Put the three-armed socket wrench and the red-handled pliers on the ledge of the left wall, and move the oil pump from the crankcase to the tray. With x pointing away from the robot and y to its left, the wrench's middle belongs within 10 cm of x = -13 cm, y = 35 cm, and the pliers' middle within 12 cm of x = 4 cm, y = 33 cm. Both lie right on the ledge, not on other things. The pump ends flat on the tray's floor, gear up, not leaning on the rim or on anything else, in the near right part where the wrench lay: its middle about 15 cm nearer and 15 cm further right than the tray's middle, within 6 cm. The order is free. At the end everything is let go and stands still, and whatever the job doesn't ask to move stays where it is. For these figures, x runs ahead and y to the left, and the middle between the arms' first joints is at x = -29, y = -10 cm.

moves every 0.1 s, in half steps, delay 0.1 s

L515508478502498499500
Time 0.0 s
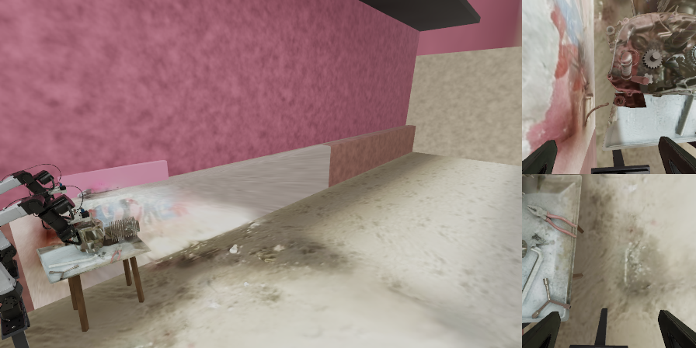C516 R283667529534587536571501430092 L187664629532591526566498425093

L528516455504494498500
L538522438505490496489
L534516433508484494489
L528514440508480494495
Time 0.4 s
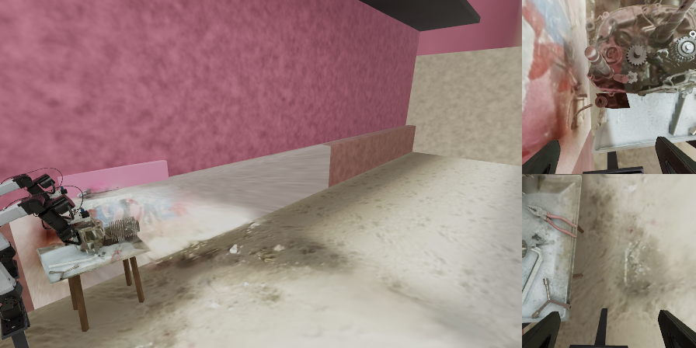C516 R283667529534587536571501430092 L193668621533591525563499422085

L528516444507478495493
L529520446508476494493
L530520448508474494500
L528518449508474492493
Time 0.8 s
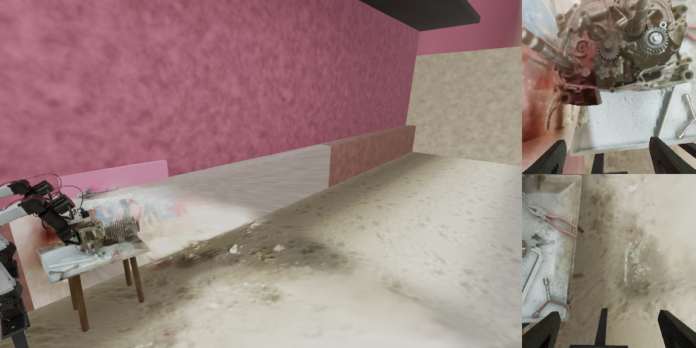C516 R283667529534587536571501430092 L201672608533590528565500424076

L531516452509472492493
L532516453509474492500
L536522456511474491493
L538530457509472492493
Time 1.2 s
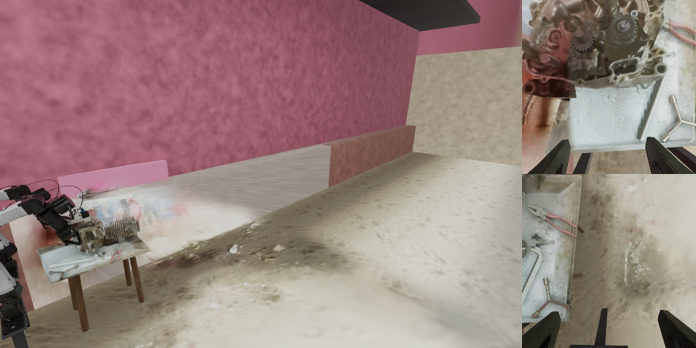C516 R283667529534587536571501430092 L207675597534588532568501427068

L538532457510474493500
L539534459511474491492
L542536460511476491492
L540536461511476491500
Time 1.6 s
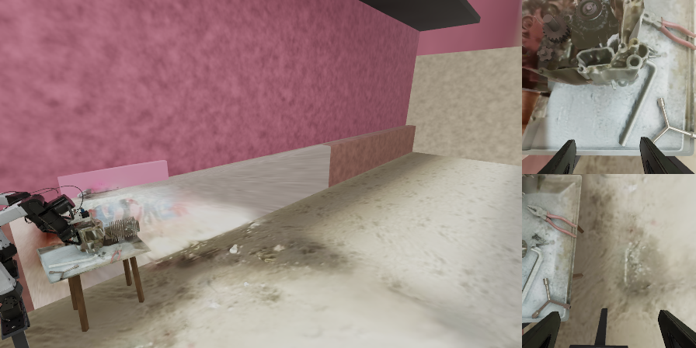C516 R283667529534587536571501430092 L214682586533587537573502432057

L542540462509478492500
L542544462508482492500
L541546465508484492500
L540552467508486494492
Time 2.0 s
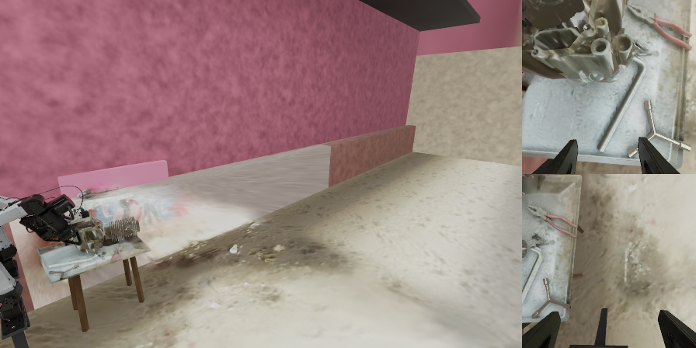C516 R283667529534587536571501430092 L221689577532585542577502436056

L539558470508488494492
L536560473507488497500
L535562476507490497495
L536564478507490497495
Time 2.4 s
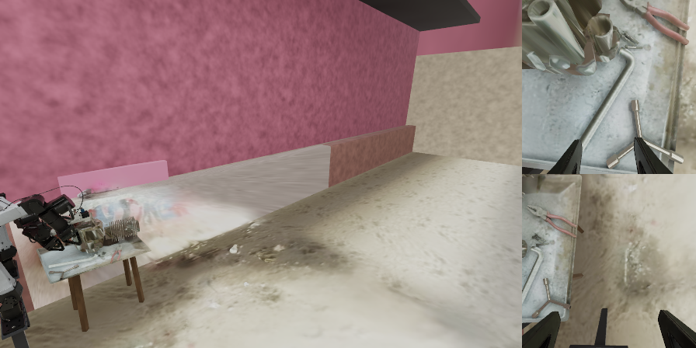C516 R283667529534587536571501430092 L228699571531584544580502440047

L531560480507490497500
L519544489507492497500
L517534493507494497495
L517530493507494497495
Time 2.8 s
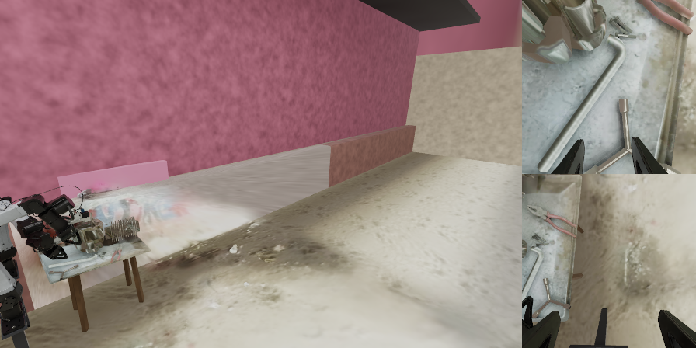C516 R283667529534587536571501430092 L233708566531584545582502442042

L518532492507496497500
L518528492506496498500
L515518495506496498500
L514514496506496498500
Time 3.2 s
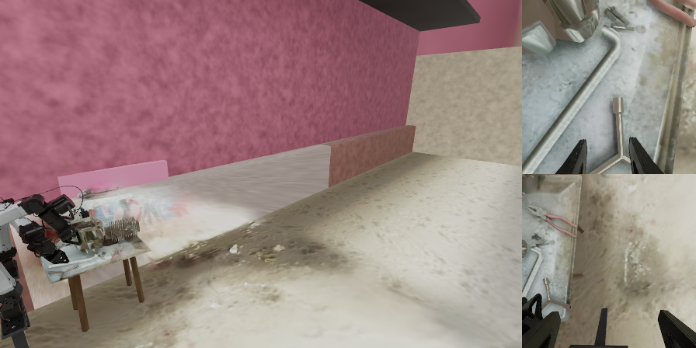C516 R283667529534587536571501430092 L235714565529583547583503444039

L517508495506498493500
L521506493505498491500
L519506494506498493500
L515508495505498496500
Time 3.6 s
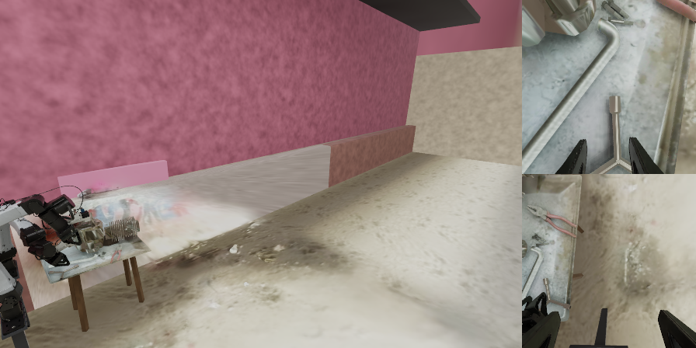C516 R283667529534587536571501430092 L236717564529583547583503444039

L516502497505498496500
L514494498504498494500
L514490498504500494500
L514488498504500494500
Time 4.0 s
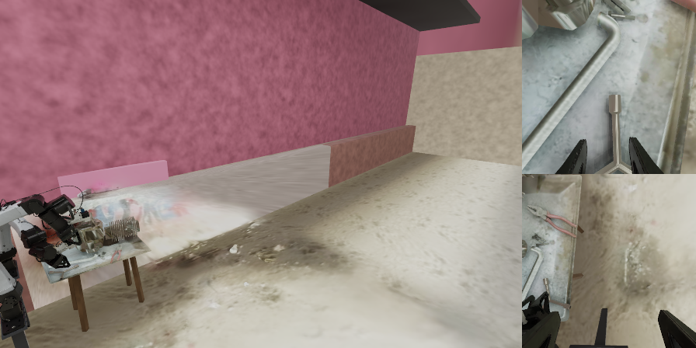C516 R283667529534587536571501430092 L236718563528583548583504445039

L514488498504500494500
L514488498504500494500
L514488498504500494500
L514488498504500494500
L513492499504500494500
L507498501
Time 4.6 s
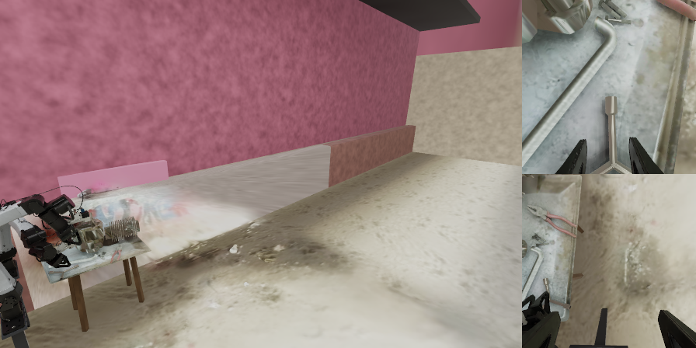C516 R283667529534587536571501430092 L237717563530582548583503445039

hold
hold
hold
hold
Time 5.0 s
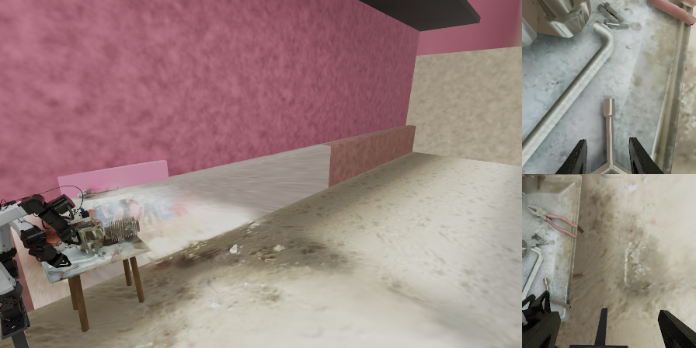C516 R283667529534587536571501430092 L238717563531582549583502445039

hold
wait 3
L487514501501496502500
L477526501499494503500
L479536502499494503500
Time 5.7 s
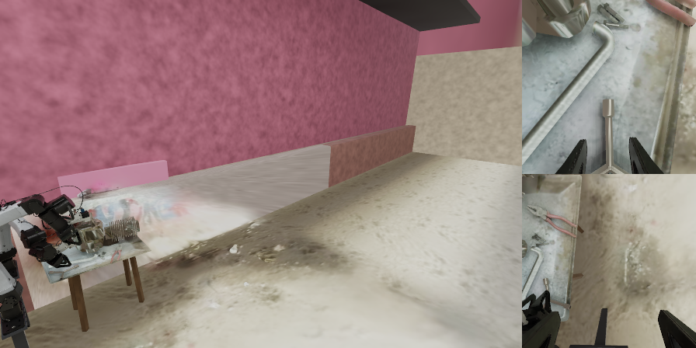C516 R283667529534587536571501430092 L238717563531581549584501445039

L480542504
L486542504
L485542505
L485540505502500506500
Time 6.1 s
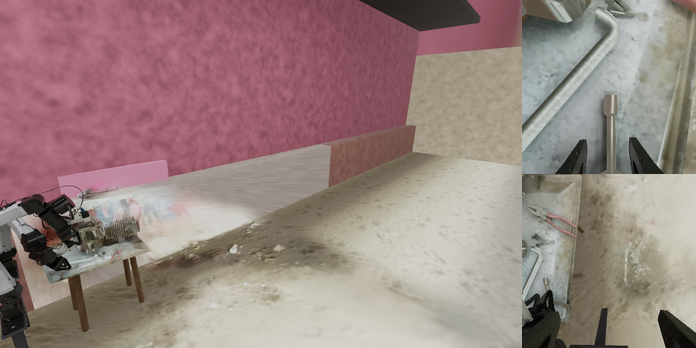C516 R283667529534587536571501430092 L237722563531581550585500447039

L485540505502500506500
L485538505502500506500
L485536505502500506500
L485530506501500506500
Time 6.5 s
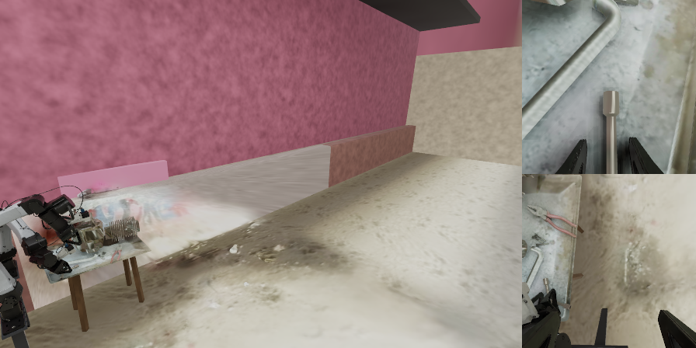C516 R283667529534587536571501430092 L237726563531581550585500447039

L483530505500500509500
L480530504498500510461
L482530503498500510461
L477532503497500512487
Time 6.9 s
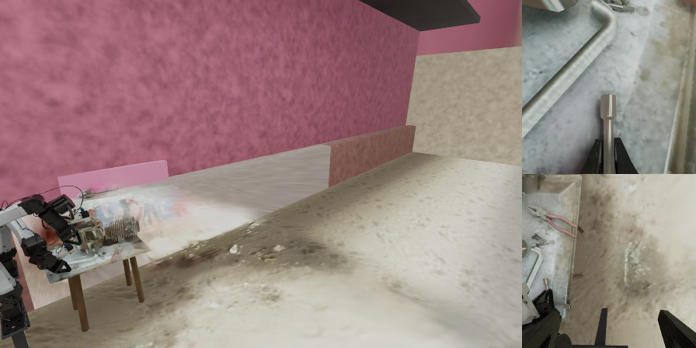C516 R283667529534587536571501430092 L238726563534579552585499447013

L477532501495500513489
L477532501495500513489
L477532501495500513489
L489498496495500513490
L502464490495500513490
L510438487496502511490
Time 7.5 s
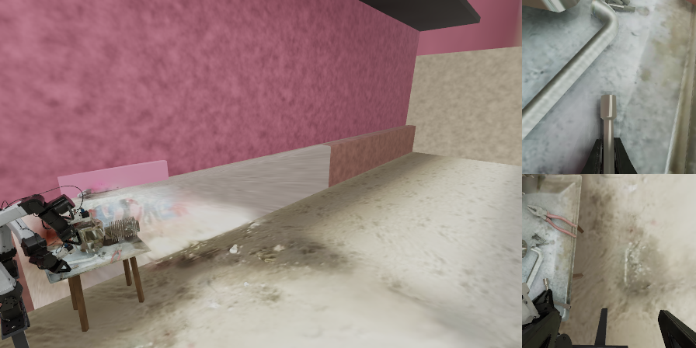C516 R283667529534587536571501430092 L237726563531580552585502447012

L520414485493502499490
L521426489494500492490
L517446495495500489490
L512460497496500491490
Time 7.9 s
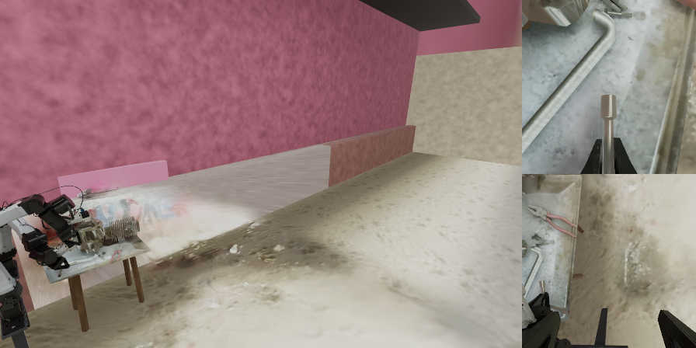C516 R283667529534587536571501430092 L238720562526582551585506447012

L510462498496500491490
L510462498496500491490
L511462500498500490490
L513460499498500490490
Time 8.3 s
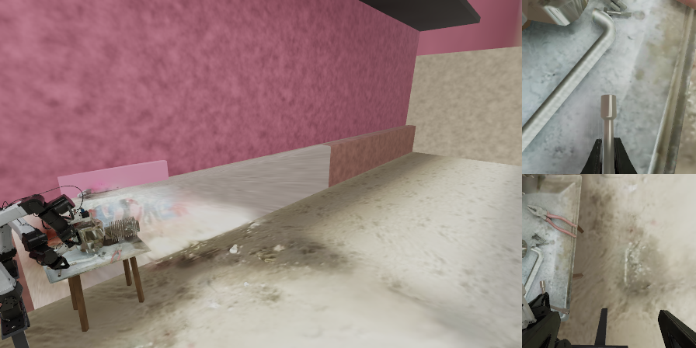C516 R283667529534587536571501430092 L238720561526582551584506447012

L513460499498500490490
L511460500498500490490
L511462500498500490490
L511462500498500490490
L511462500498500490490
L511462500498500490490
L512462502498500490490
L511464500498500490490
L509468500499500492490
L507470501499500492490
L507472501499500492490
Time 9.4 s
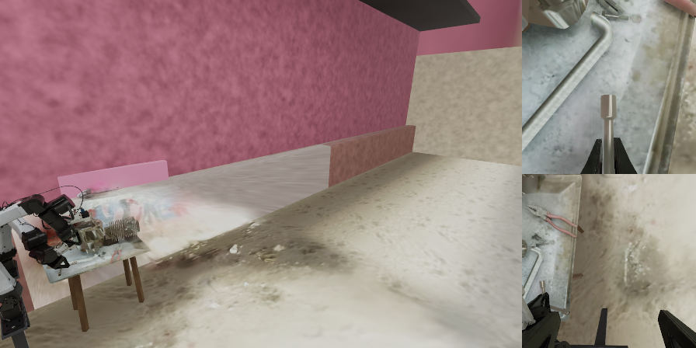C516 R283667529534587536571501430092 L239719561527582550585505447012

L505472502499500492490
L505472502499500492490
L505472502499500492490
L505472502499500492490
L505474502499500494490
L505478502
L505486502
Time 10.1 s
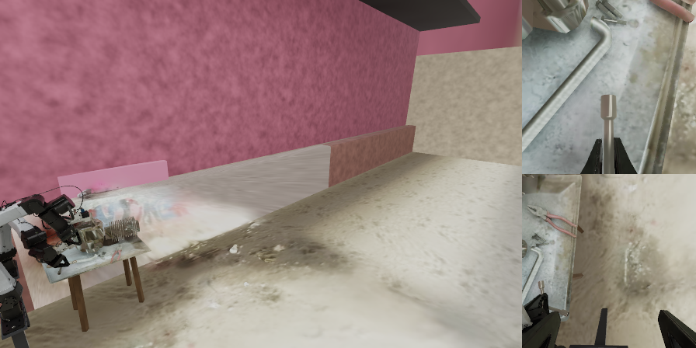C516 R283667529534587536571501430092 L239716561528582550585503447012

L503492503
L503492503
L502494504
R501510517502490499500 L493464503
R502522534506482498500 L483436505
R499522533504482500500 L490440502
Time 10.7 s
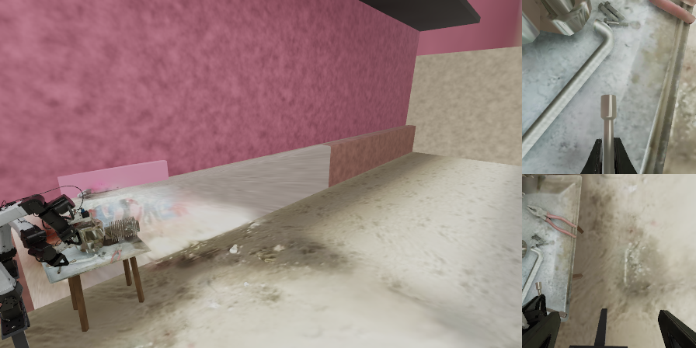C516 R284668530534587536572501431092 L237714562526582550585506447012

R493524538505478502495 L481446512494502487490
R495524548509474500495 L460460528493502490490
R494534557509468500500 L435466541493504494490
R491528545505474502500 L449482533493504499490
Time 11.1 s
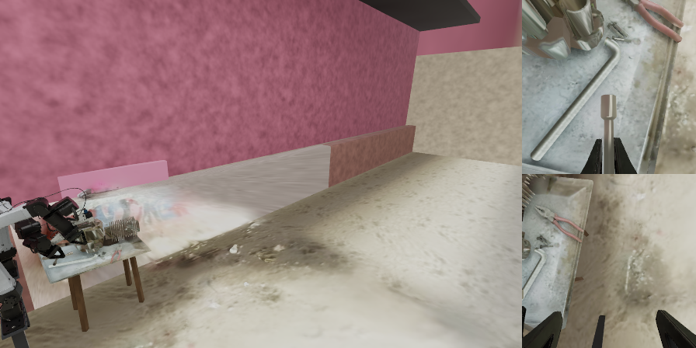C516 R285671535532585542578501438088 L233704564532582548584498446012

R491530545505472502500 L448490536494504502490
R494530551507470501500 L442496538493506505490
R494536557510468502500 L430492545493506503490
R492532547506474504500 L450492535494506502490
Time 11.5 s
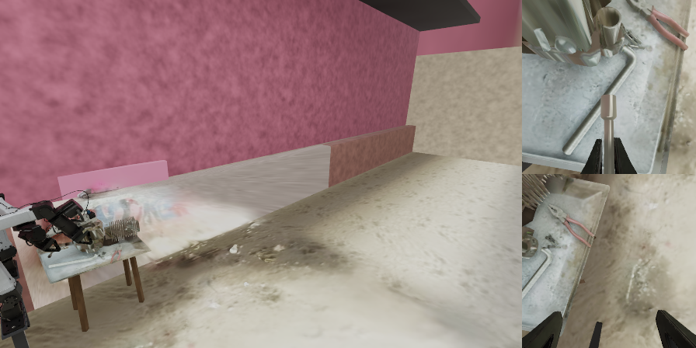C516 R286675542527583548586502448088 L223699570535583544584493446012

R489530546508472503493 L452492534494506502490
R490530552509470500493 L448498540496506506490
R490536559510466502500 L436496549494506507490
R489532546506472504500 L450498537496508506490
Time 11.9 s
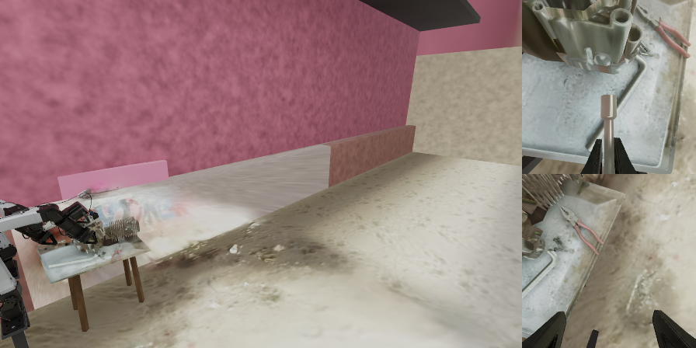C516 R286679549522581554591502459082 L215693577539583541583487446012

R489530544506472504500 L453498538501500513490
R489528550509470500500 L449500544506492519490
R488534558509466500500 L445492554511482519490
R487532545506472504500 L467484540508486509490
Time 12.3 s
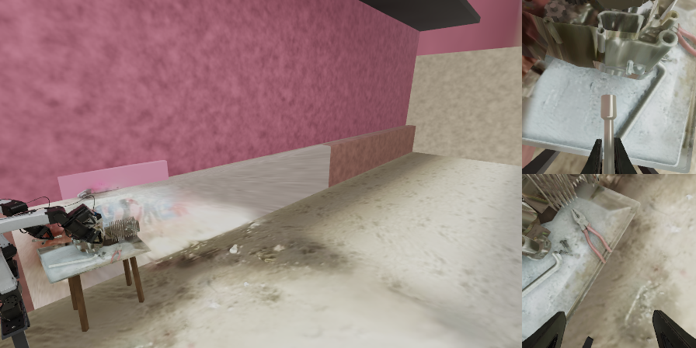C516 R287684556516579559596503471082 L206691585534584542585492448012

R487532545506472504492 L475472548510484502490
R489530550510470502492 L470466557511480504490
R488536558510466502500 L460460568514478507490
R486532543508472503500 L475468552513484505490
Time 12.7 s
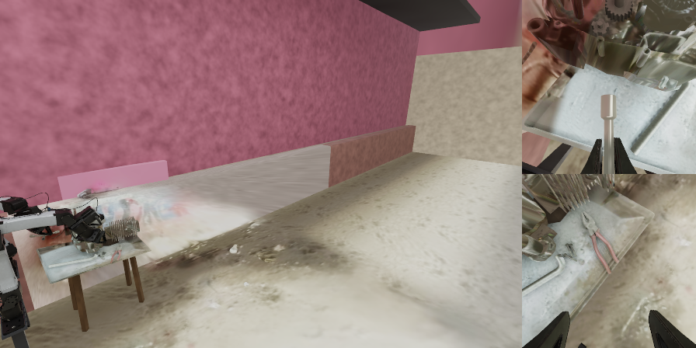C516 R288688563508578563599503483075 L198687592525584548590497457012

R484530544508472503500 L473468553513486505490
R487528549509470500500 L467468560513484510490
R487534556510466502500 L458460570516480511490
R487526545510472502500 L471468554515488509490
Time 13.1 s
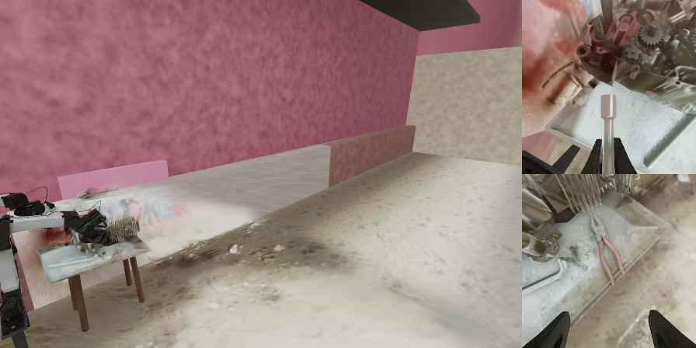C516 R287694570500576565600503496075 L192681600518582554595501468012

R489516546511472500493 L471468554514486512490
R492510552514468496493 L464466559514484513490
R493516560514466498500 L458460570517480514490
R495508550514472498500 L471472554514486513490
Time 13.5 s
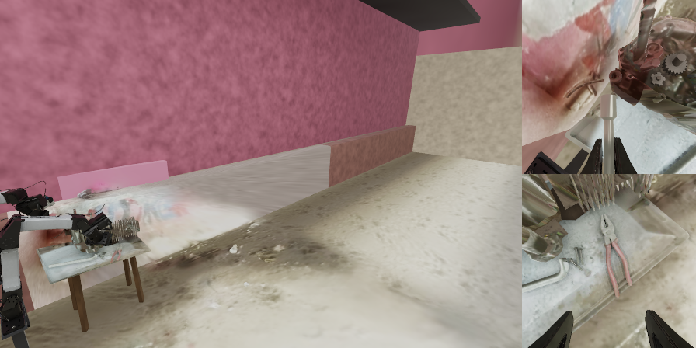C516 R287700575491575565600504508068 L186675609510579560597504478012

R494506553516472497500 L469472555513484516490
R497506558517470495500 L465468561512480517490
R497512563515468495500 L463464566514478518490
R494530566513476499494 L465464565502488510490
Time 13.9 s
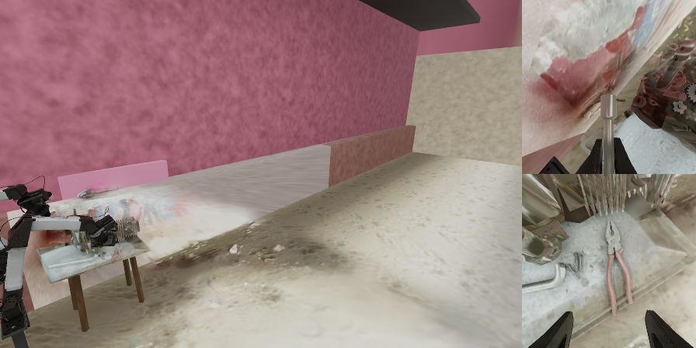C516 R287704582484573566598503521068 L179669617500576565599508490012

R494538572512484497494 L465466565489498500490
R492542573509490500500 L472466562481508491490
R491550569506494504500 L485474546473518488490
R496556567504498505500 L500482535469524485490
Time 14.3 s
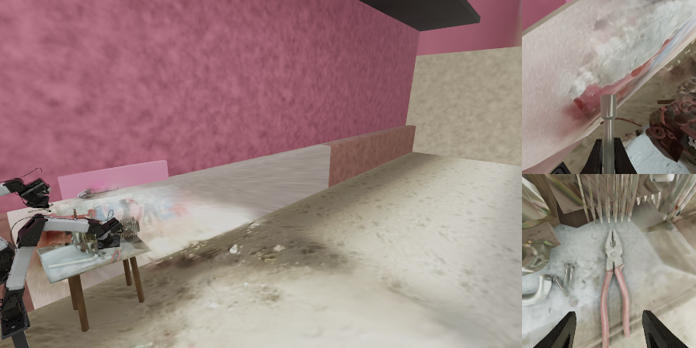C516 R287713592480571568596499529063 L170661628496577564600504501012

R498556566 L510488533467526484490
R498534546 L505496533462526477490
R499510529 L499496533459526470490
R503492518 L483502531473524477490
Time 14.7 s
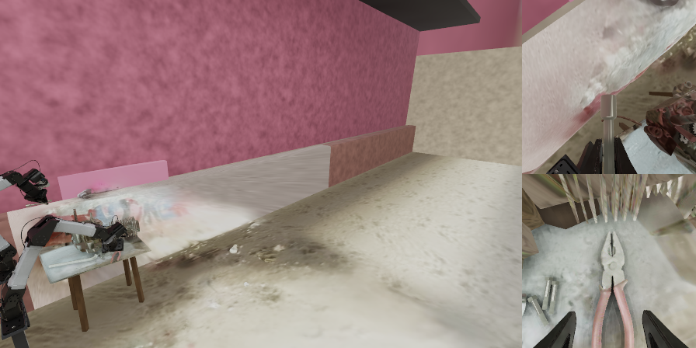C516 R286723599478571567595501530063 L164657634505585552600494500012

R505486517 L472508532488524488490
R505488515 L463512529498520496490
R505488515 L452518530503518503490
R505488515 L443526525507514506490
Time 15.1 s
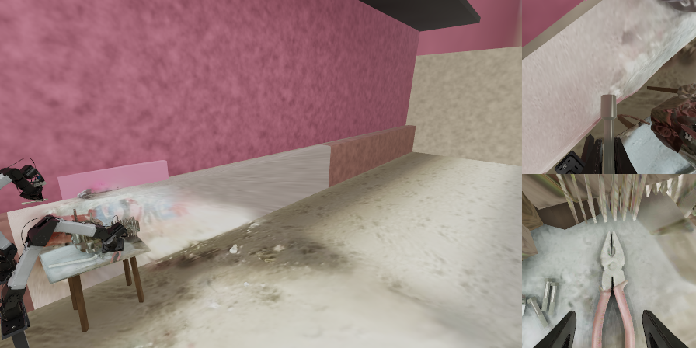C516 R286723599478571567595502530063 L154656639509587548599490499012

R505488515 L438534518505514507490
R505488515 L459528511502514506490
R502492514 L461528515504514505490
R500498509 L451532519506512504490
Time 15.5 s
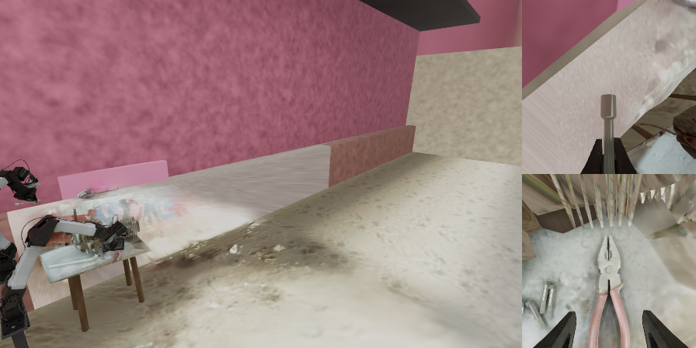C516 R287721601479570568596500529063 L142658641504585552600496499012

R496504506 L441534519504510505490
R497504503 L459532516502512504490
R497504503 L476538515503514501490
R497504503 L487542514504514498490
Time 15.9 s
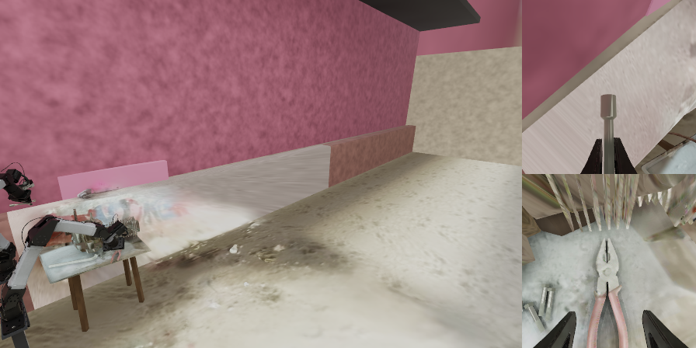C516 R287721601479570569596500529063 L131661642499583555600501501012

R497504503 L490544511501512497490
R497504503 L496540511500510496490
R497502503 L498536510500510496490
R496498502 L501528508499510494490
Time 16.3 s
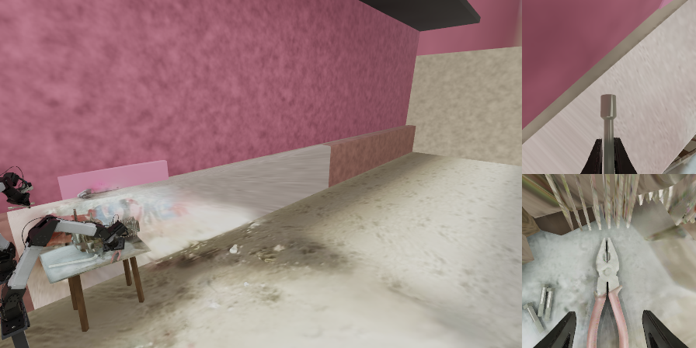C516 R287721601479570568596501529063 L127666643498582557600503500012

R498498501 L506526508499510494490
L511528510501508493490
L512532508499508494490
L511532506499508492490
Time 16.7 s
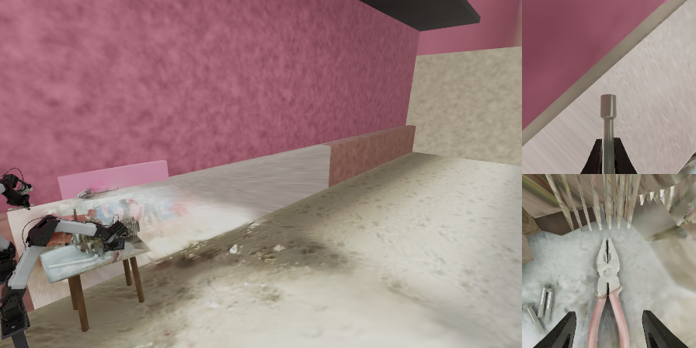C516 R287722601479570568596501529063 L126668643497582557600504499012

L512528508499508492490
L510522509499508492490
L510518509499506492490
L510516509501506493490
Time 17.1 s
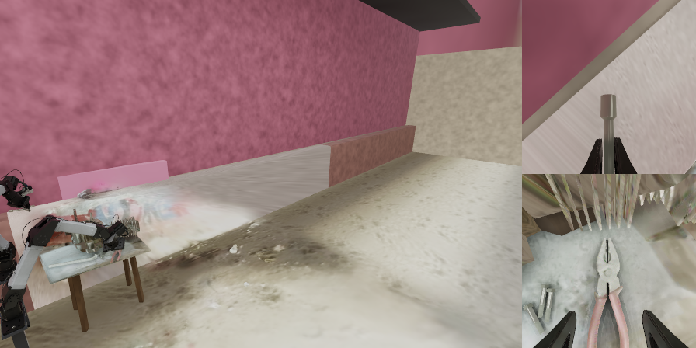C516 R287721601478570568596501529063 L127670643498582557600504498012

L510516509501506493490
L512516508499506492490
L510514509499506492490
L510514509499506492490
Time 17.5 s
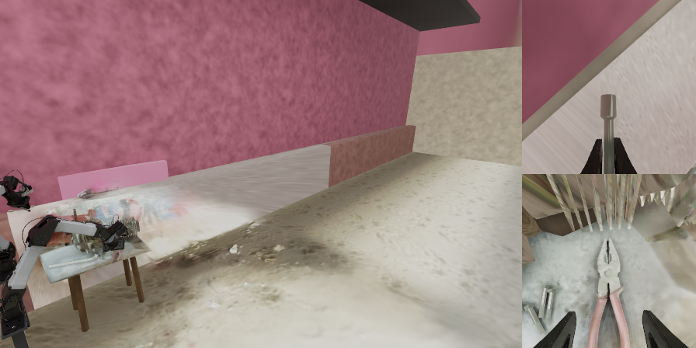C516 R287721601478569569596501529063 L127671643498582557600504498012

L510514509499506492490
L510514509499506492490
L510514509499506492490
L508514509499506494490
L505512507498504494490
L502510506
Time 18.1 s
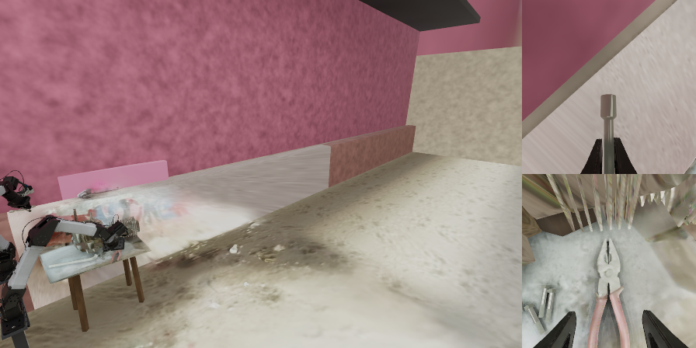C516 R286721601478569569596501529063 L128671644501582558600502497012

L502510504
L502508504
L502508504
L500508504
L500508504
L500508504
L502508504
L502508504
L501506502
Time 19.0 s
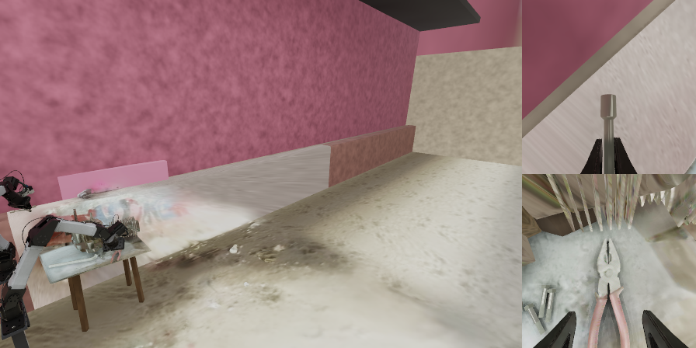C516 R286721601478569569596501529063 L128672644502582557600501496012

L501506502
L501506502
L501506502
R491512495 L501506502
R483526492 L501506502
R479540487 L501506502
R478542485493500505500 L501504502
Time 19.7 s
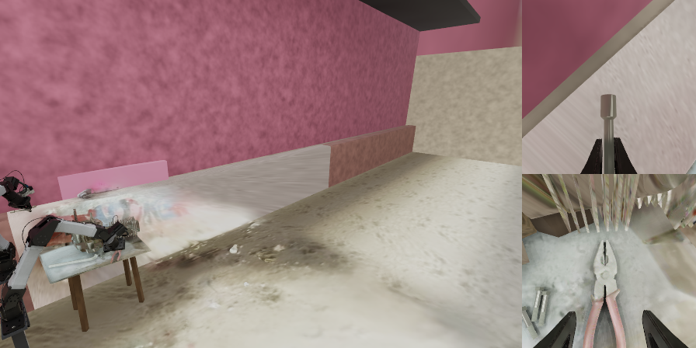C516 R287723602479568570596499529063 L128672644502582557600500496012

R485536491
R487540490
R486550488493500503500
R484558487492500506500
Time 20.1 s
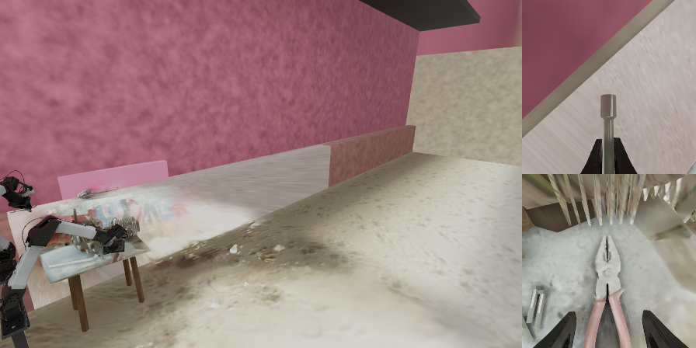C516 R287725602480568571595497530063 L128672644502582557600500496012

R484562487492500506500
R484564487492500506500
R484552487492500506500
R484540487490500507500
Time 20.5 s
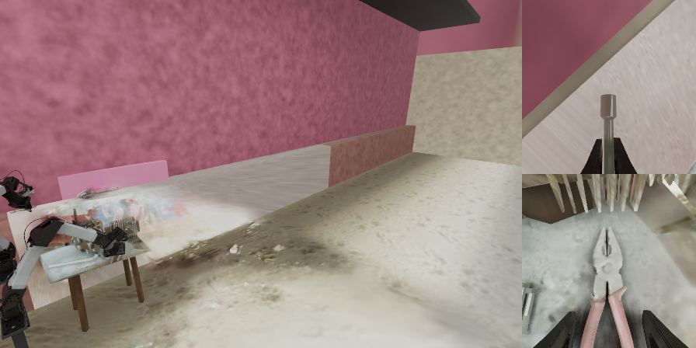C516 R287730602480567571595497530063 L128672644502582557600500496012

R483536486490500507460
R484536487492500506460
R486534487492500506460
R486534487492502506463
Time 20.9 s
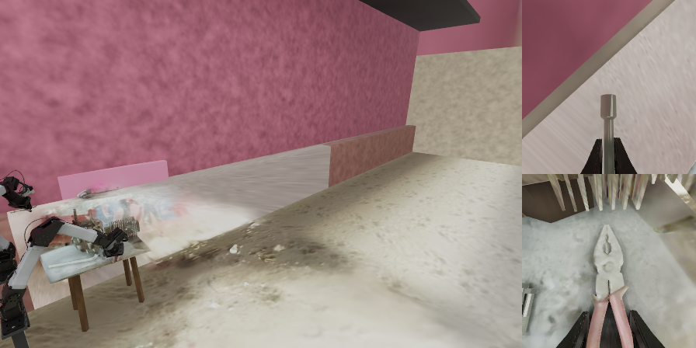C516 R286730602480567571595497530039 L128672644502582557600500496012

R486534487492502506463
R486536487490502507463
R499500487489500505490
R513464490491500504490
R527434482494500502490
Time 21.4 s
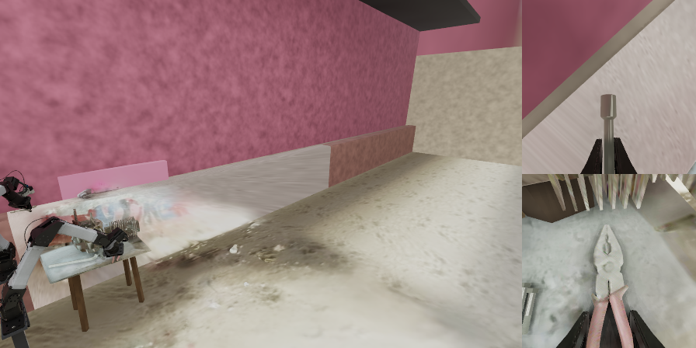C516 R286730601478569569595500530039 L128672644502582557600500496012

R539412483
R537422490508500492490
R528436499511498491490
R511448504512496493490
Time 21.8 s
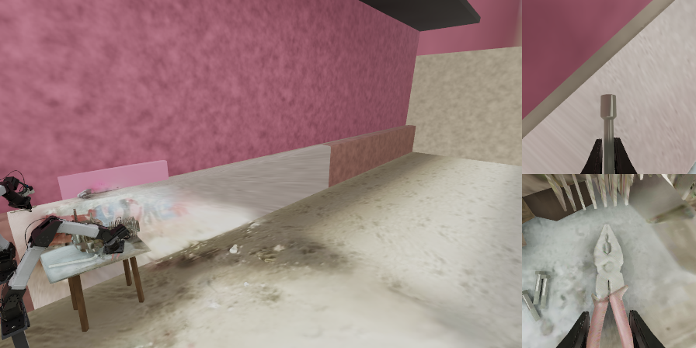C516 R289725598477572565596505528039 L128672644502582557600500496012

R505452507510496493490
R505452507510496493490
R506452508510496493490
R506452508510496493490
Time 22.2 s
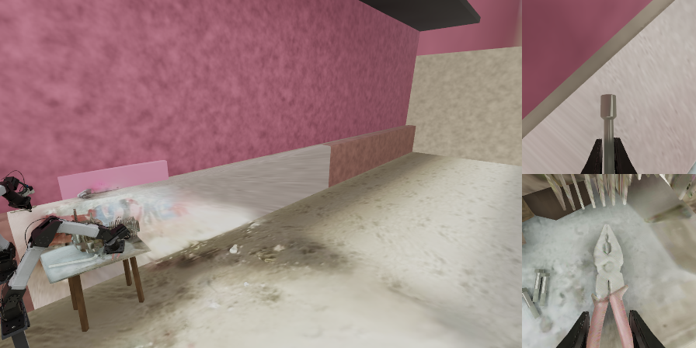C516 R289725597477572565596505529039 L128672644502582557600500496012

R506452508512498493490
R505454507511498495490
R505456507511498495490
R505456507511498495490
R505456507511498495490
R505456507510498493490
R505456507510498493490
R505456507511498495490
R505456507511498495490
R505456507510498493490
R505456507510498493490
R505456507511498495490
R505456507511498495490
R505456507510498493490
R505456507510498493490
R505456507511498495490
R505456507510498493490
R505456507510498493490
R500432491511498495490 L499502498
R496408476511498495490
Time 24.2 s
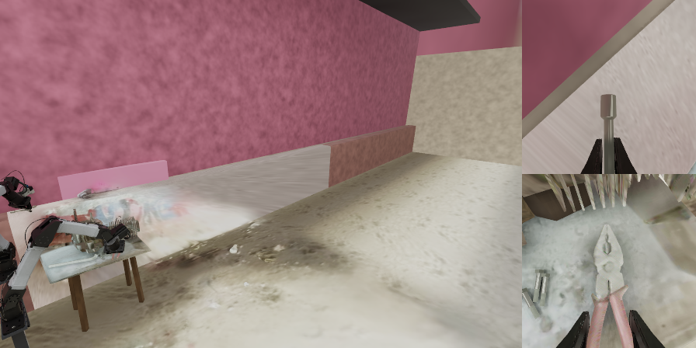C516 R289724597477572565596505529039 L128672644502582557600500496012

R493394464508500508490 L500504500500500500531
R495386463510502518490 L500504500500500500531
R495390469510502528490 L500496500501500502520
R494394470512504532490 L498492496
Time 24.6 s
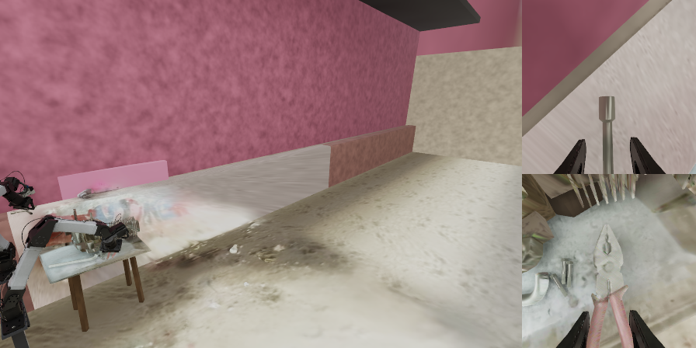C516 R287718590470574560595517526039 L128673645503582557600499495041

R489398474513504536490 L498464490
R486408473510504539490 L499434483
R490428487512502528490 L500432489506498504500
R492442497514502522490 L524430494513496499500
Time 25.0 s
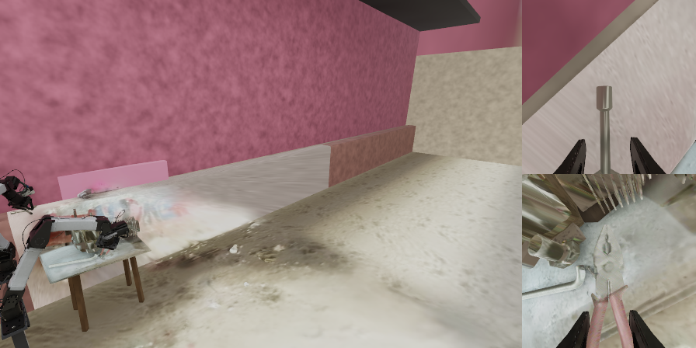C516 R284707583459569560591536520039 L129671642504585552600498495041

R484454494509502526490 L553442486507494491500
R480452489505502533490 L573444482504490485500
R482448493507504532490 L575448483505484482505
R480446498509506531490 L575458483505478481505
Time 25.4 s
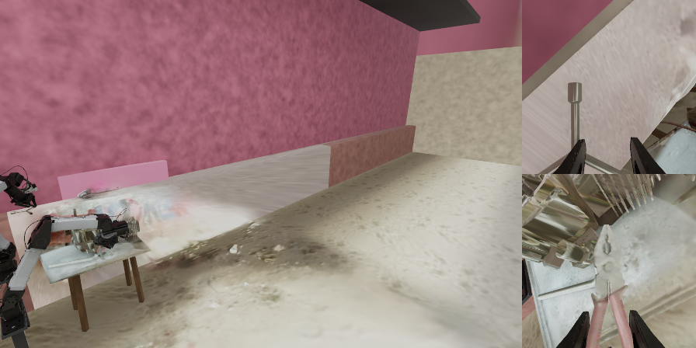C516 R281703580451564559585549518039 L138667640509587549600493493043

R476444500509506531490 L575464481504476479500
R482452503508504525490 L550464485506476484500
R483454507509508526490 L549462483508476483500
R482456508508512529490 L557462482507476482500
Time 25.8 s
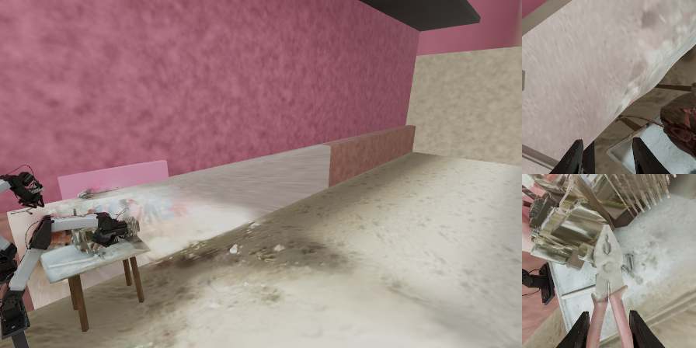C516 R277698579444559559579559516039 L151667638514588545599485498046

R476454506506514534490 L571462478506476478500
R478458505505512531490 L548460486506476480500
R474456505505514531490 L548462486506476478505
R470452506504516533490 L557464482502478475505
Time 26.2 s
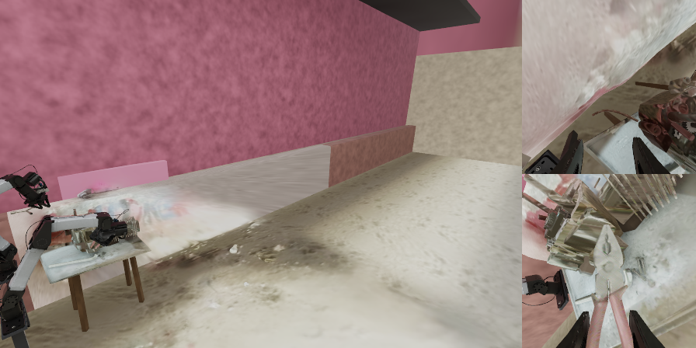C516 R275695579441553561573567511039 L163667634518588543597478504047

R461448506503518538490 L571464478501480471500
R455434506504520540490 L573462477503482462500
R448422510508522543490 L574460475504484455500
R449420509509518535490 L558462479504488459500
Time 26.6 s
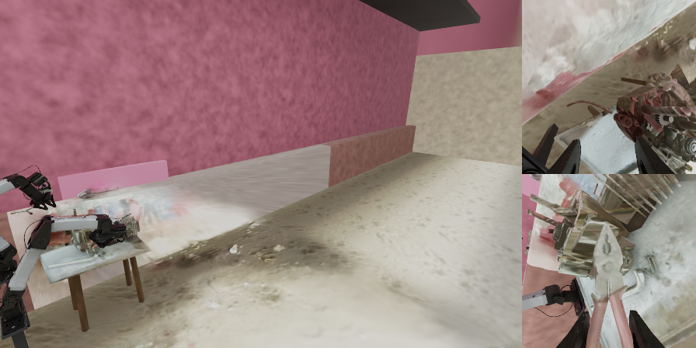C516 R271694580439547565562578502039 L175666631527587542594467509050

R440416513507518541490 L559468466501492456506
R436418514506520543490 L568466462501496452506
R441426510503516542490 L556468463500496459500
R435420506500516550490 L556468458498496455500
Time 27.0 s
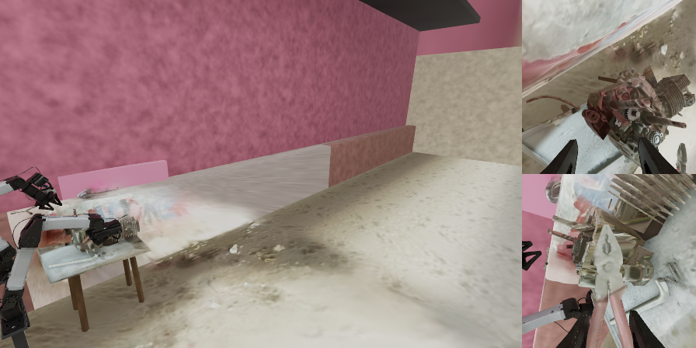C516 R265689583441538571552585497039 L186665628542580543586450510056

R432420510501518552490 L564466457498498451500
R438430503497514549490 L550470459498498460500
R427426497490512559490 L551470456497498458506
R428428501490514559490 L559468455496498451506
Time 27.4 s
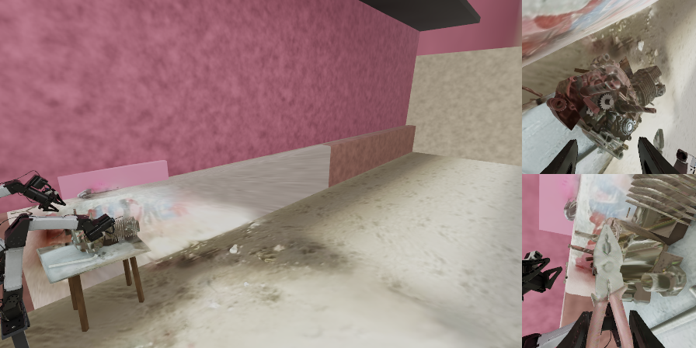C516 R259682587444528578540592496039 L197664623556571542575435510057

R434442494486510554490 L543470459496498460500
R432446490480508559490 L542472456495496463500
R439452496484508553490 L553470455500496459500
R443458499485510550490 L553472455500496459500
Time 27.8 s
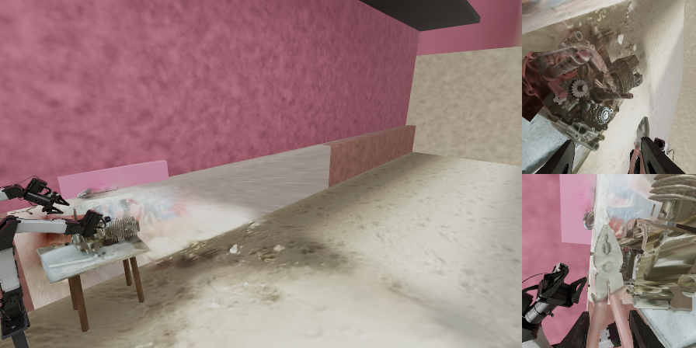C516 R251674590446517582522597495039 L208664617570560539562422509061

R443458499482512549490 L547476458498492460500
R451460502481516547490 L543476459498490460500
R458462503483518542490 L536476463499488463500
R472470501488514532490 L515476480499488472500
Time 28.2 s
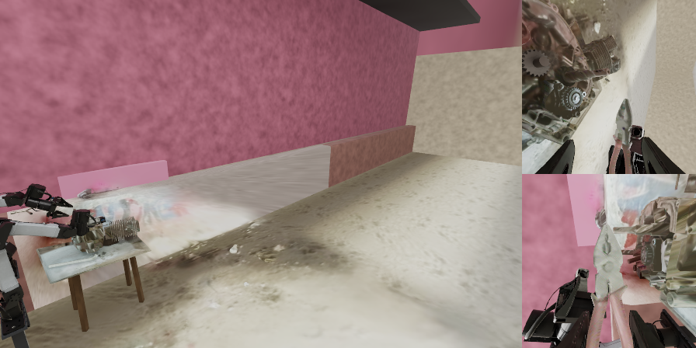C516 R242669592446509583502600490039 L220664608581545537546411507061

R481474502491514526490 L508472488500488476500
R486474502495516519490 L510468489500490476500
R483472501496514515490 L513468484500492476500
R482468499498512512490 L508472488501492478500
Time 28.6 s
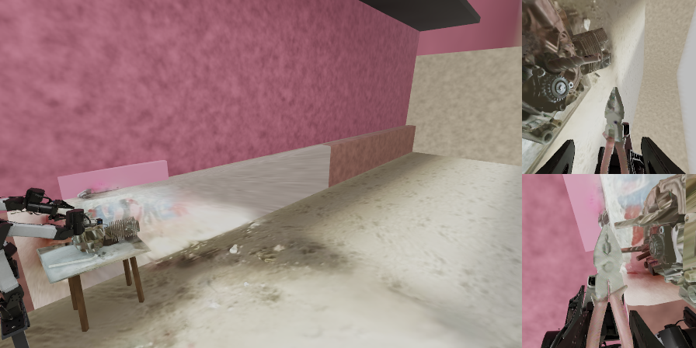C516 R238667593448507585487598484039 L225665605585537538537407508061

R488468498503512507490 L506476493500492480500
R490470498505512507490 L504476494499492483500
R489474496504512505490 L504476494499494483500
R489474496502510506490 L506478493500496485500
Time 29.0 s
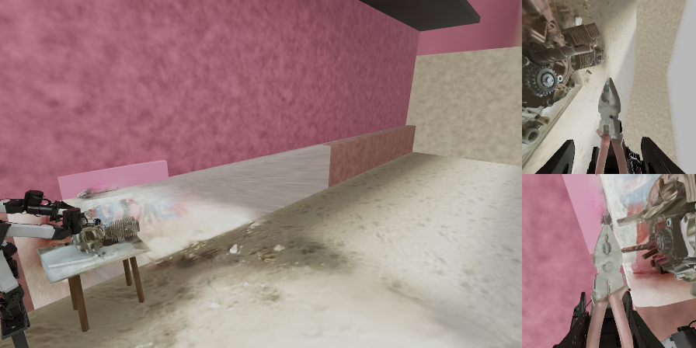C516 R236665595450506586481597482039 L228664602586531539530405509061

R489472496504510505490 L506480493500496485500
R493472494505510502490 L502480495501496487500
R495474493506510499490 L497480499500496489500
R497474493507508497490 L494478502500496491500
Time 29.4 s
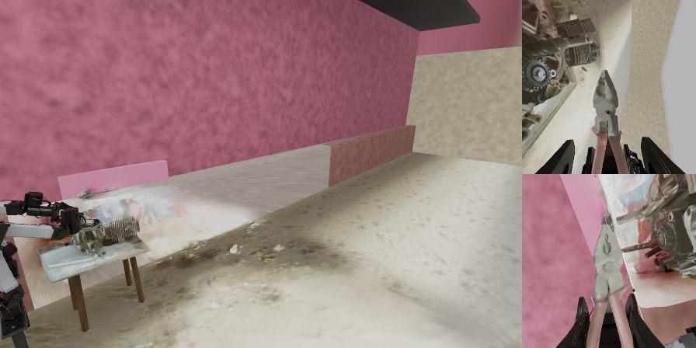C516 R235664595451505587477595481039 L230665601587528540527404509061

R499476492507506497490 L494476502500496491500
R499476492508506494490 L494474501500496491500
R498476490508506494490 L494474501500496491500
R499476492508506494490 L496474500500498491500
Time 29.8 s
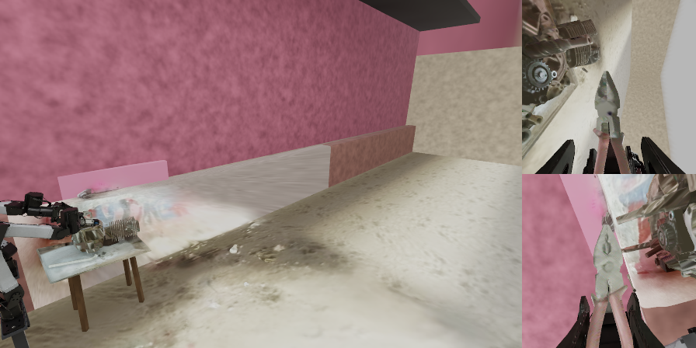C516 R234664595452505587476595481039 L230665601587528540527404509061

R499476492508506494490 L496474500500498491500
R499476492508506494490 L496474500500498491500
R499476492508506494490 L494474501500498491500
R499476492508506494490 L494472501500498491500
R497480493507506495490 L494472501500498491500
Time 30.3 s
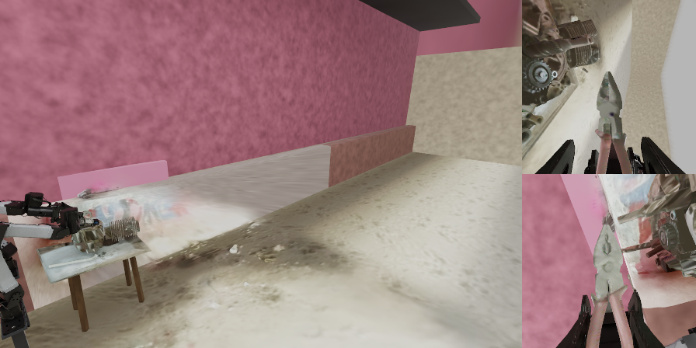C516 R234663595452505588476595482039 L230665601587528540527404509061

R498488494505504496490 L494472501500498491500
L494472501500498491500
R502504499 L494472501500498491500
R503504501 L494474501500498491500
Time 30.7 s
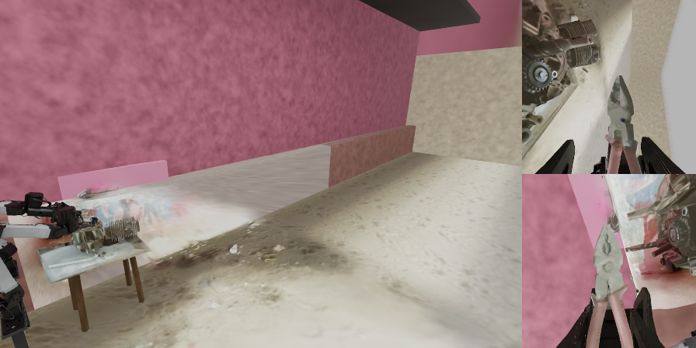C516 R234661594454504589477596484039 L230665601587528540527404509061

L494474501500498491500
L496476500500498491500
L497476499501498493500
L497478499501500493500
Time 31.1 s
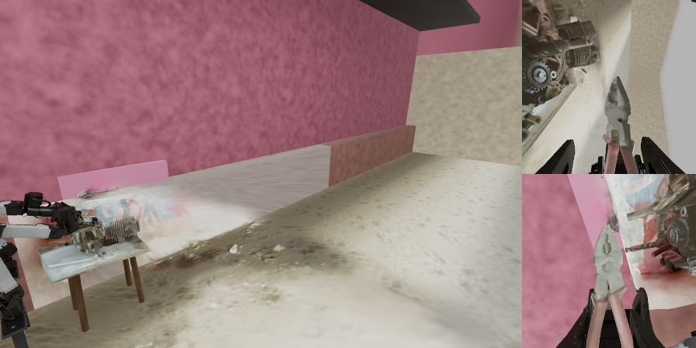C516 R234661594454504589477596484039 L230664602587528541526404509061

L497478499501500493500
L496480500501500493500
L497480499501500493500
L496480500501500493500
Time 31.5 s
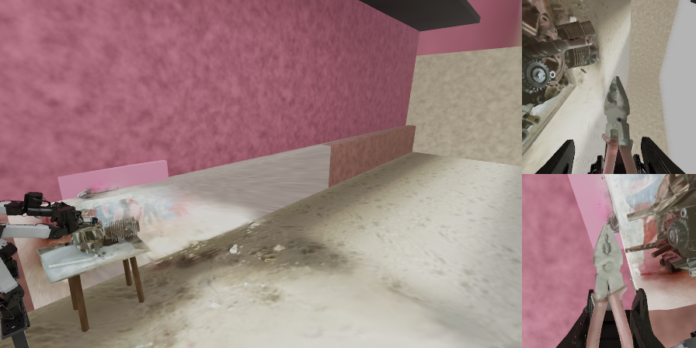C516 R234661594454504589478596485039 L230664601587527541526404509061

L496482500
L496482500
L496484500
L496484500
L507484506
L518484512498500494500
L529488516498500494500
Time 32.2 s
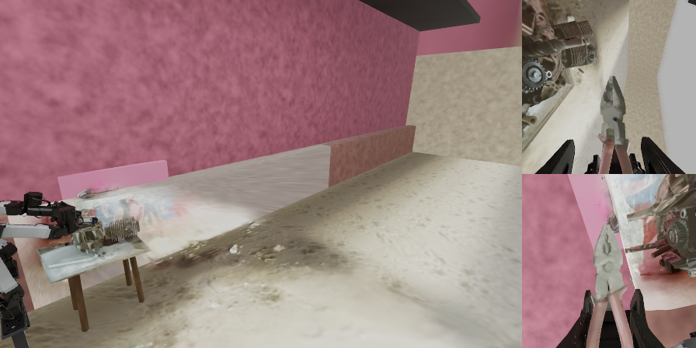C516 R234661594454504589478596485039 L231663602587526541524403509061

L534486518498500494500
L529480516497502493500
L522476510499502492500
L518476507499504492500
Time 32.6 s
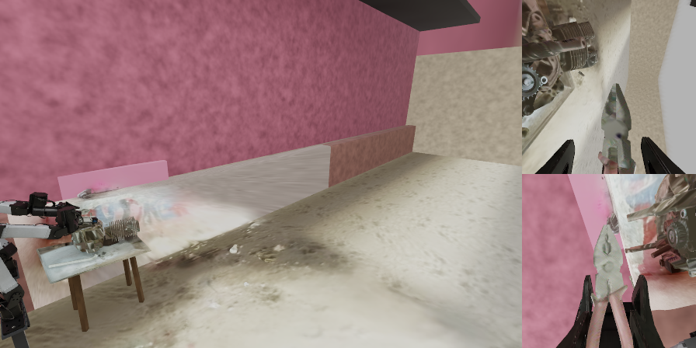C516 R234661594454504589478596485039 L235665604586527542525404510061

L518478507499504494500
L519480509499502494500
L521480508499502494500
L519480509499502494500
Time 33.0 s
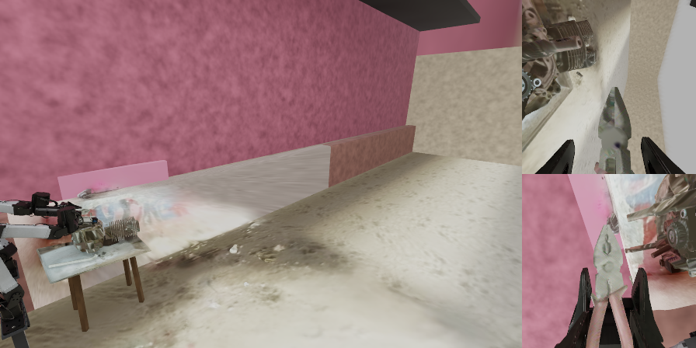C516 R234661594454504589478596485039 L237666605587527542525404511061

L514478507499502494500
L509476505499504494500
L506474504500504491460
L506474504500502491460
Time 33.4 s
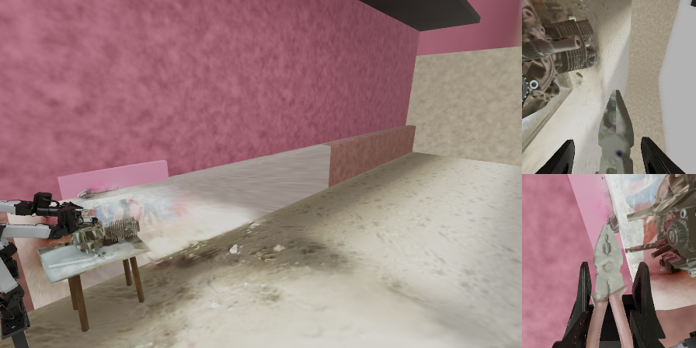C516 R234661594454504589478596485039 L239666606587527542525404511050

L505478502499502494461
L504482500500502496468
L504482500500502496468
L504482500500502496468
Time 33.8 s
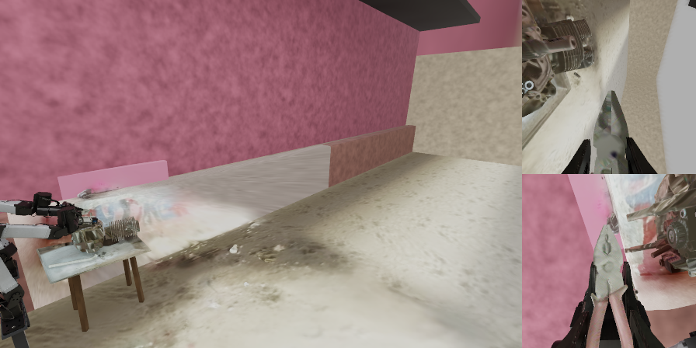C516 R234661594454504589478596485039 L239665606587526542524403511033

L504482500
L504482500
L504482500
L504482500
L503482501
L503482501
L502482499
L502482499
L500482500
L500482500
L500482500
L500482500
L500482500
L500482500
L500482500
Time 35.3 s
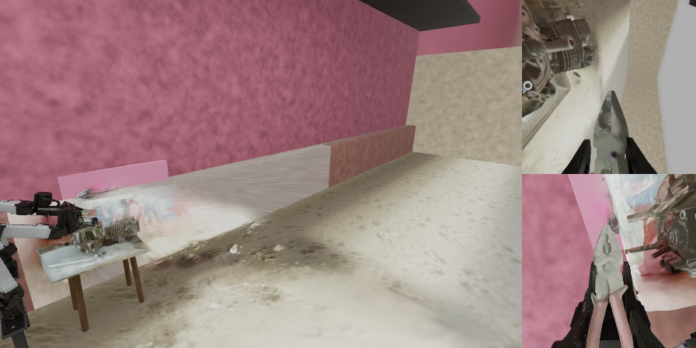C516 R234661594455504589478596485039 L239665606587526541524404511033

L502484499
R498500501500500500525 L500484500
R498500501500498500525 L500486500
R498502501500498500521 L500486500
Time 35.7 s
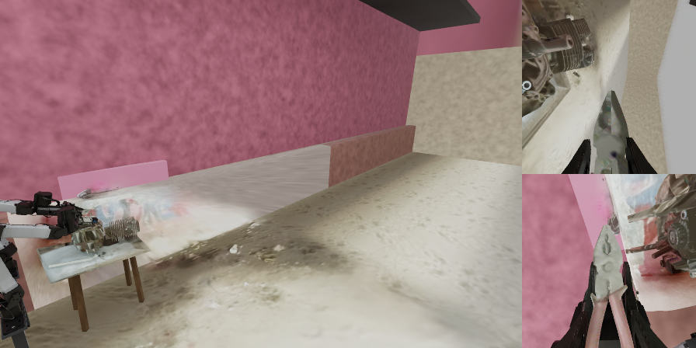C516 R235661594455503589478596485051 L239664606587526541524403510033

L499496503
L499498503
hold
R508502483
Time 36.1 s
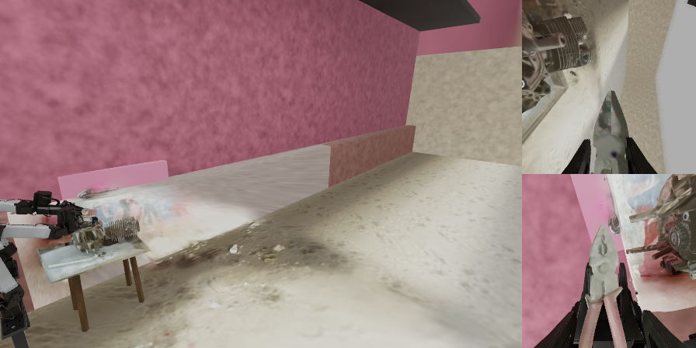C516 R235661594455503589480597486062 L240663606588525541523403510033

R517502464
R527502442 L475482498505502507490
R535506424 L452464495510506513490
R521512443493498505500 L454456494512506508490
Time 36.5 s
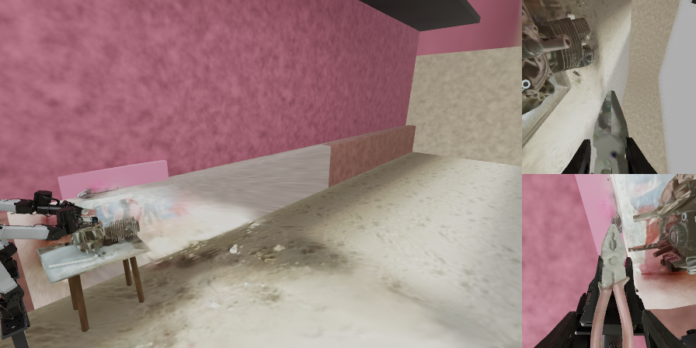C516 R238659589455502589480597488062 L238664606587530540528405511033

R504516468493496505500 L450442506518510512490
R496520486493494505500 L444454518520512526490
R499522492493498505500 L442472532520514537490
R501522493494498507500 L448476536523516538490
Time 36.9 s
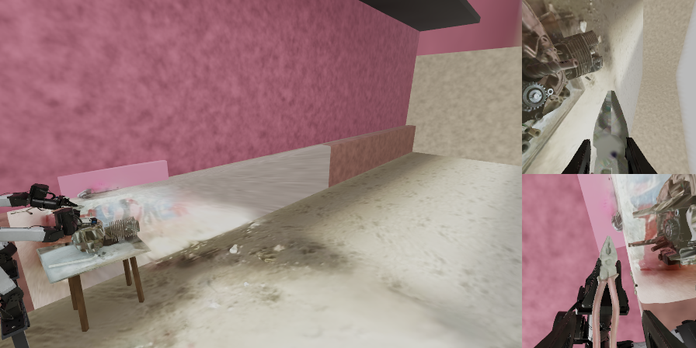C516 R239658584454502589481597488062 L228659609583540540541409507033

R502522495492500508500 L455482537524520540490
R504520494492500508500 L460496539522522545490
R505518496492502508500 L462508543521522548490
R505518496492502508500 L462506543521524548490
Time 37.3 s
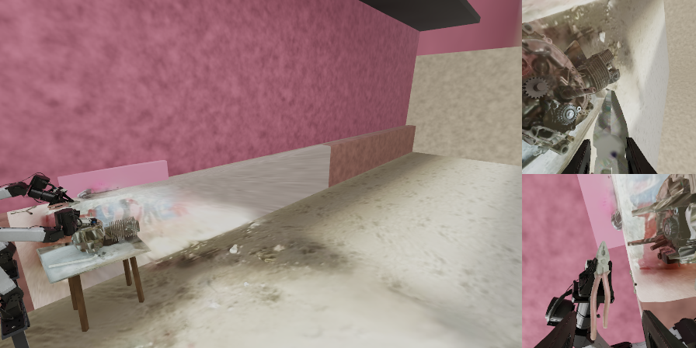C516 R239658584453501588481597488062 L218655617573555540561420499033

R505520496492502508500 L457504542522524547490
R505520496492502508500 L456504543522524547490
R505518496492502508500 L450508546523524549490
R505518496492502508500 L449512548523524549490
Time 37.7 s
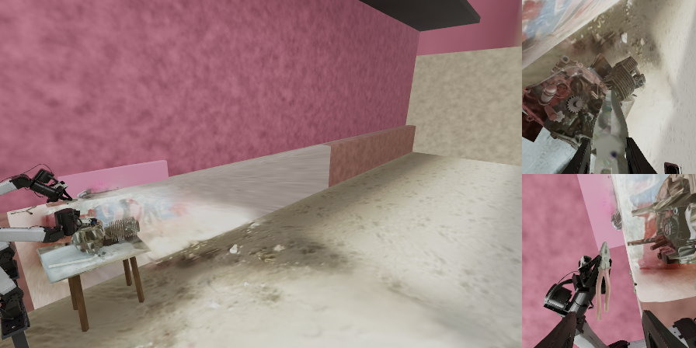C516 R239658584453501588481597488062 L209654626560569540578438489033

R505518496492502508500 L443516549525532542490
R505518496492502508500 L439516550526538535490
R505518496492502508500 L450516535522536525490
R503516497493500505500 L455516528519540524490
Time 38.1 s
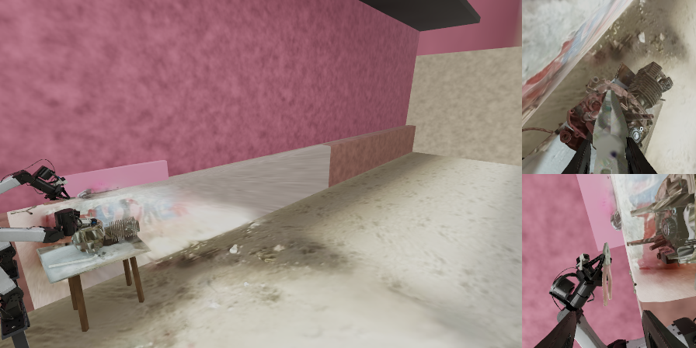C516 R239659584454502589480597488062 L198653636550575543587456476033

R501510497 L450520526519544524490
R499504498 L454522524517540523490
L454524524517542523490
L452530525517544523490
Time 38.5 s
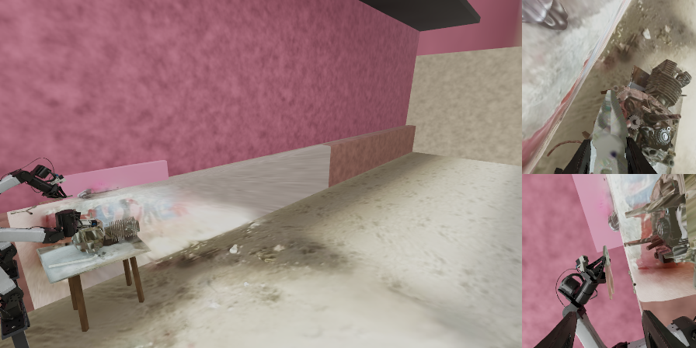C516 R240660584454503589479597486062 L188653643548575544586468461033

L456530525514540522490
L458532529516544521490
L459534535517548523490
L471530528513542520490
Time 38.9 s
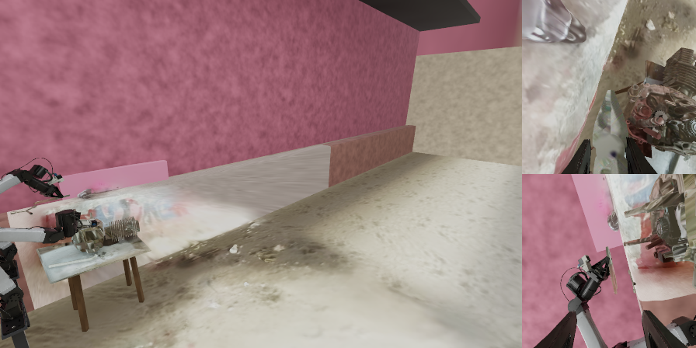C516 R240660583453503588478597485062 L179655650547576545583481447033

L479528537512534517490
L483524547511528510490
L478526560512522508490
L484530570510518509490
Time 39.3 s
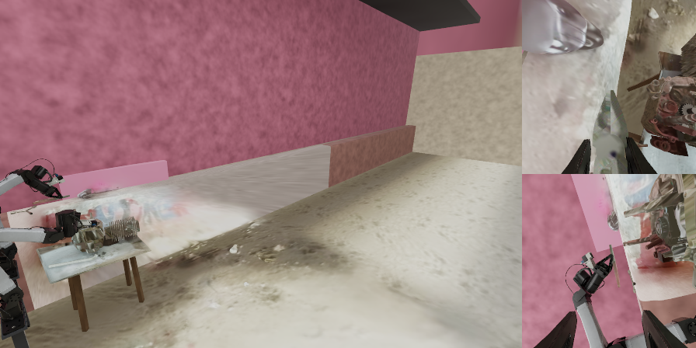C516 R240661583453503588478596485062 L173658659545577545577491437033

L494532572509514507490
L501528572509512505490
L503524551505510502490
L502532534503508501490
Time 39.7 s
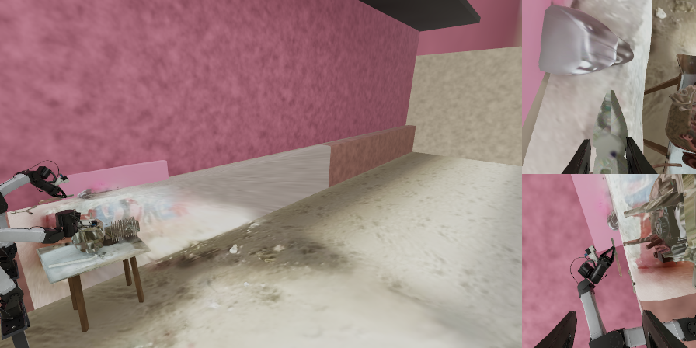C516 R240661583453503588478596485062 L170662672544576548575498434033

L503536523503508501490
L505542515500508500490
L506558508492508501490
L504562505489506500490
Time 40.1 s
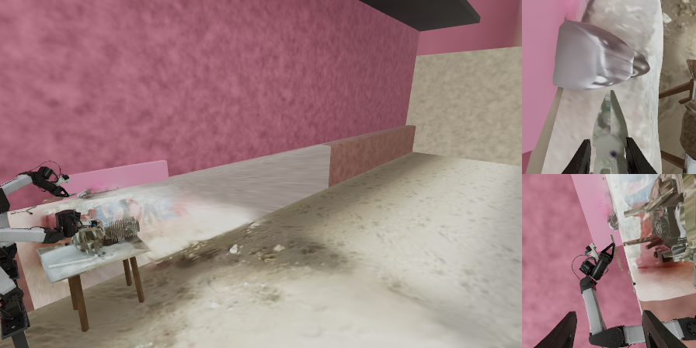C516 R240661583453503588478596485062 L170662677543574552575503433033

L505554502489506500490
L505550496491506500490
L506548493491506500490
L506552489491506500490
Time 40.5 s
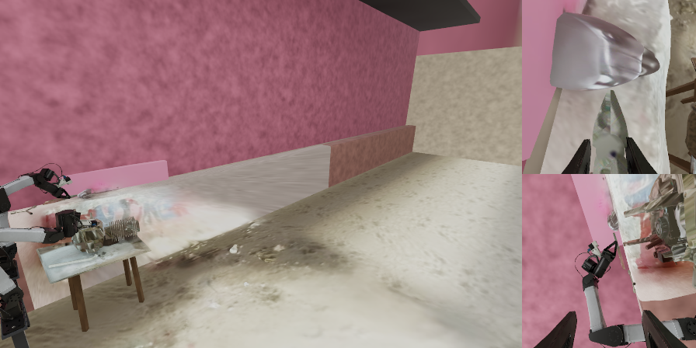C516 R240661583453503588478597485062 L170666679543574551575503433033

L505550487491506500490
L507546486491506500490
L506534484494506501490
L507528486496506500490
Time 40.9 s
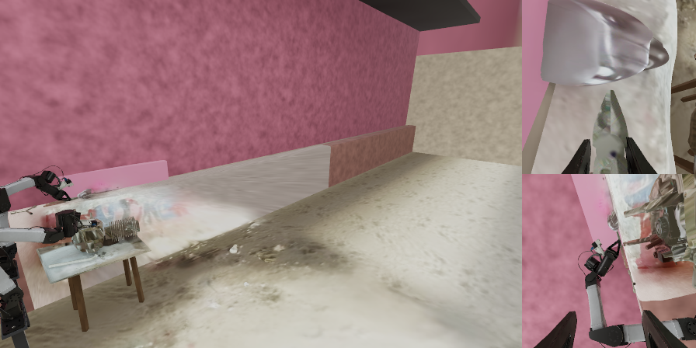C516 R240661583453503588478597485062 L170670680543575550575502433033

L506524484496506500490
L506522484496506500490
L506520484496506500490
L506520484496506500490
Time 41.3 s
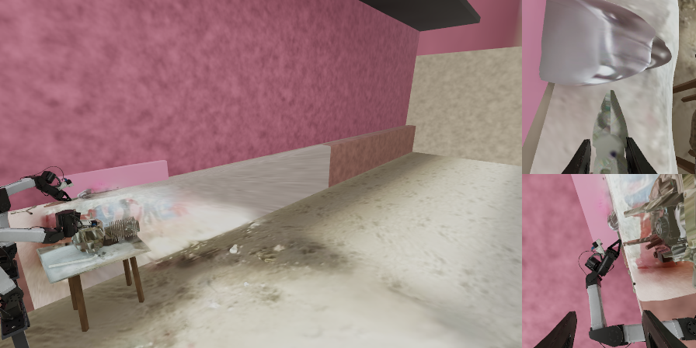C516 R240661583453503588478597485062 L170671680543575550575502433033

L506520484496506500490
L506520484496506500490
L506520484496506500490
L504514485496506500490
L505508487
L504508489
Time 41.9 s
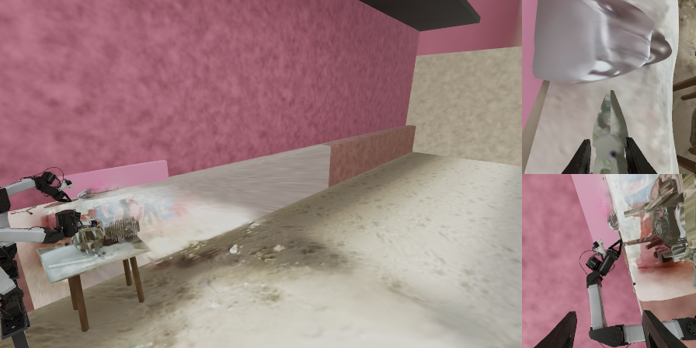C516 R240661583453503588478597485062 L170672679544575549573502432033

L504508489
L504508489
L504508489
L504508489
L502508490
L502508490
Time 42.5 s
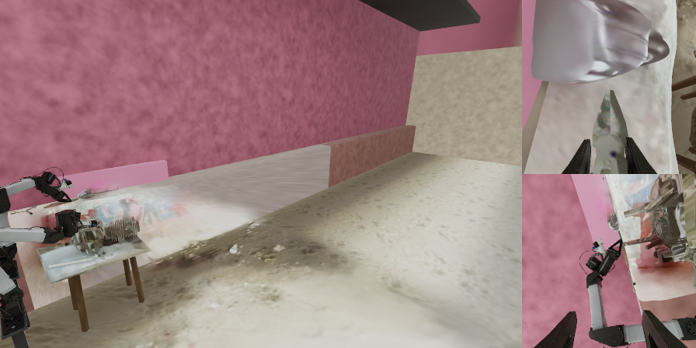C516 R240661583453503588478597485062 L170672679544575549573502432032

L501508493
L502508495
L500508496
L502508495
L502508495
L500508496
L500508496
R498500505499500492500 L500510496
R496502511497498482500 L502510495
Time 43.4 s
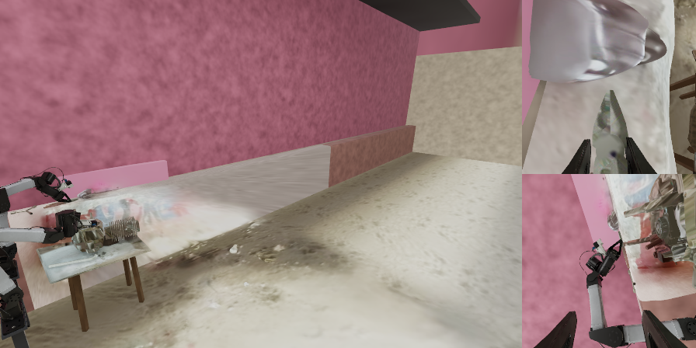C516 R239661583453504588478596484062 L170672679545575548573501431032

R492492517499496463500 L502510495497500499527
R492472527507492447500 L500510496497500499527
R489470535512490436500 L501508497498500501521
R491478539512490432500 L498504501
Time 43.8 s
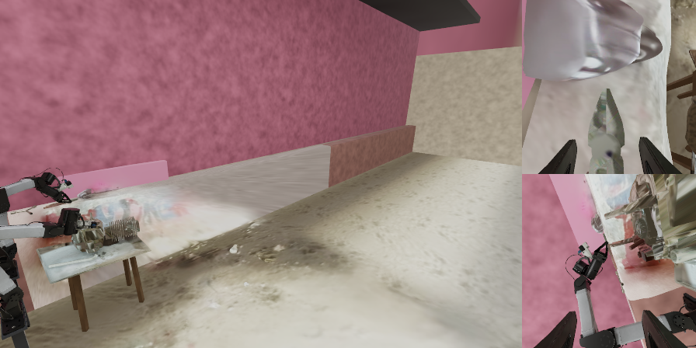C516 R238664583452518586487595473062 L171673678546575548572500431057

R493486540510490432500 L493480499
R496488541508490433500 L491456495
R498488540508490438500 L490428487
R498490540507490440500 L490412487507498501500
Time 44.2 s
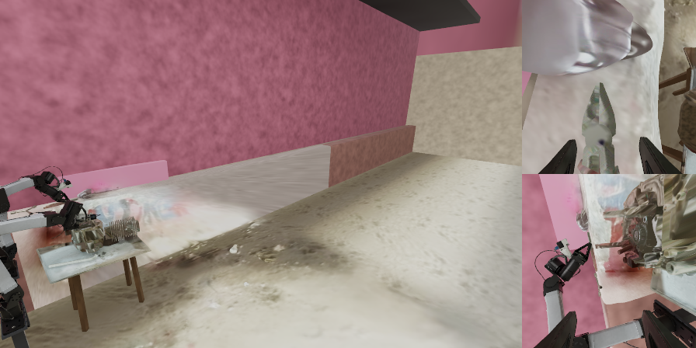C516 R236665587453533582514595471062 L171669675546577545572498430058

R500490535507494451500 L489428490505498502500
R500492535504494453495 L491434480505496502500
R499494533500494454495 L493436468505496502500
R499494533501494458500 L493442468505496502500
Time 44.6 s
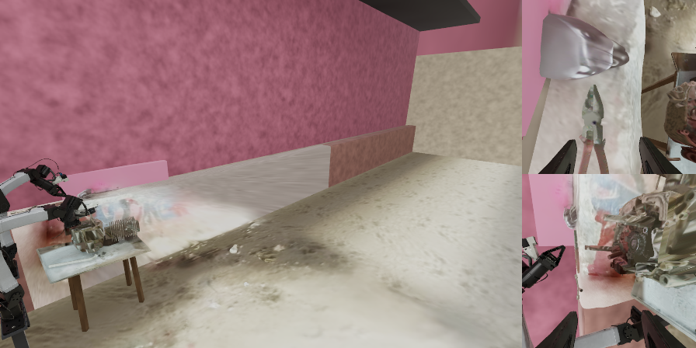C516 R235666590458544580536588470059 L170658670546577545572498430058

R499494533501494456500 L495454483507496501500
R497496534499494452500 L495470498507496501500
R495494539497492447500 L496490506
R497496538496492445500 L497496508
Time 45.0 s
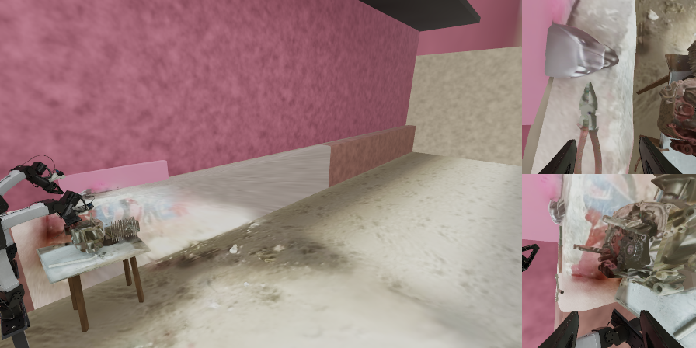C516 R234667592464554576554578470058 L170652666546575547572499430058

R501498539497492442500 L497496508
R503500538497492442500 L497496508
R505500537497494442500 L497496508
R504502535495494443500 L497496508
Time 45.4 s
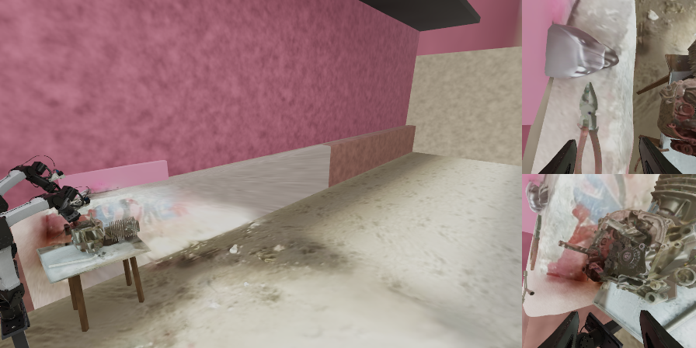C516 R233668596475565571574560470058 L170652666546575547572499430058

R505502533495494443495 L494500507
R505502533495494443495 L494506507
R508502534495494443500 L496508506
R506502534493494444500 L496508506
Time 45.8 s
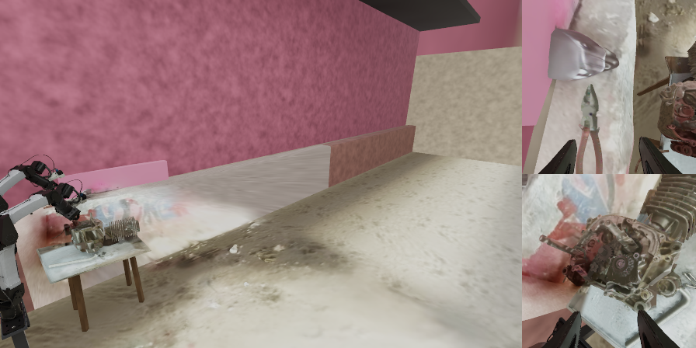C516 R233669599490573567589538473054 L170651666546574548572500430058

R508516543494496446500 L496508506
R508528549496496451500 L496508506
R509532551497498458500 L496508506
R508520538498500470500 L494508507
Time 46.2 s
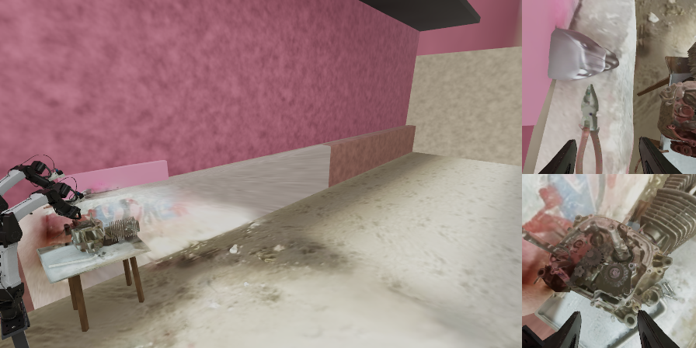C516 R233673603504577564596514476054 L170651666546574548572500430058

R509518531498500475500 L494508507
R508512529501500478500 L496506506
R505514531502498480500 L496508506
R500520526501498482500 L496508506
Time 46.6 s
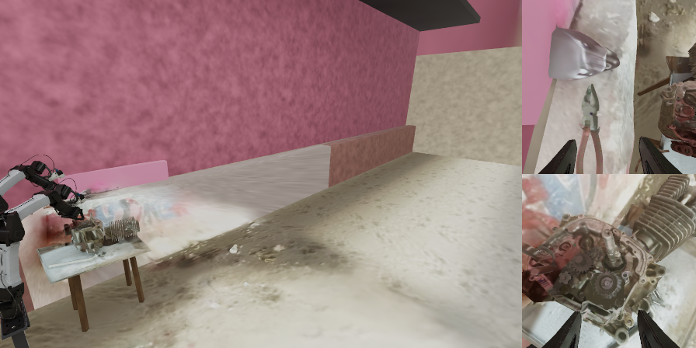C516 R235676606513577563597503477054 L170651666546575548572500431058

R499526522497498484500 L498508505
R500532520496500486500 L498508505
R498532520496500486500 L496508506
R498534520494500487500 L496508506
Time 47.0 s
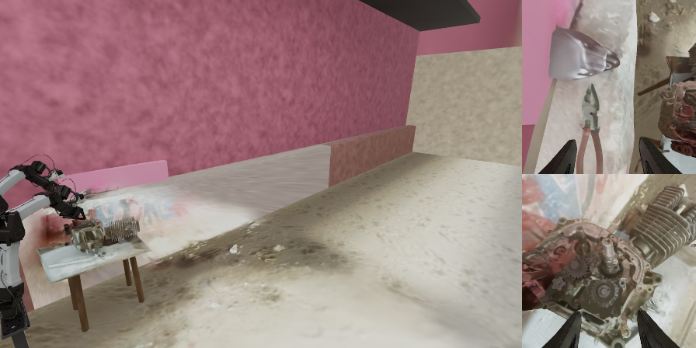C516 R237677608517575563597496478054 L170651666546575548572500431058

R496530517495498489500 L498508505
R496524515497500493500 L498508505
R495518513 L498508505
R492514512 L496508506
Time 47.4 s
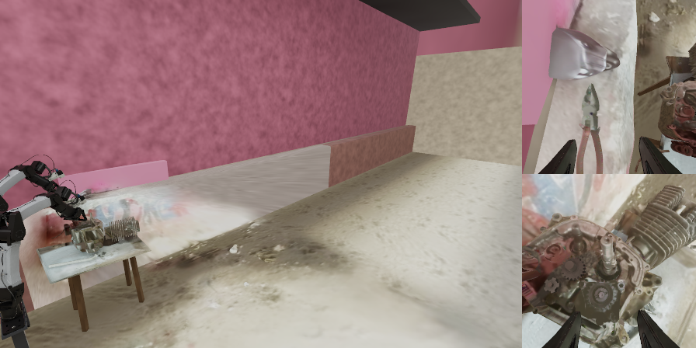C516 R237679609520576562597492479054 L170651666546575548572500431058

R492514512 L496508506
R492516512 L498506505
R492516512 L498506505
R492514512 L498506505
R492514512 L498506505
R493514514 L498506505
R493514514 L498506505
R490514513 L498506505
R492514512 L500506504
R492514512 L500506504
R492514512 L498508505
R492514512 L498506505
R492514512 L500508504
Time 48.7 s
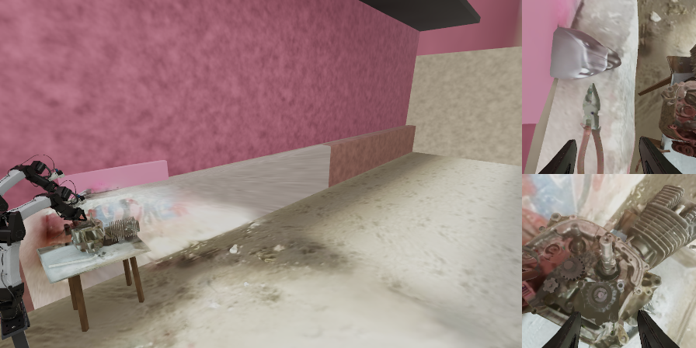C516 R237679609520576562597492478054 L169651666545575548573501431058

R494514511 L500508504
R497510508 L500508504
R500504504 L500508504
L500508504
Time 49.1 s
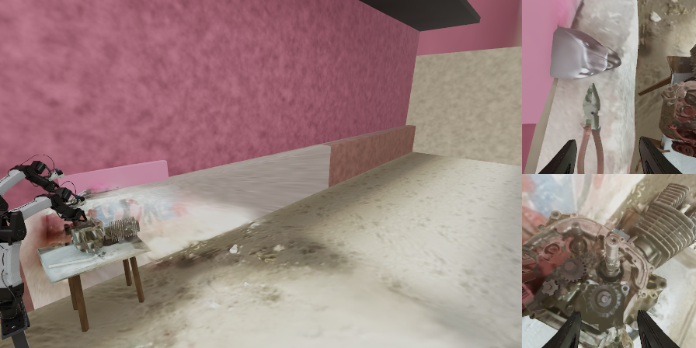C516 R236681610521576561597491479054 L169651666545575548573501431058

L498508505
R499496503 L498506505
R499496503 L500506504
R499498503 L501504502
R499498503
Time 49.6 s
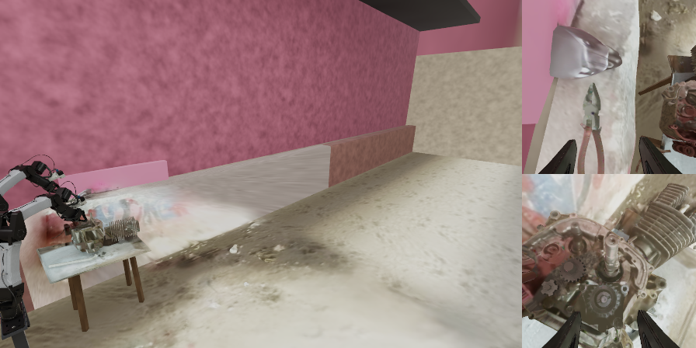C516 R237681610521576561597490479054 L169651666545575548573500431058

hold
R497506503
R496512506500504500500
R496526506499506498500
R497534508500508500500
R499540507498508501500
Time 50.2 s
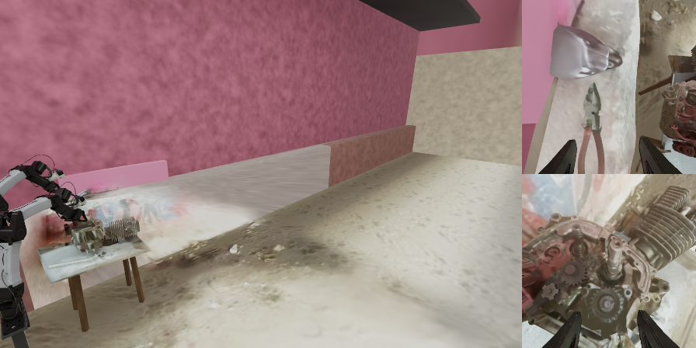C516 R236683612522575563597490478054 L169651666545575548573500431058

R502538506498508501500
R502536504498506501500
R502534499
R501532497
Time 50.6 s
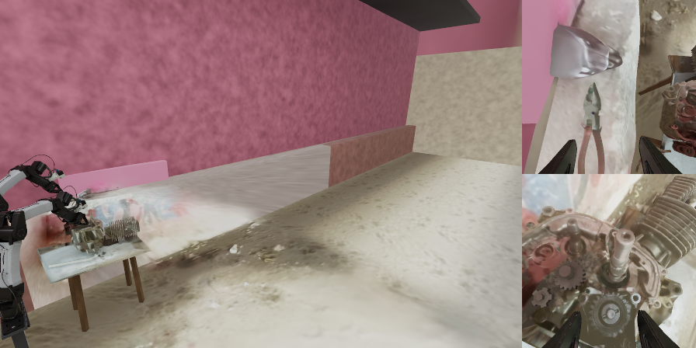C516 R236688613524575562597489476054 L169651666545575548573500431058

R502532495
R504530489494504502500
R503528488493504503500
R503528488493502503460
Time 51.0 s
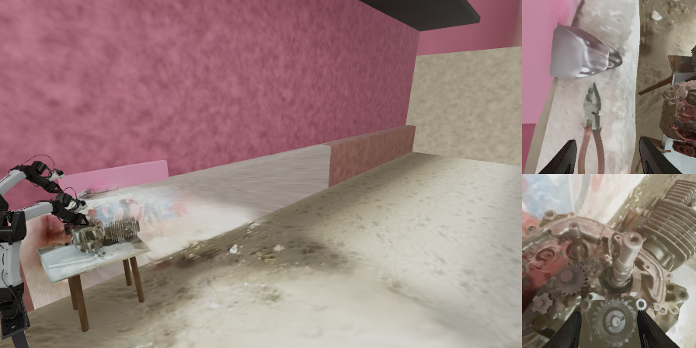C516 R235689614524573564596489476054 L169651666545575548573500431058

R503528488491502504460
R507530486490502502460
R497532488490498502467
R497532488488498503467
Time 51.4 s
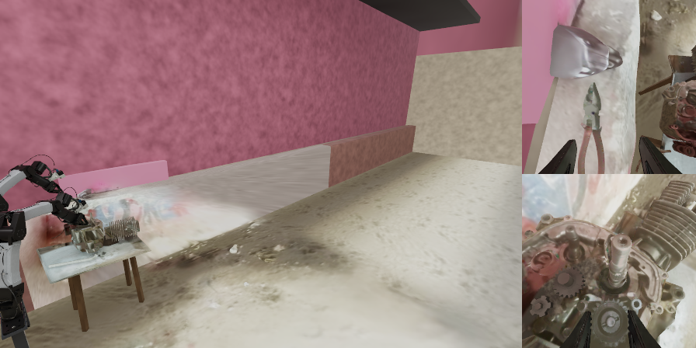C516 R236689614525572565596490473035 L169651666545575548573500431058

R497532488488498503467
R497510493488498503490
R497488497490498502490
R496472506492498501490
R498460510
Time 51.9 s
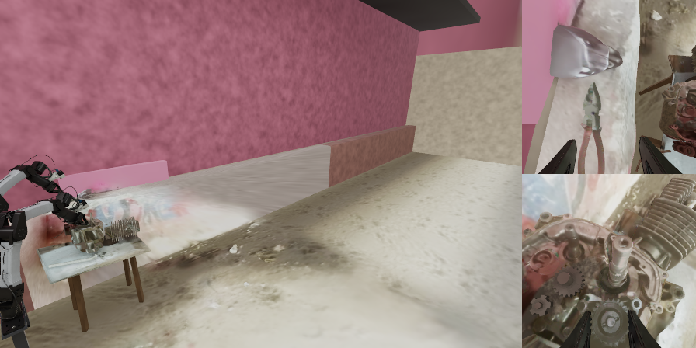C516 R236689614525574562596490473035 L169651666545575548573500431058

R498444510
R498430510
R498412501510498502490
R499392492514498503490
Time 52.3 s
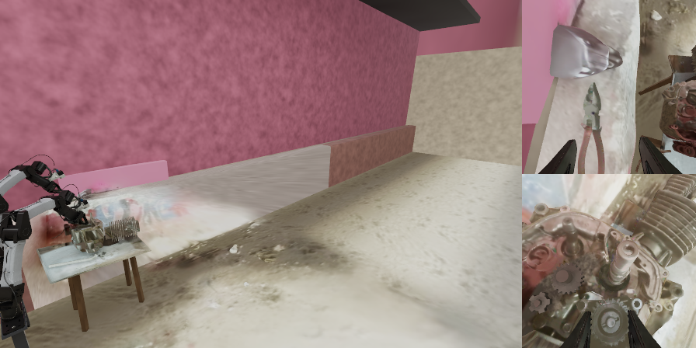C516 R236688614525579555596487474035 L169651666545575548573500431058

R498394494518498501490
R498394494520498502490
R499396494522498501490
R498398494522498501490
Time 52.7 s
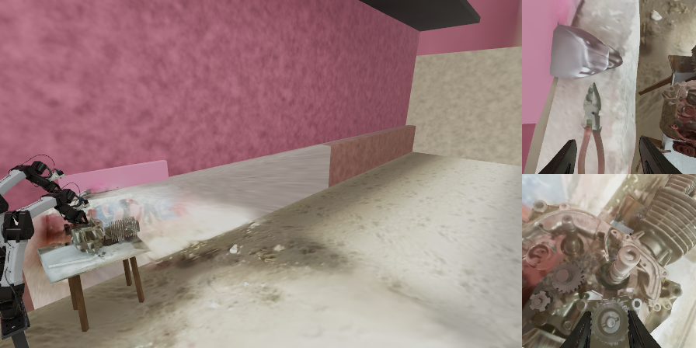C516 R236687614525581553596487475035 L169651666545575548573500431058

R499412494520498502490
R499424492518498501490
R499426492518498501490
R499426492518498501490
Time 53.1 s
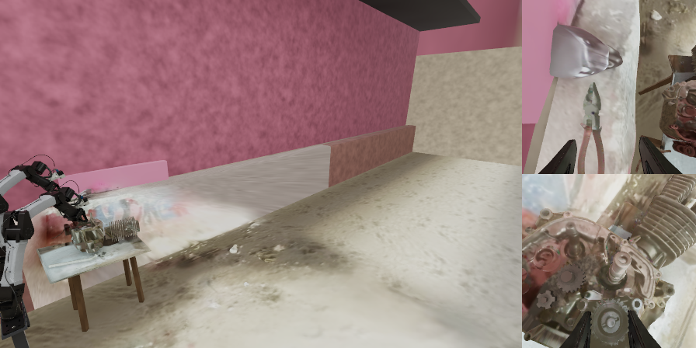C516 R236684614525580554596487475035 L169651666545576548573500431058

R499426492518498501490
R499426492518498501490
R499426492518498501490
R499432492516500502490
R499450494512500502490
R499480498
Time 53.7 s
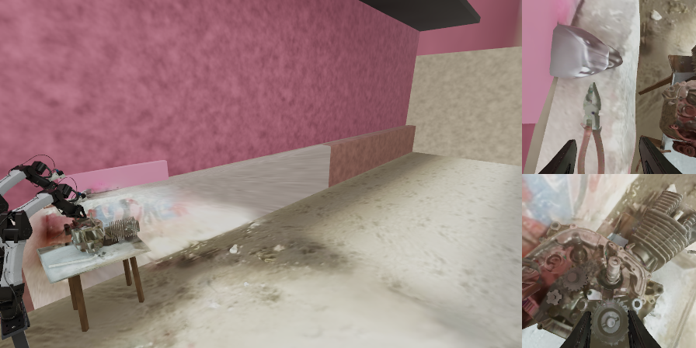C516 R236676614524576560596489475035 L169652666545576548573500431058

hold
R498510501
R499510503
R499510503
R499510503
R499510503
R499510503
R499510503
R499510503
R499510503
R499510503
R504494479
R507478456
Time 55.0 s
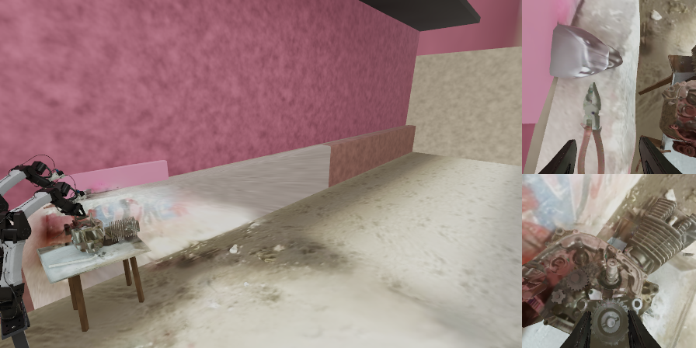C516 R236674613524576561596490475035 L169652666545576548573500431058

R518480431502498499490
R528482414507496495490
R534494411507494495490
R541508413503496492490
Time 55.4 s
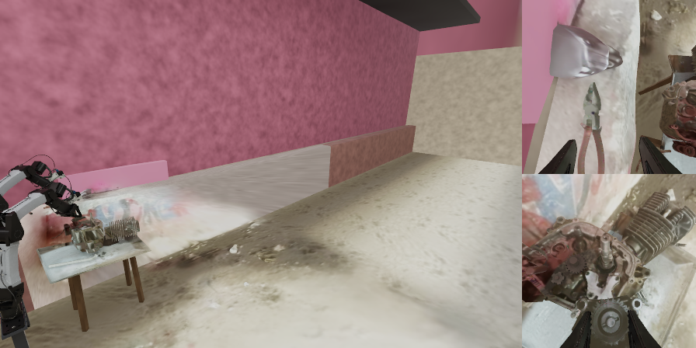C516 R237671603523574563597490477035 L169652666545576548573500431058

R540524415499496494490
R536532417499494494490
R530538419499494494490
R525544422497494493490
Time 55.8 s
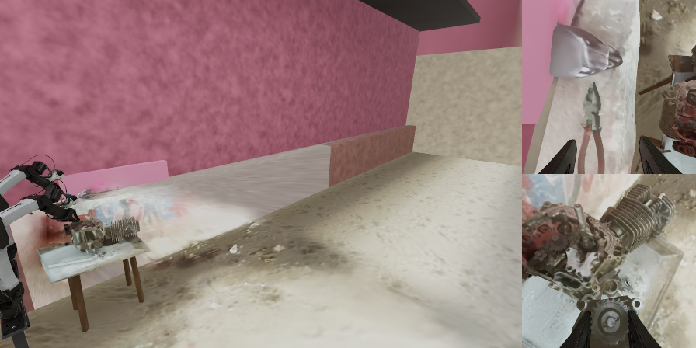C516 R243672589525571566597487478035 L169652666545576548573500431058

R521550423497494493490
R510566437490500491490
R500582445483504492490
R494590457482508493490
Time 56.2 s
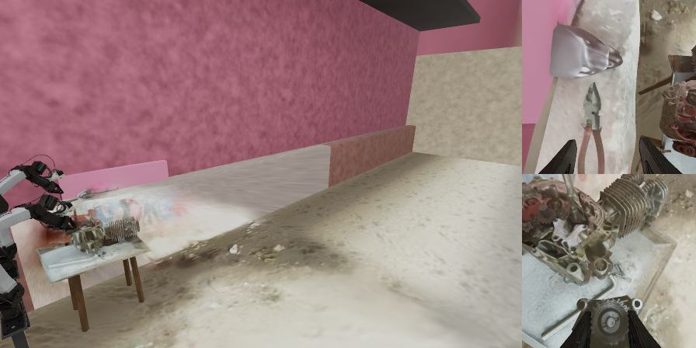C516 R245678577526571565597484480035 L169652666545576548573500431058

R493596459482510495490
R495594463488512497490
R497592462492514497490
R500592461499512503490
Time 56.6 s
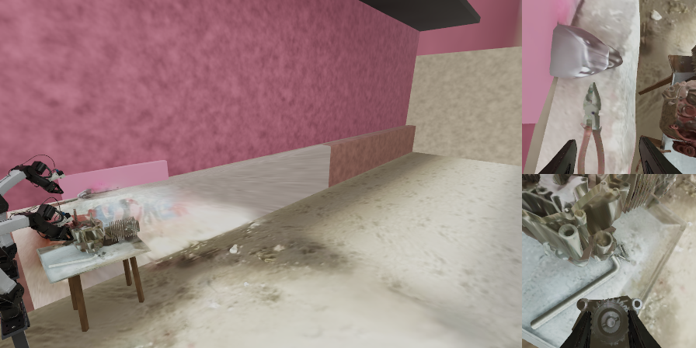C516 R243691571528576559596480480035 L169652666545576548573500431058

R501594458506510508490
R502594455510508513490
R501598456511506519490
R503598457509504520490
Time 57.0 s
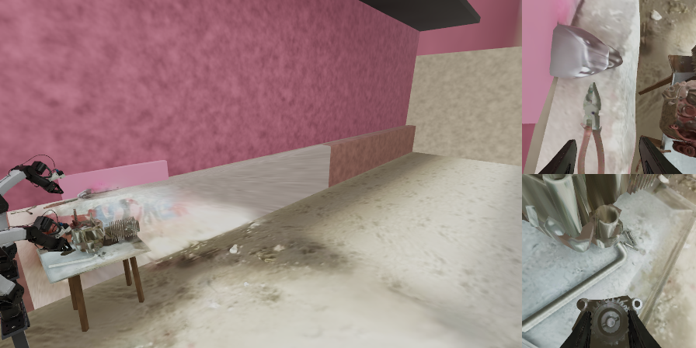C516 R242704566527572564596485477035 L169652666545576548573500431058

R500594459507502521490
R496576467503502518490
R494568476499500513490
R495560485498502510490
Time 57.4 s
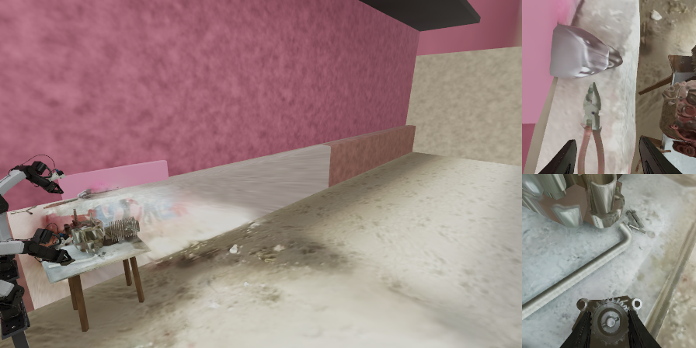C516 R242715561522570568597493475035 L169652666545576548573500431058

R500560485496502506490
R502558484493504505490
R504556483492504506490
R501554482491504504490
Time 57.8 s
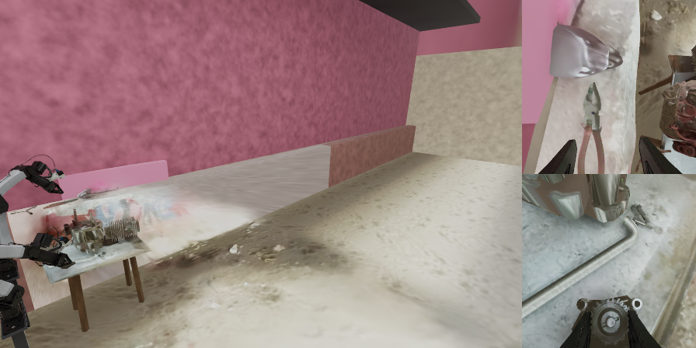C516 R241719561521568570597495476035 L169652666545576548573500431058

R502552484493504503490
R502552484493504503490
R502552484491504504490
R501548482491504504490
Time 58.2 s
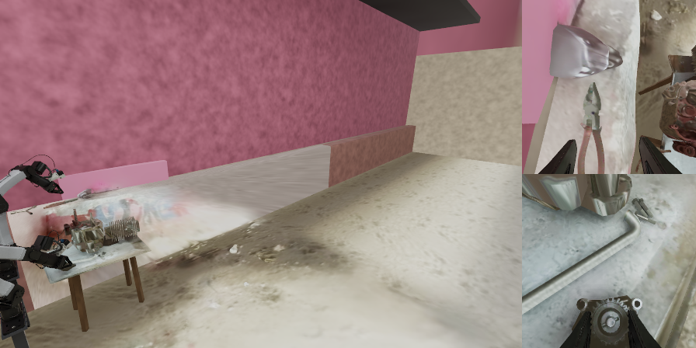C516 R242723561521568570597495476035 L169652666545576548573500431058

R501540482491504504490
R502534484493504503490
R502532484493504503490
R502532484493504503490
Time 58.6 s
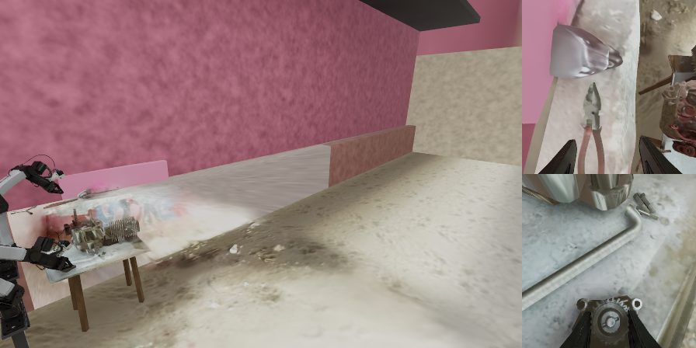C516 R242724561521569570597495476035 L169652666545576548573500431058

R502534484493504503490
R502534484493504503490
R502534484493504503490
R502532484491504504490
R502532484491504504490
R502532484493504503490
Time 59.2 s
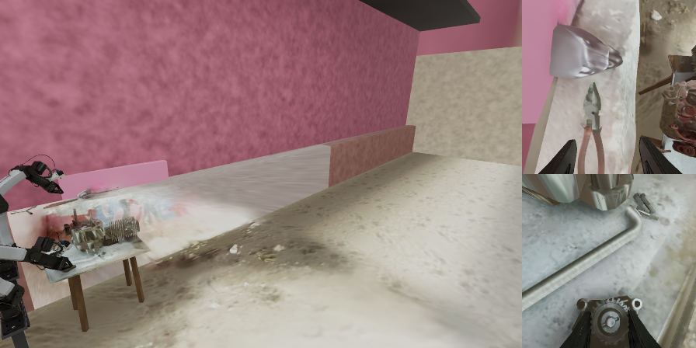C516 R242724561521569570597495476035 L169652666545576548573500431058

R502530484493504503490
R502530484493504503490
R502530484493504505490
R502530484493504503490
R502530484493504503490
R502530484493504503490
R502530484493504503490
R502530484493504503490
R502530484493504505490
R503526486493504505490
R503516492
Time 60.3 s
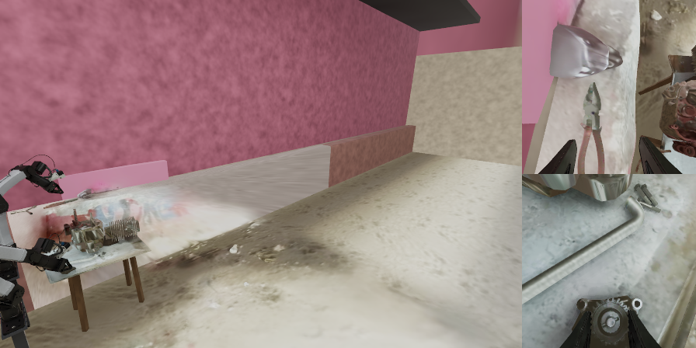C516 R241727560521570568597495475035 L169652666545576548573500431058

R502510495
R502510495
R502510495
R502510495
R502520495
R502530495
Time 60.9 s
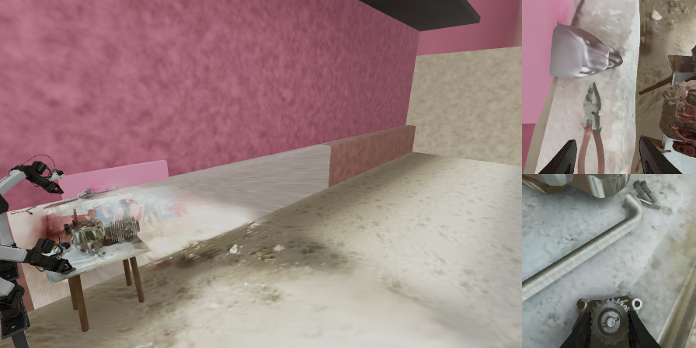C516 R242727560521570568597496475035 L169652666545576548573500431058

R500530491496500502521
R500530485492500501521
R501528482491500500518
R497526484491500500500
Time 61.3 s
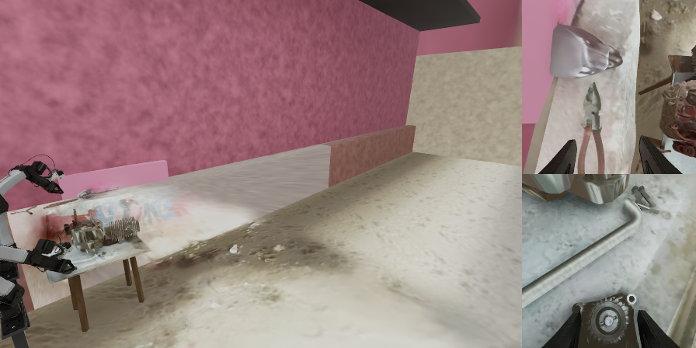C516 R242727561521568570597497474054 L169652666545576548573500432058

R497526484491500500500
R497528484489500500500
R495502478489500500500
R493478475490498502500
R501436471494500501500
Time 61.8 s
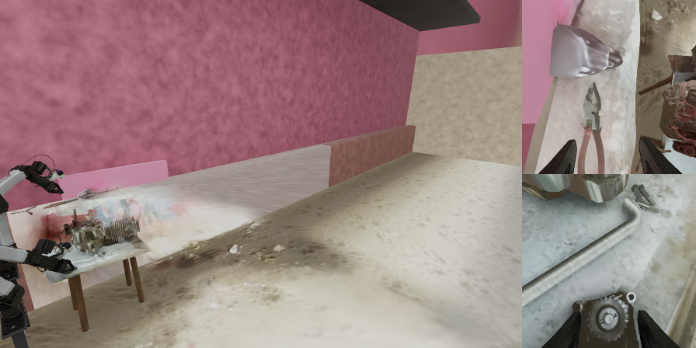C516 R242727559521570568596497474054 L169652667545576548573500432058

R505400482
R517368493512498497500
R522366490512498497500
R515412494507496497500
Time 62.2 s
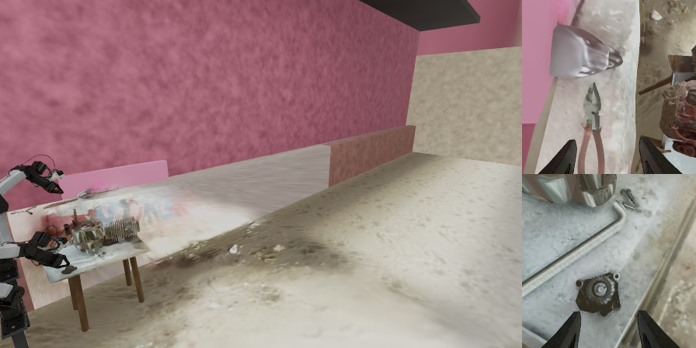C516 R243714553522573565596497472054 L169652667545576548573500432058

R503452503506492498500
R496484502499492498500
R497492499499494498500
R498488501
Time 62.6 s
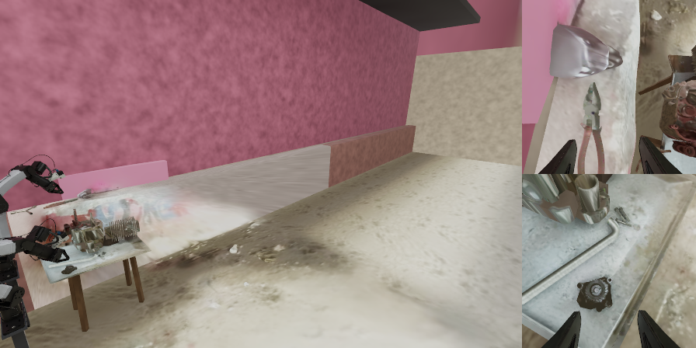C516 R244707553521571567596497472054 L169652667545576548573500432058

R499488503
R499488503
R499488503
R499488503
R499488503
R499488503
R499490503
R500492500
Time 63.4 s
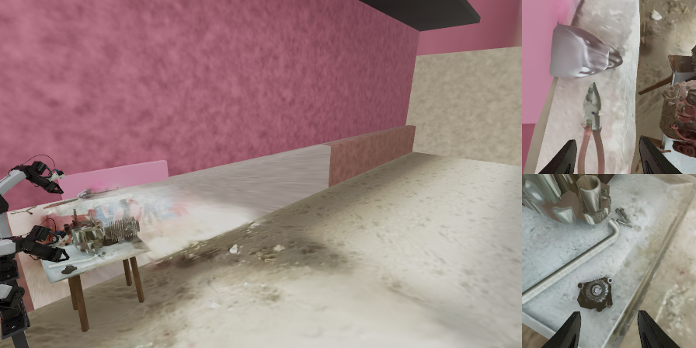C516 R244706553521571567596496474054 L169652667545576548573500432058

hold
hold
hold
hold
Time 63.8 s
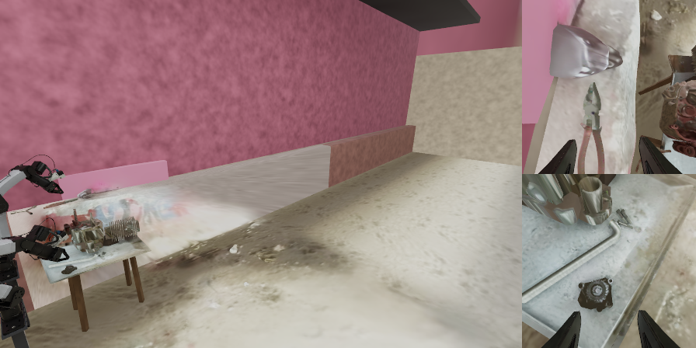C516 R244706553521571567597496474054 L169652667545576548573500432058

hold
hold
hold
hold
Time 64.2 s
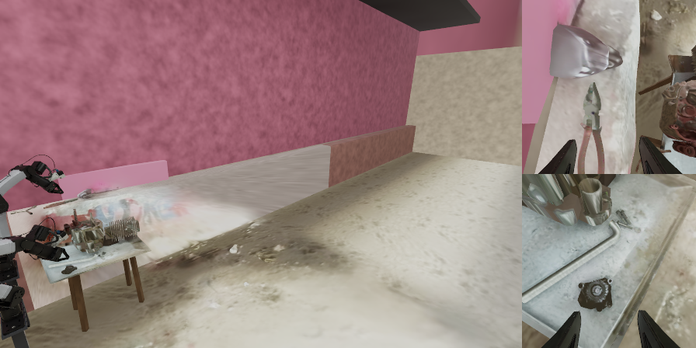C516 R244706553521571567597496474054 L169652667545576548573500432058

hold
hold
hold
hold
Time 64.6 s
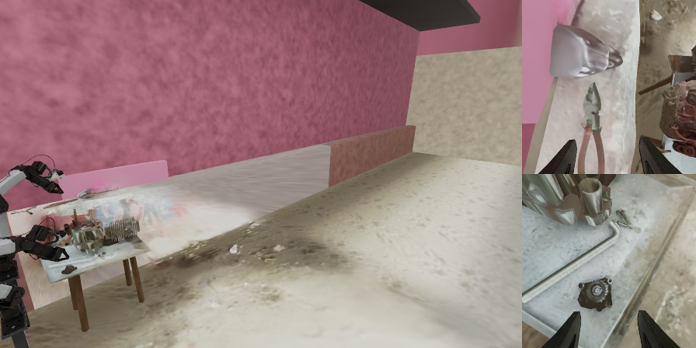C516 R244706553521571567597496474054 L169652667545576548573500432058

hold
hold
hold
hold
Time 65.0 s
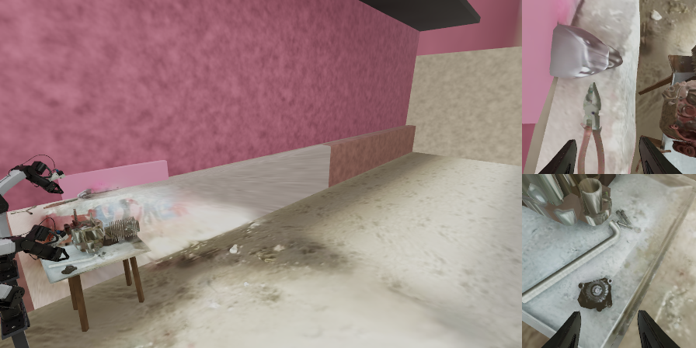C516 R244706553521571567597496474054 L169652667545576548573500432058

hold
hold
hold
hold
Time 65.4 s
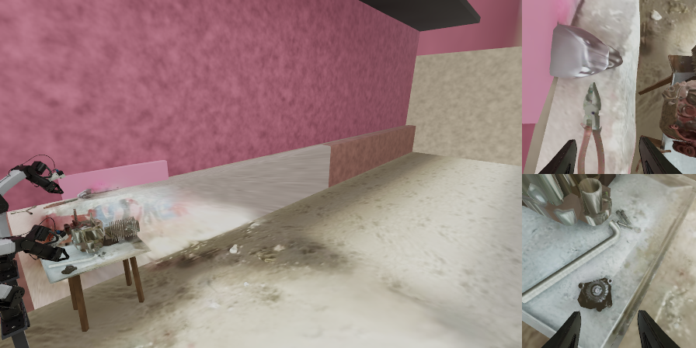C516 R244706553521571567597496474054 L169652667545576548573500432058

done
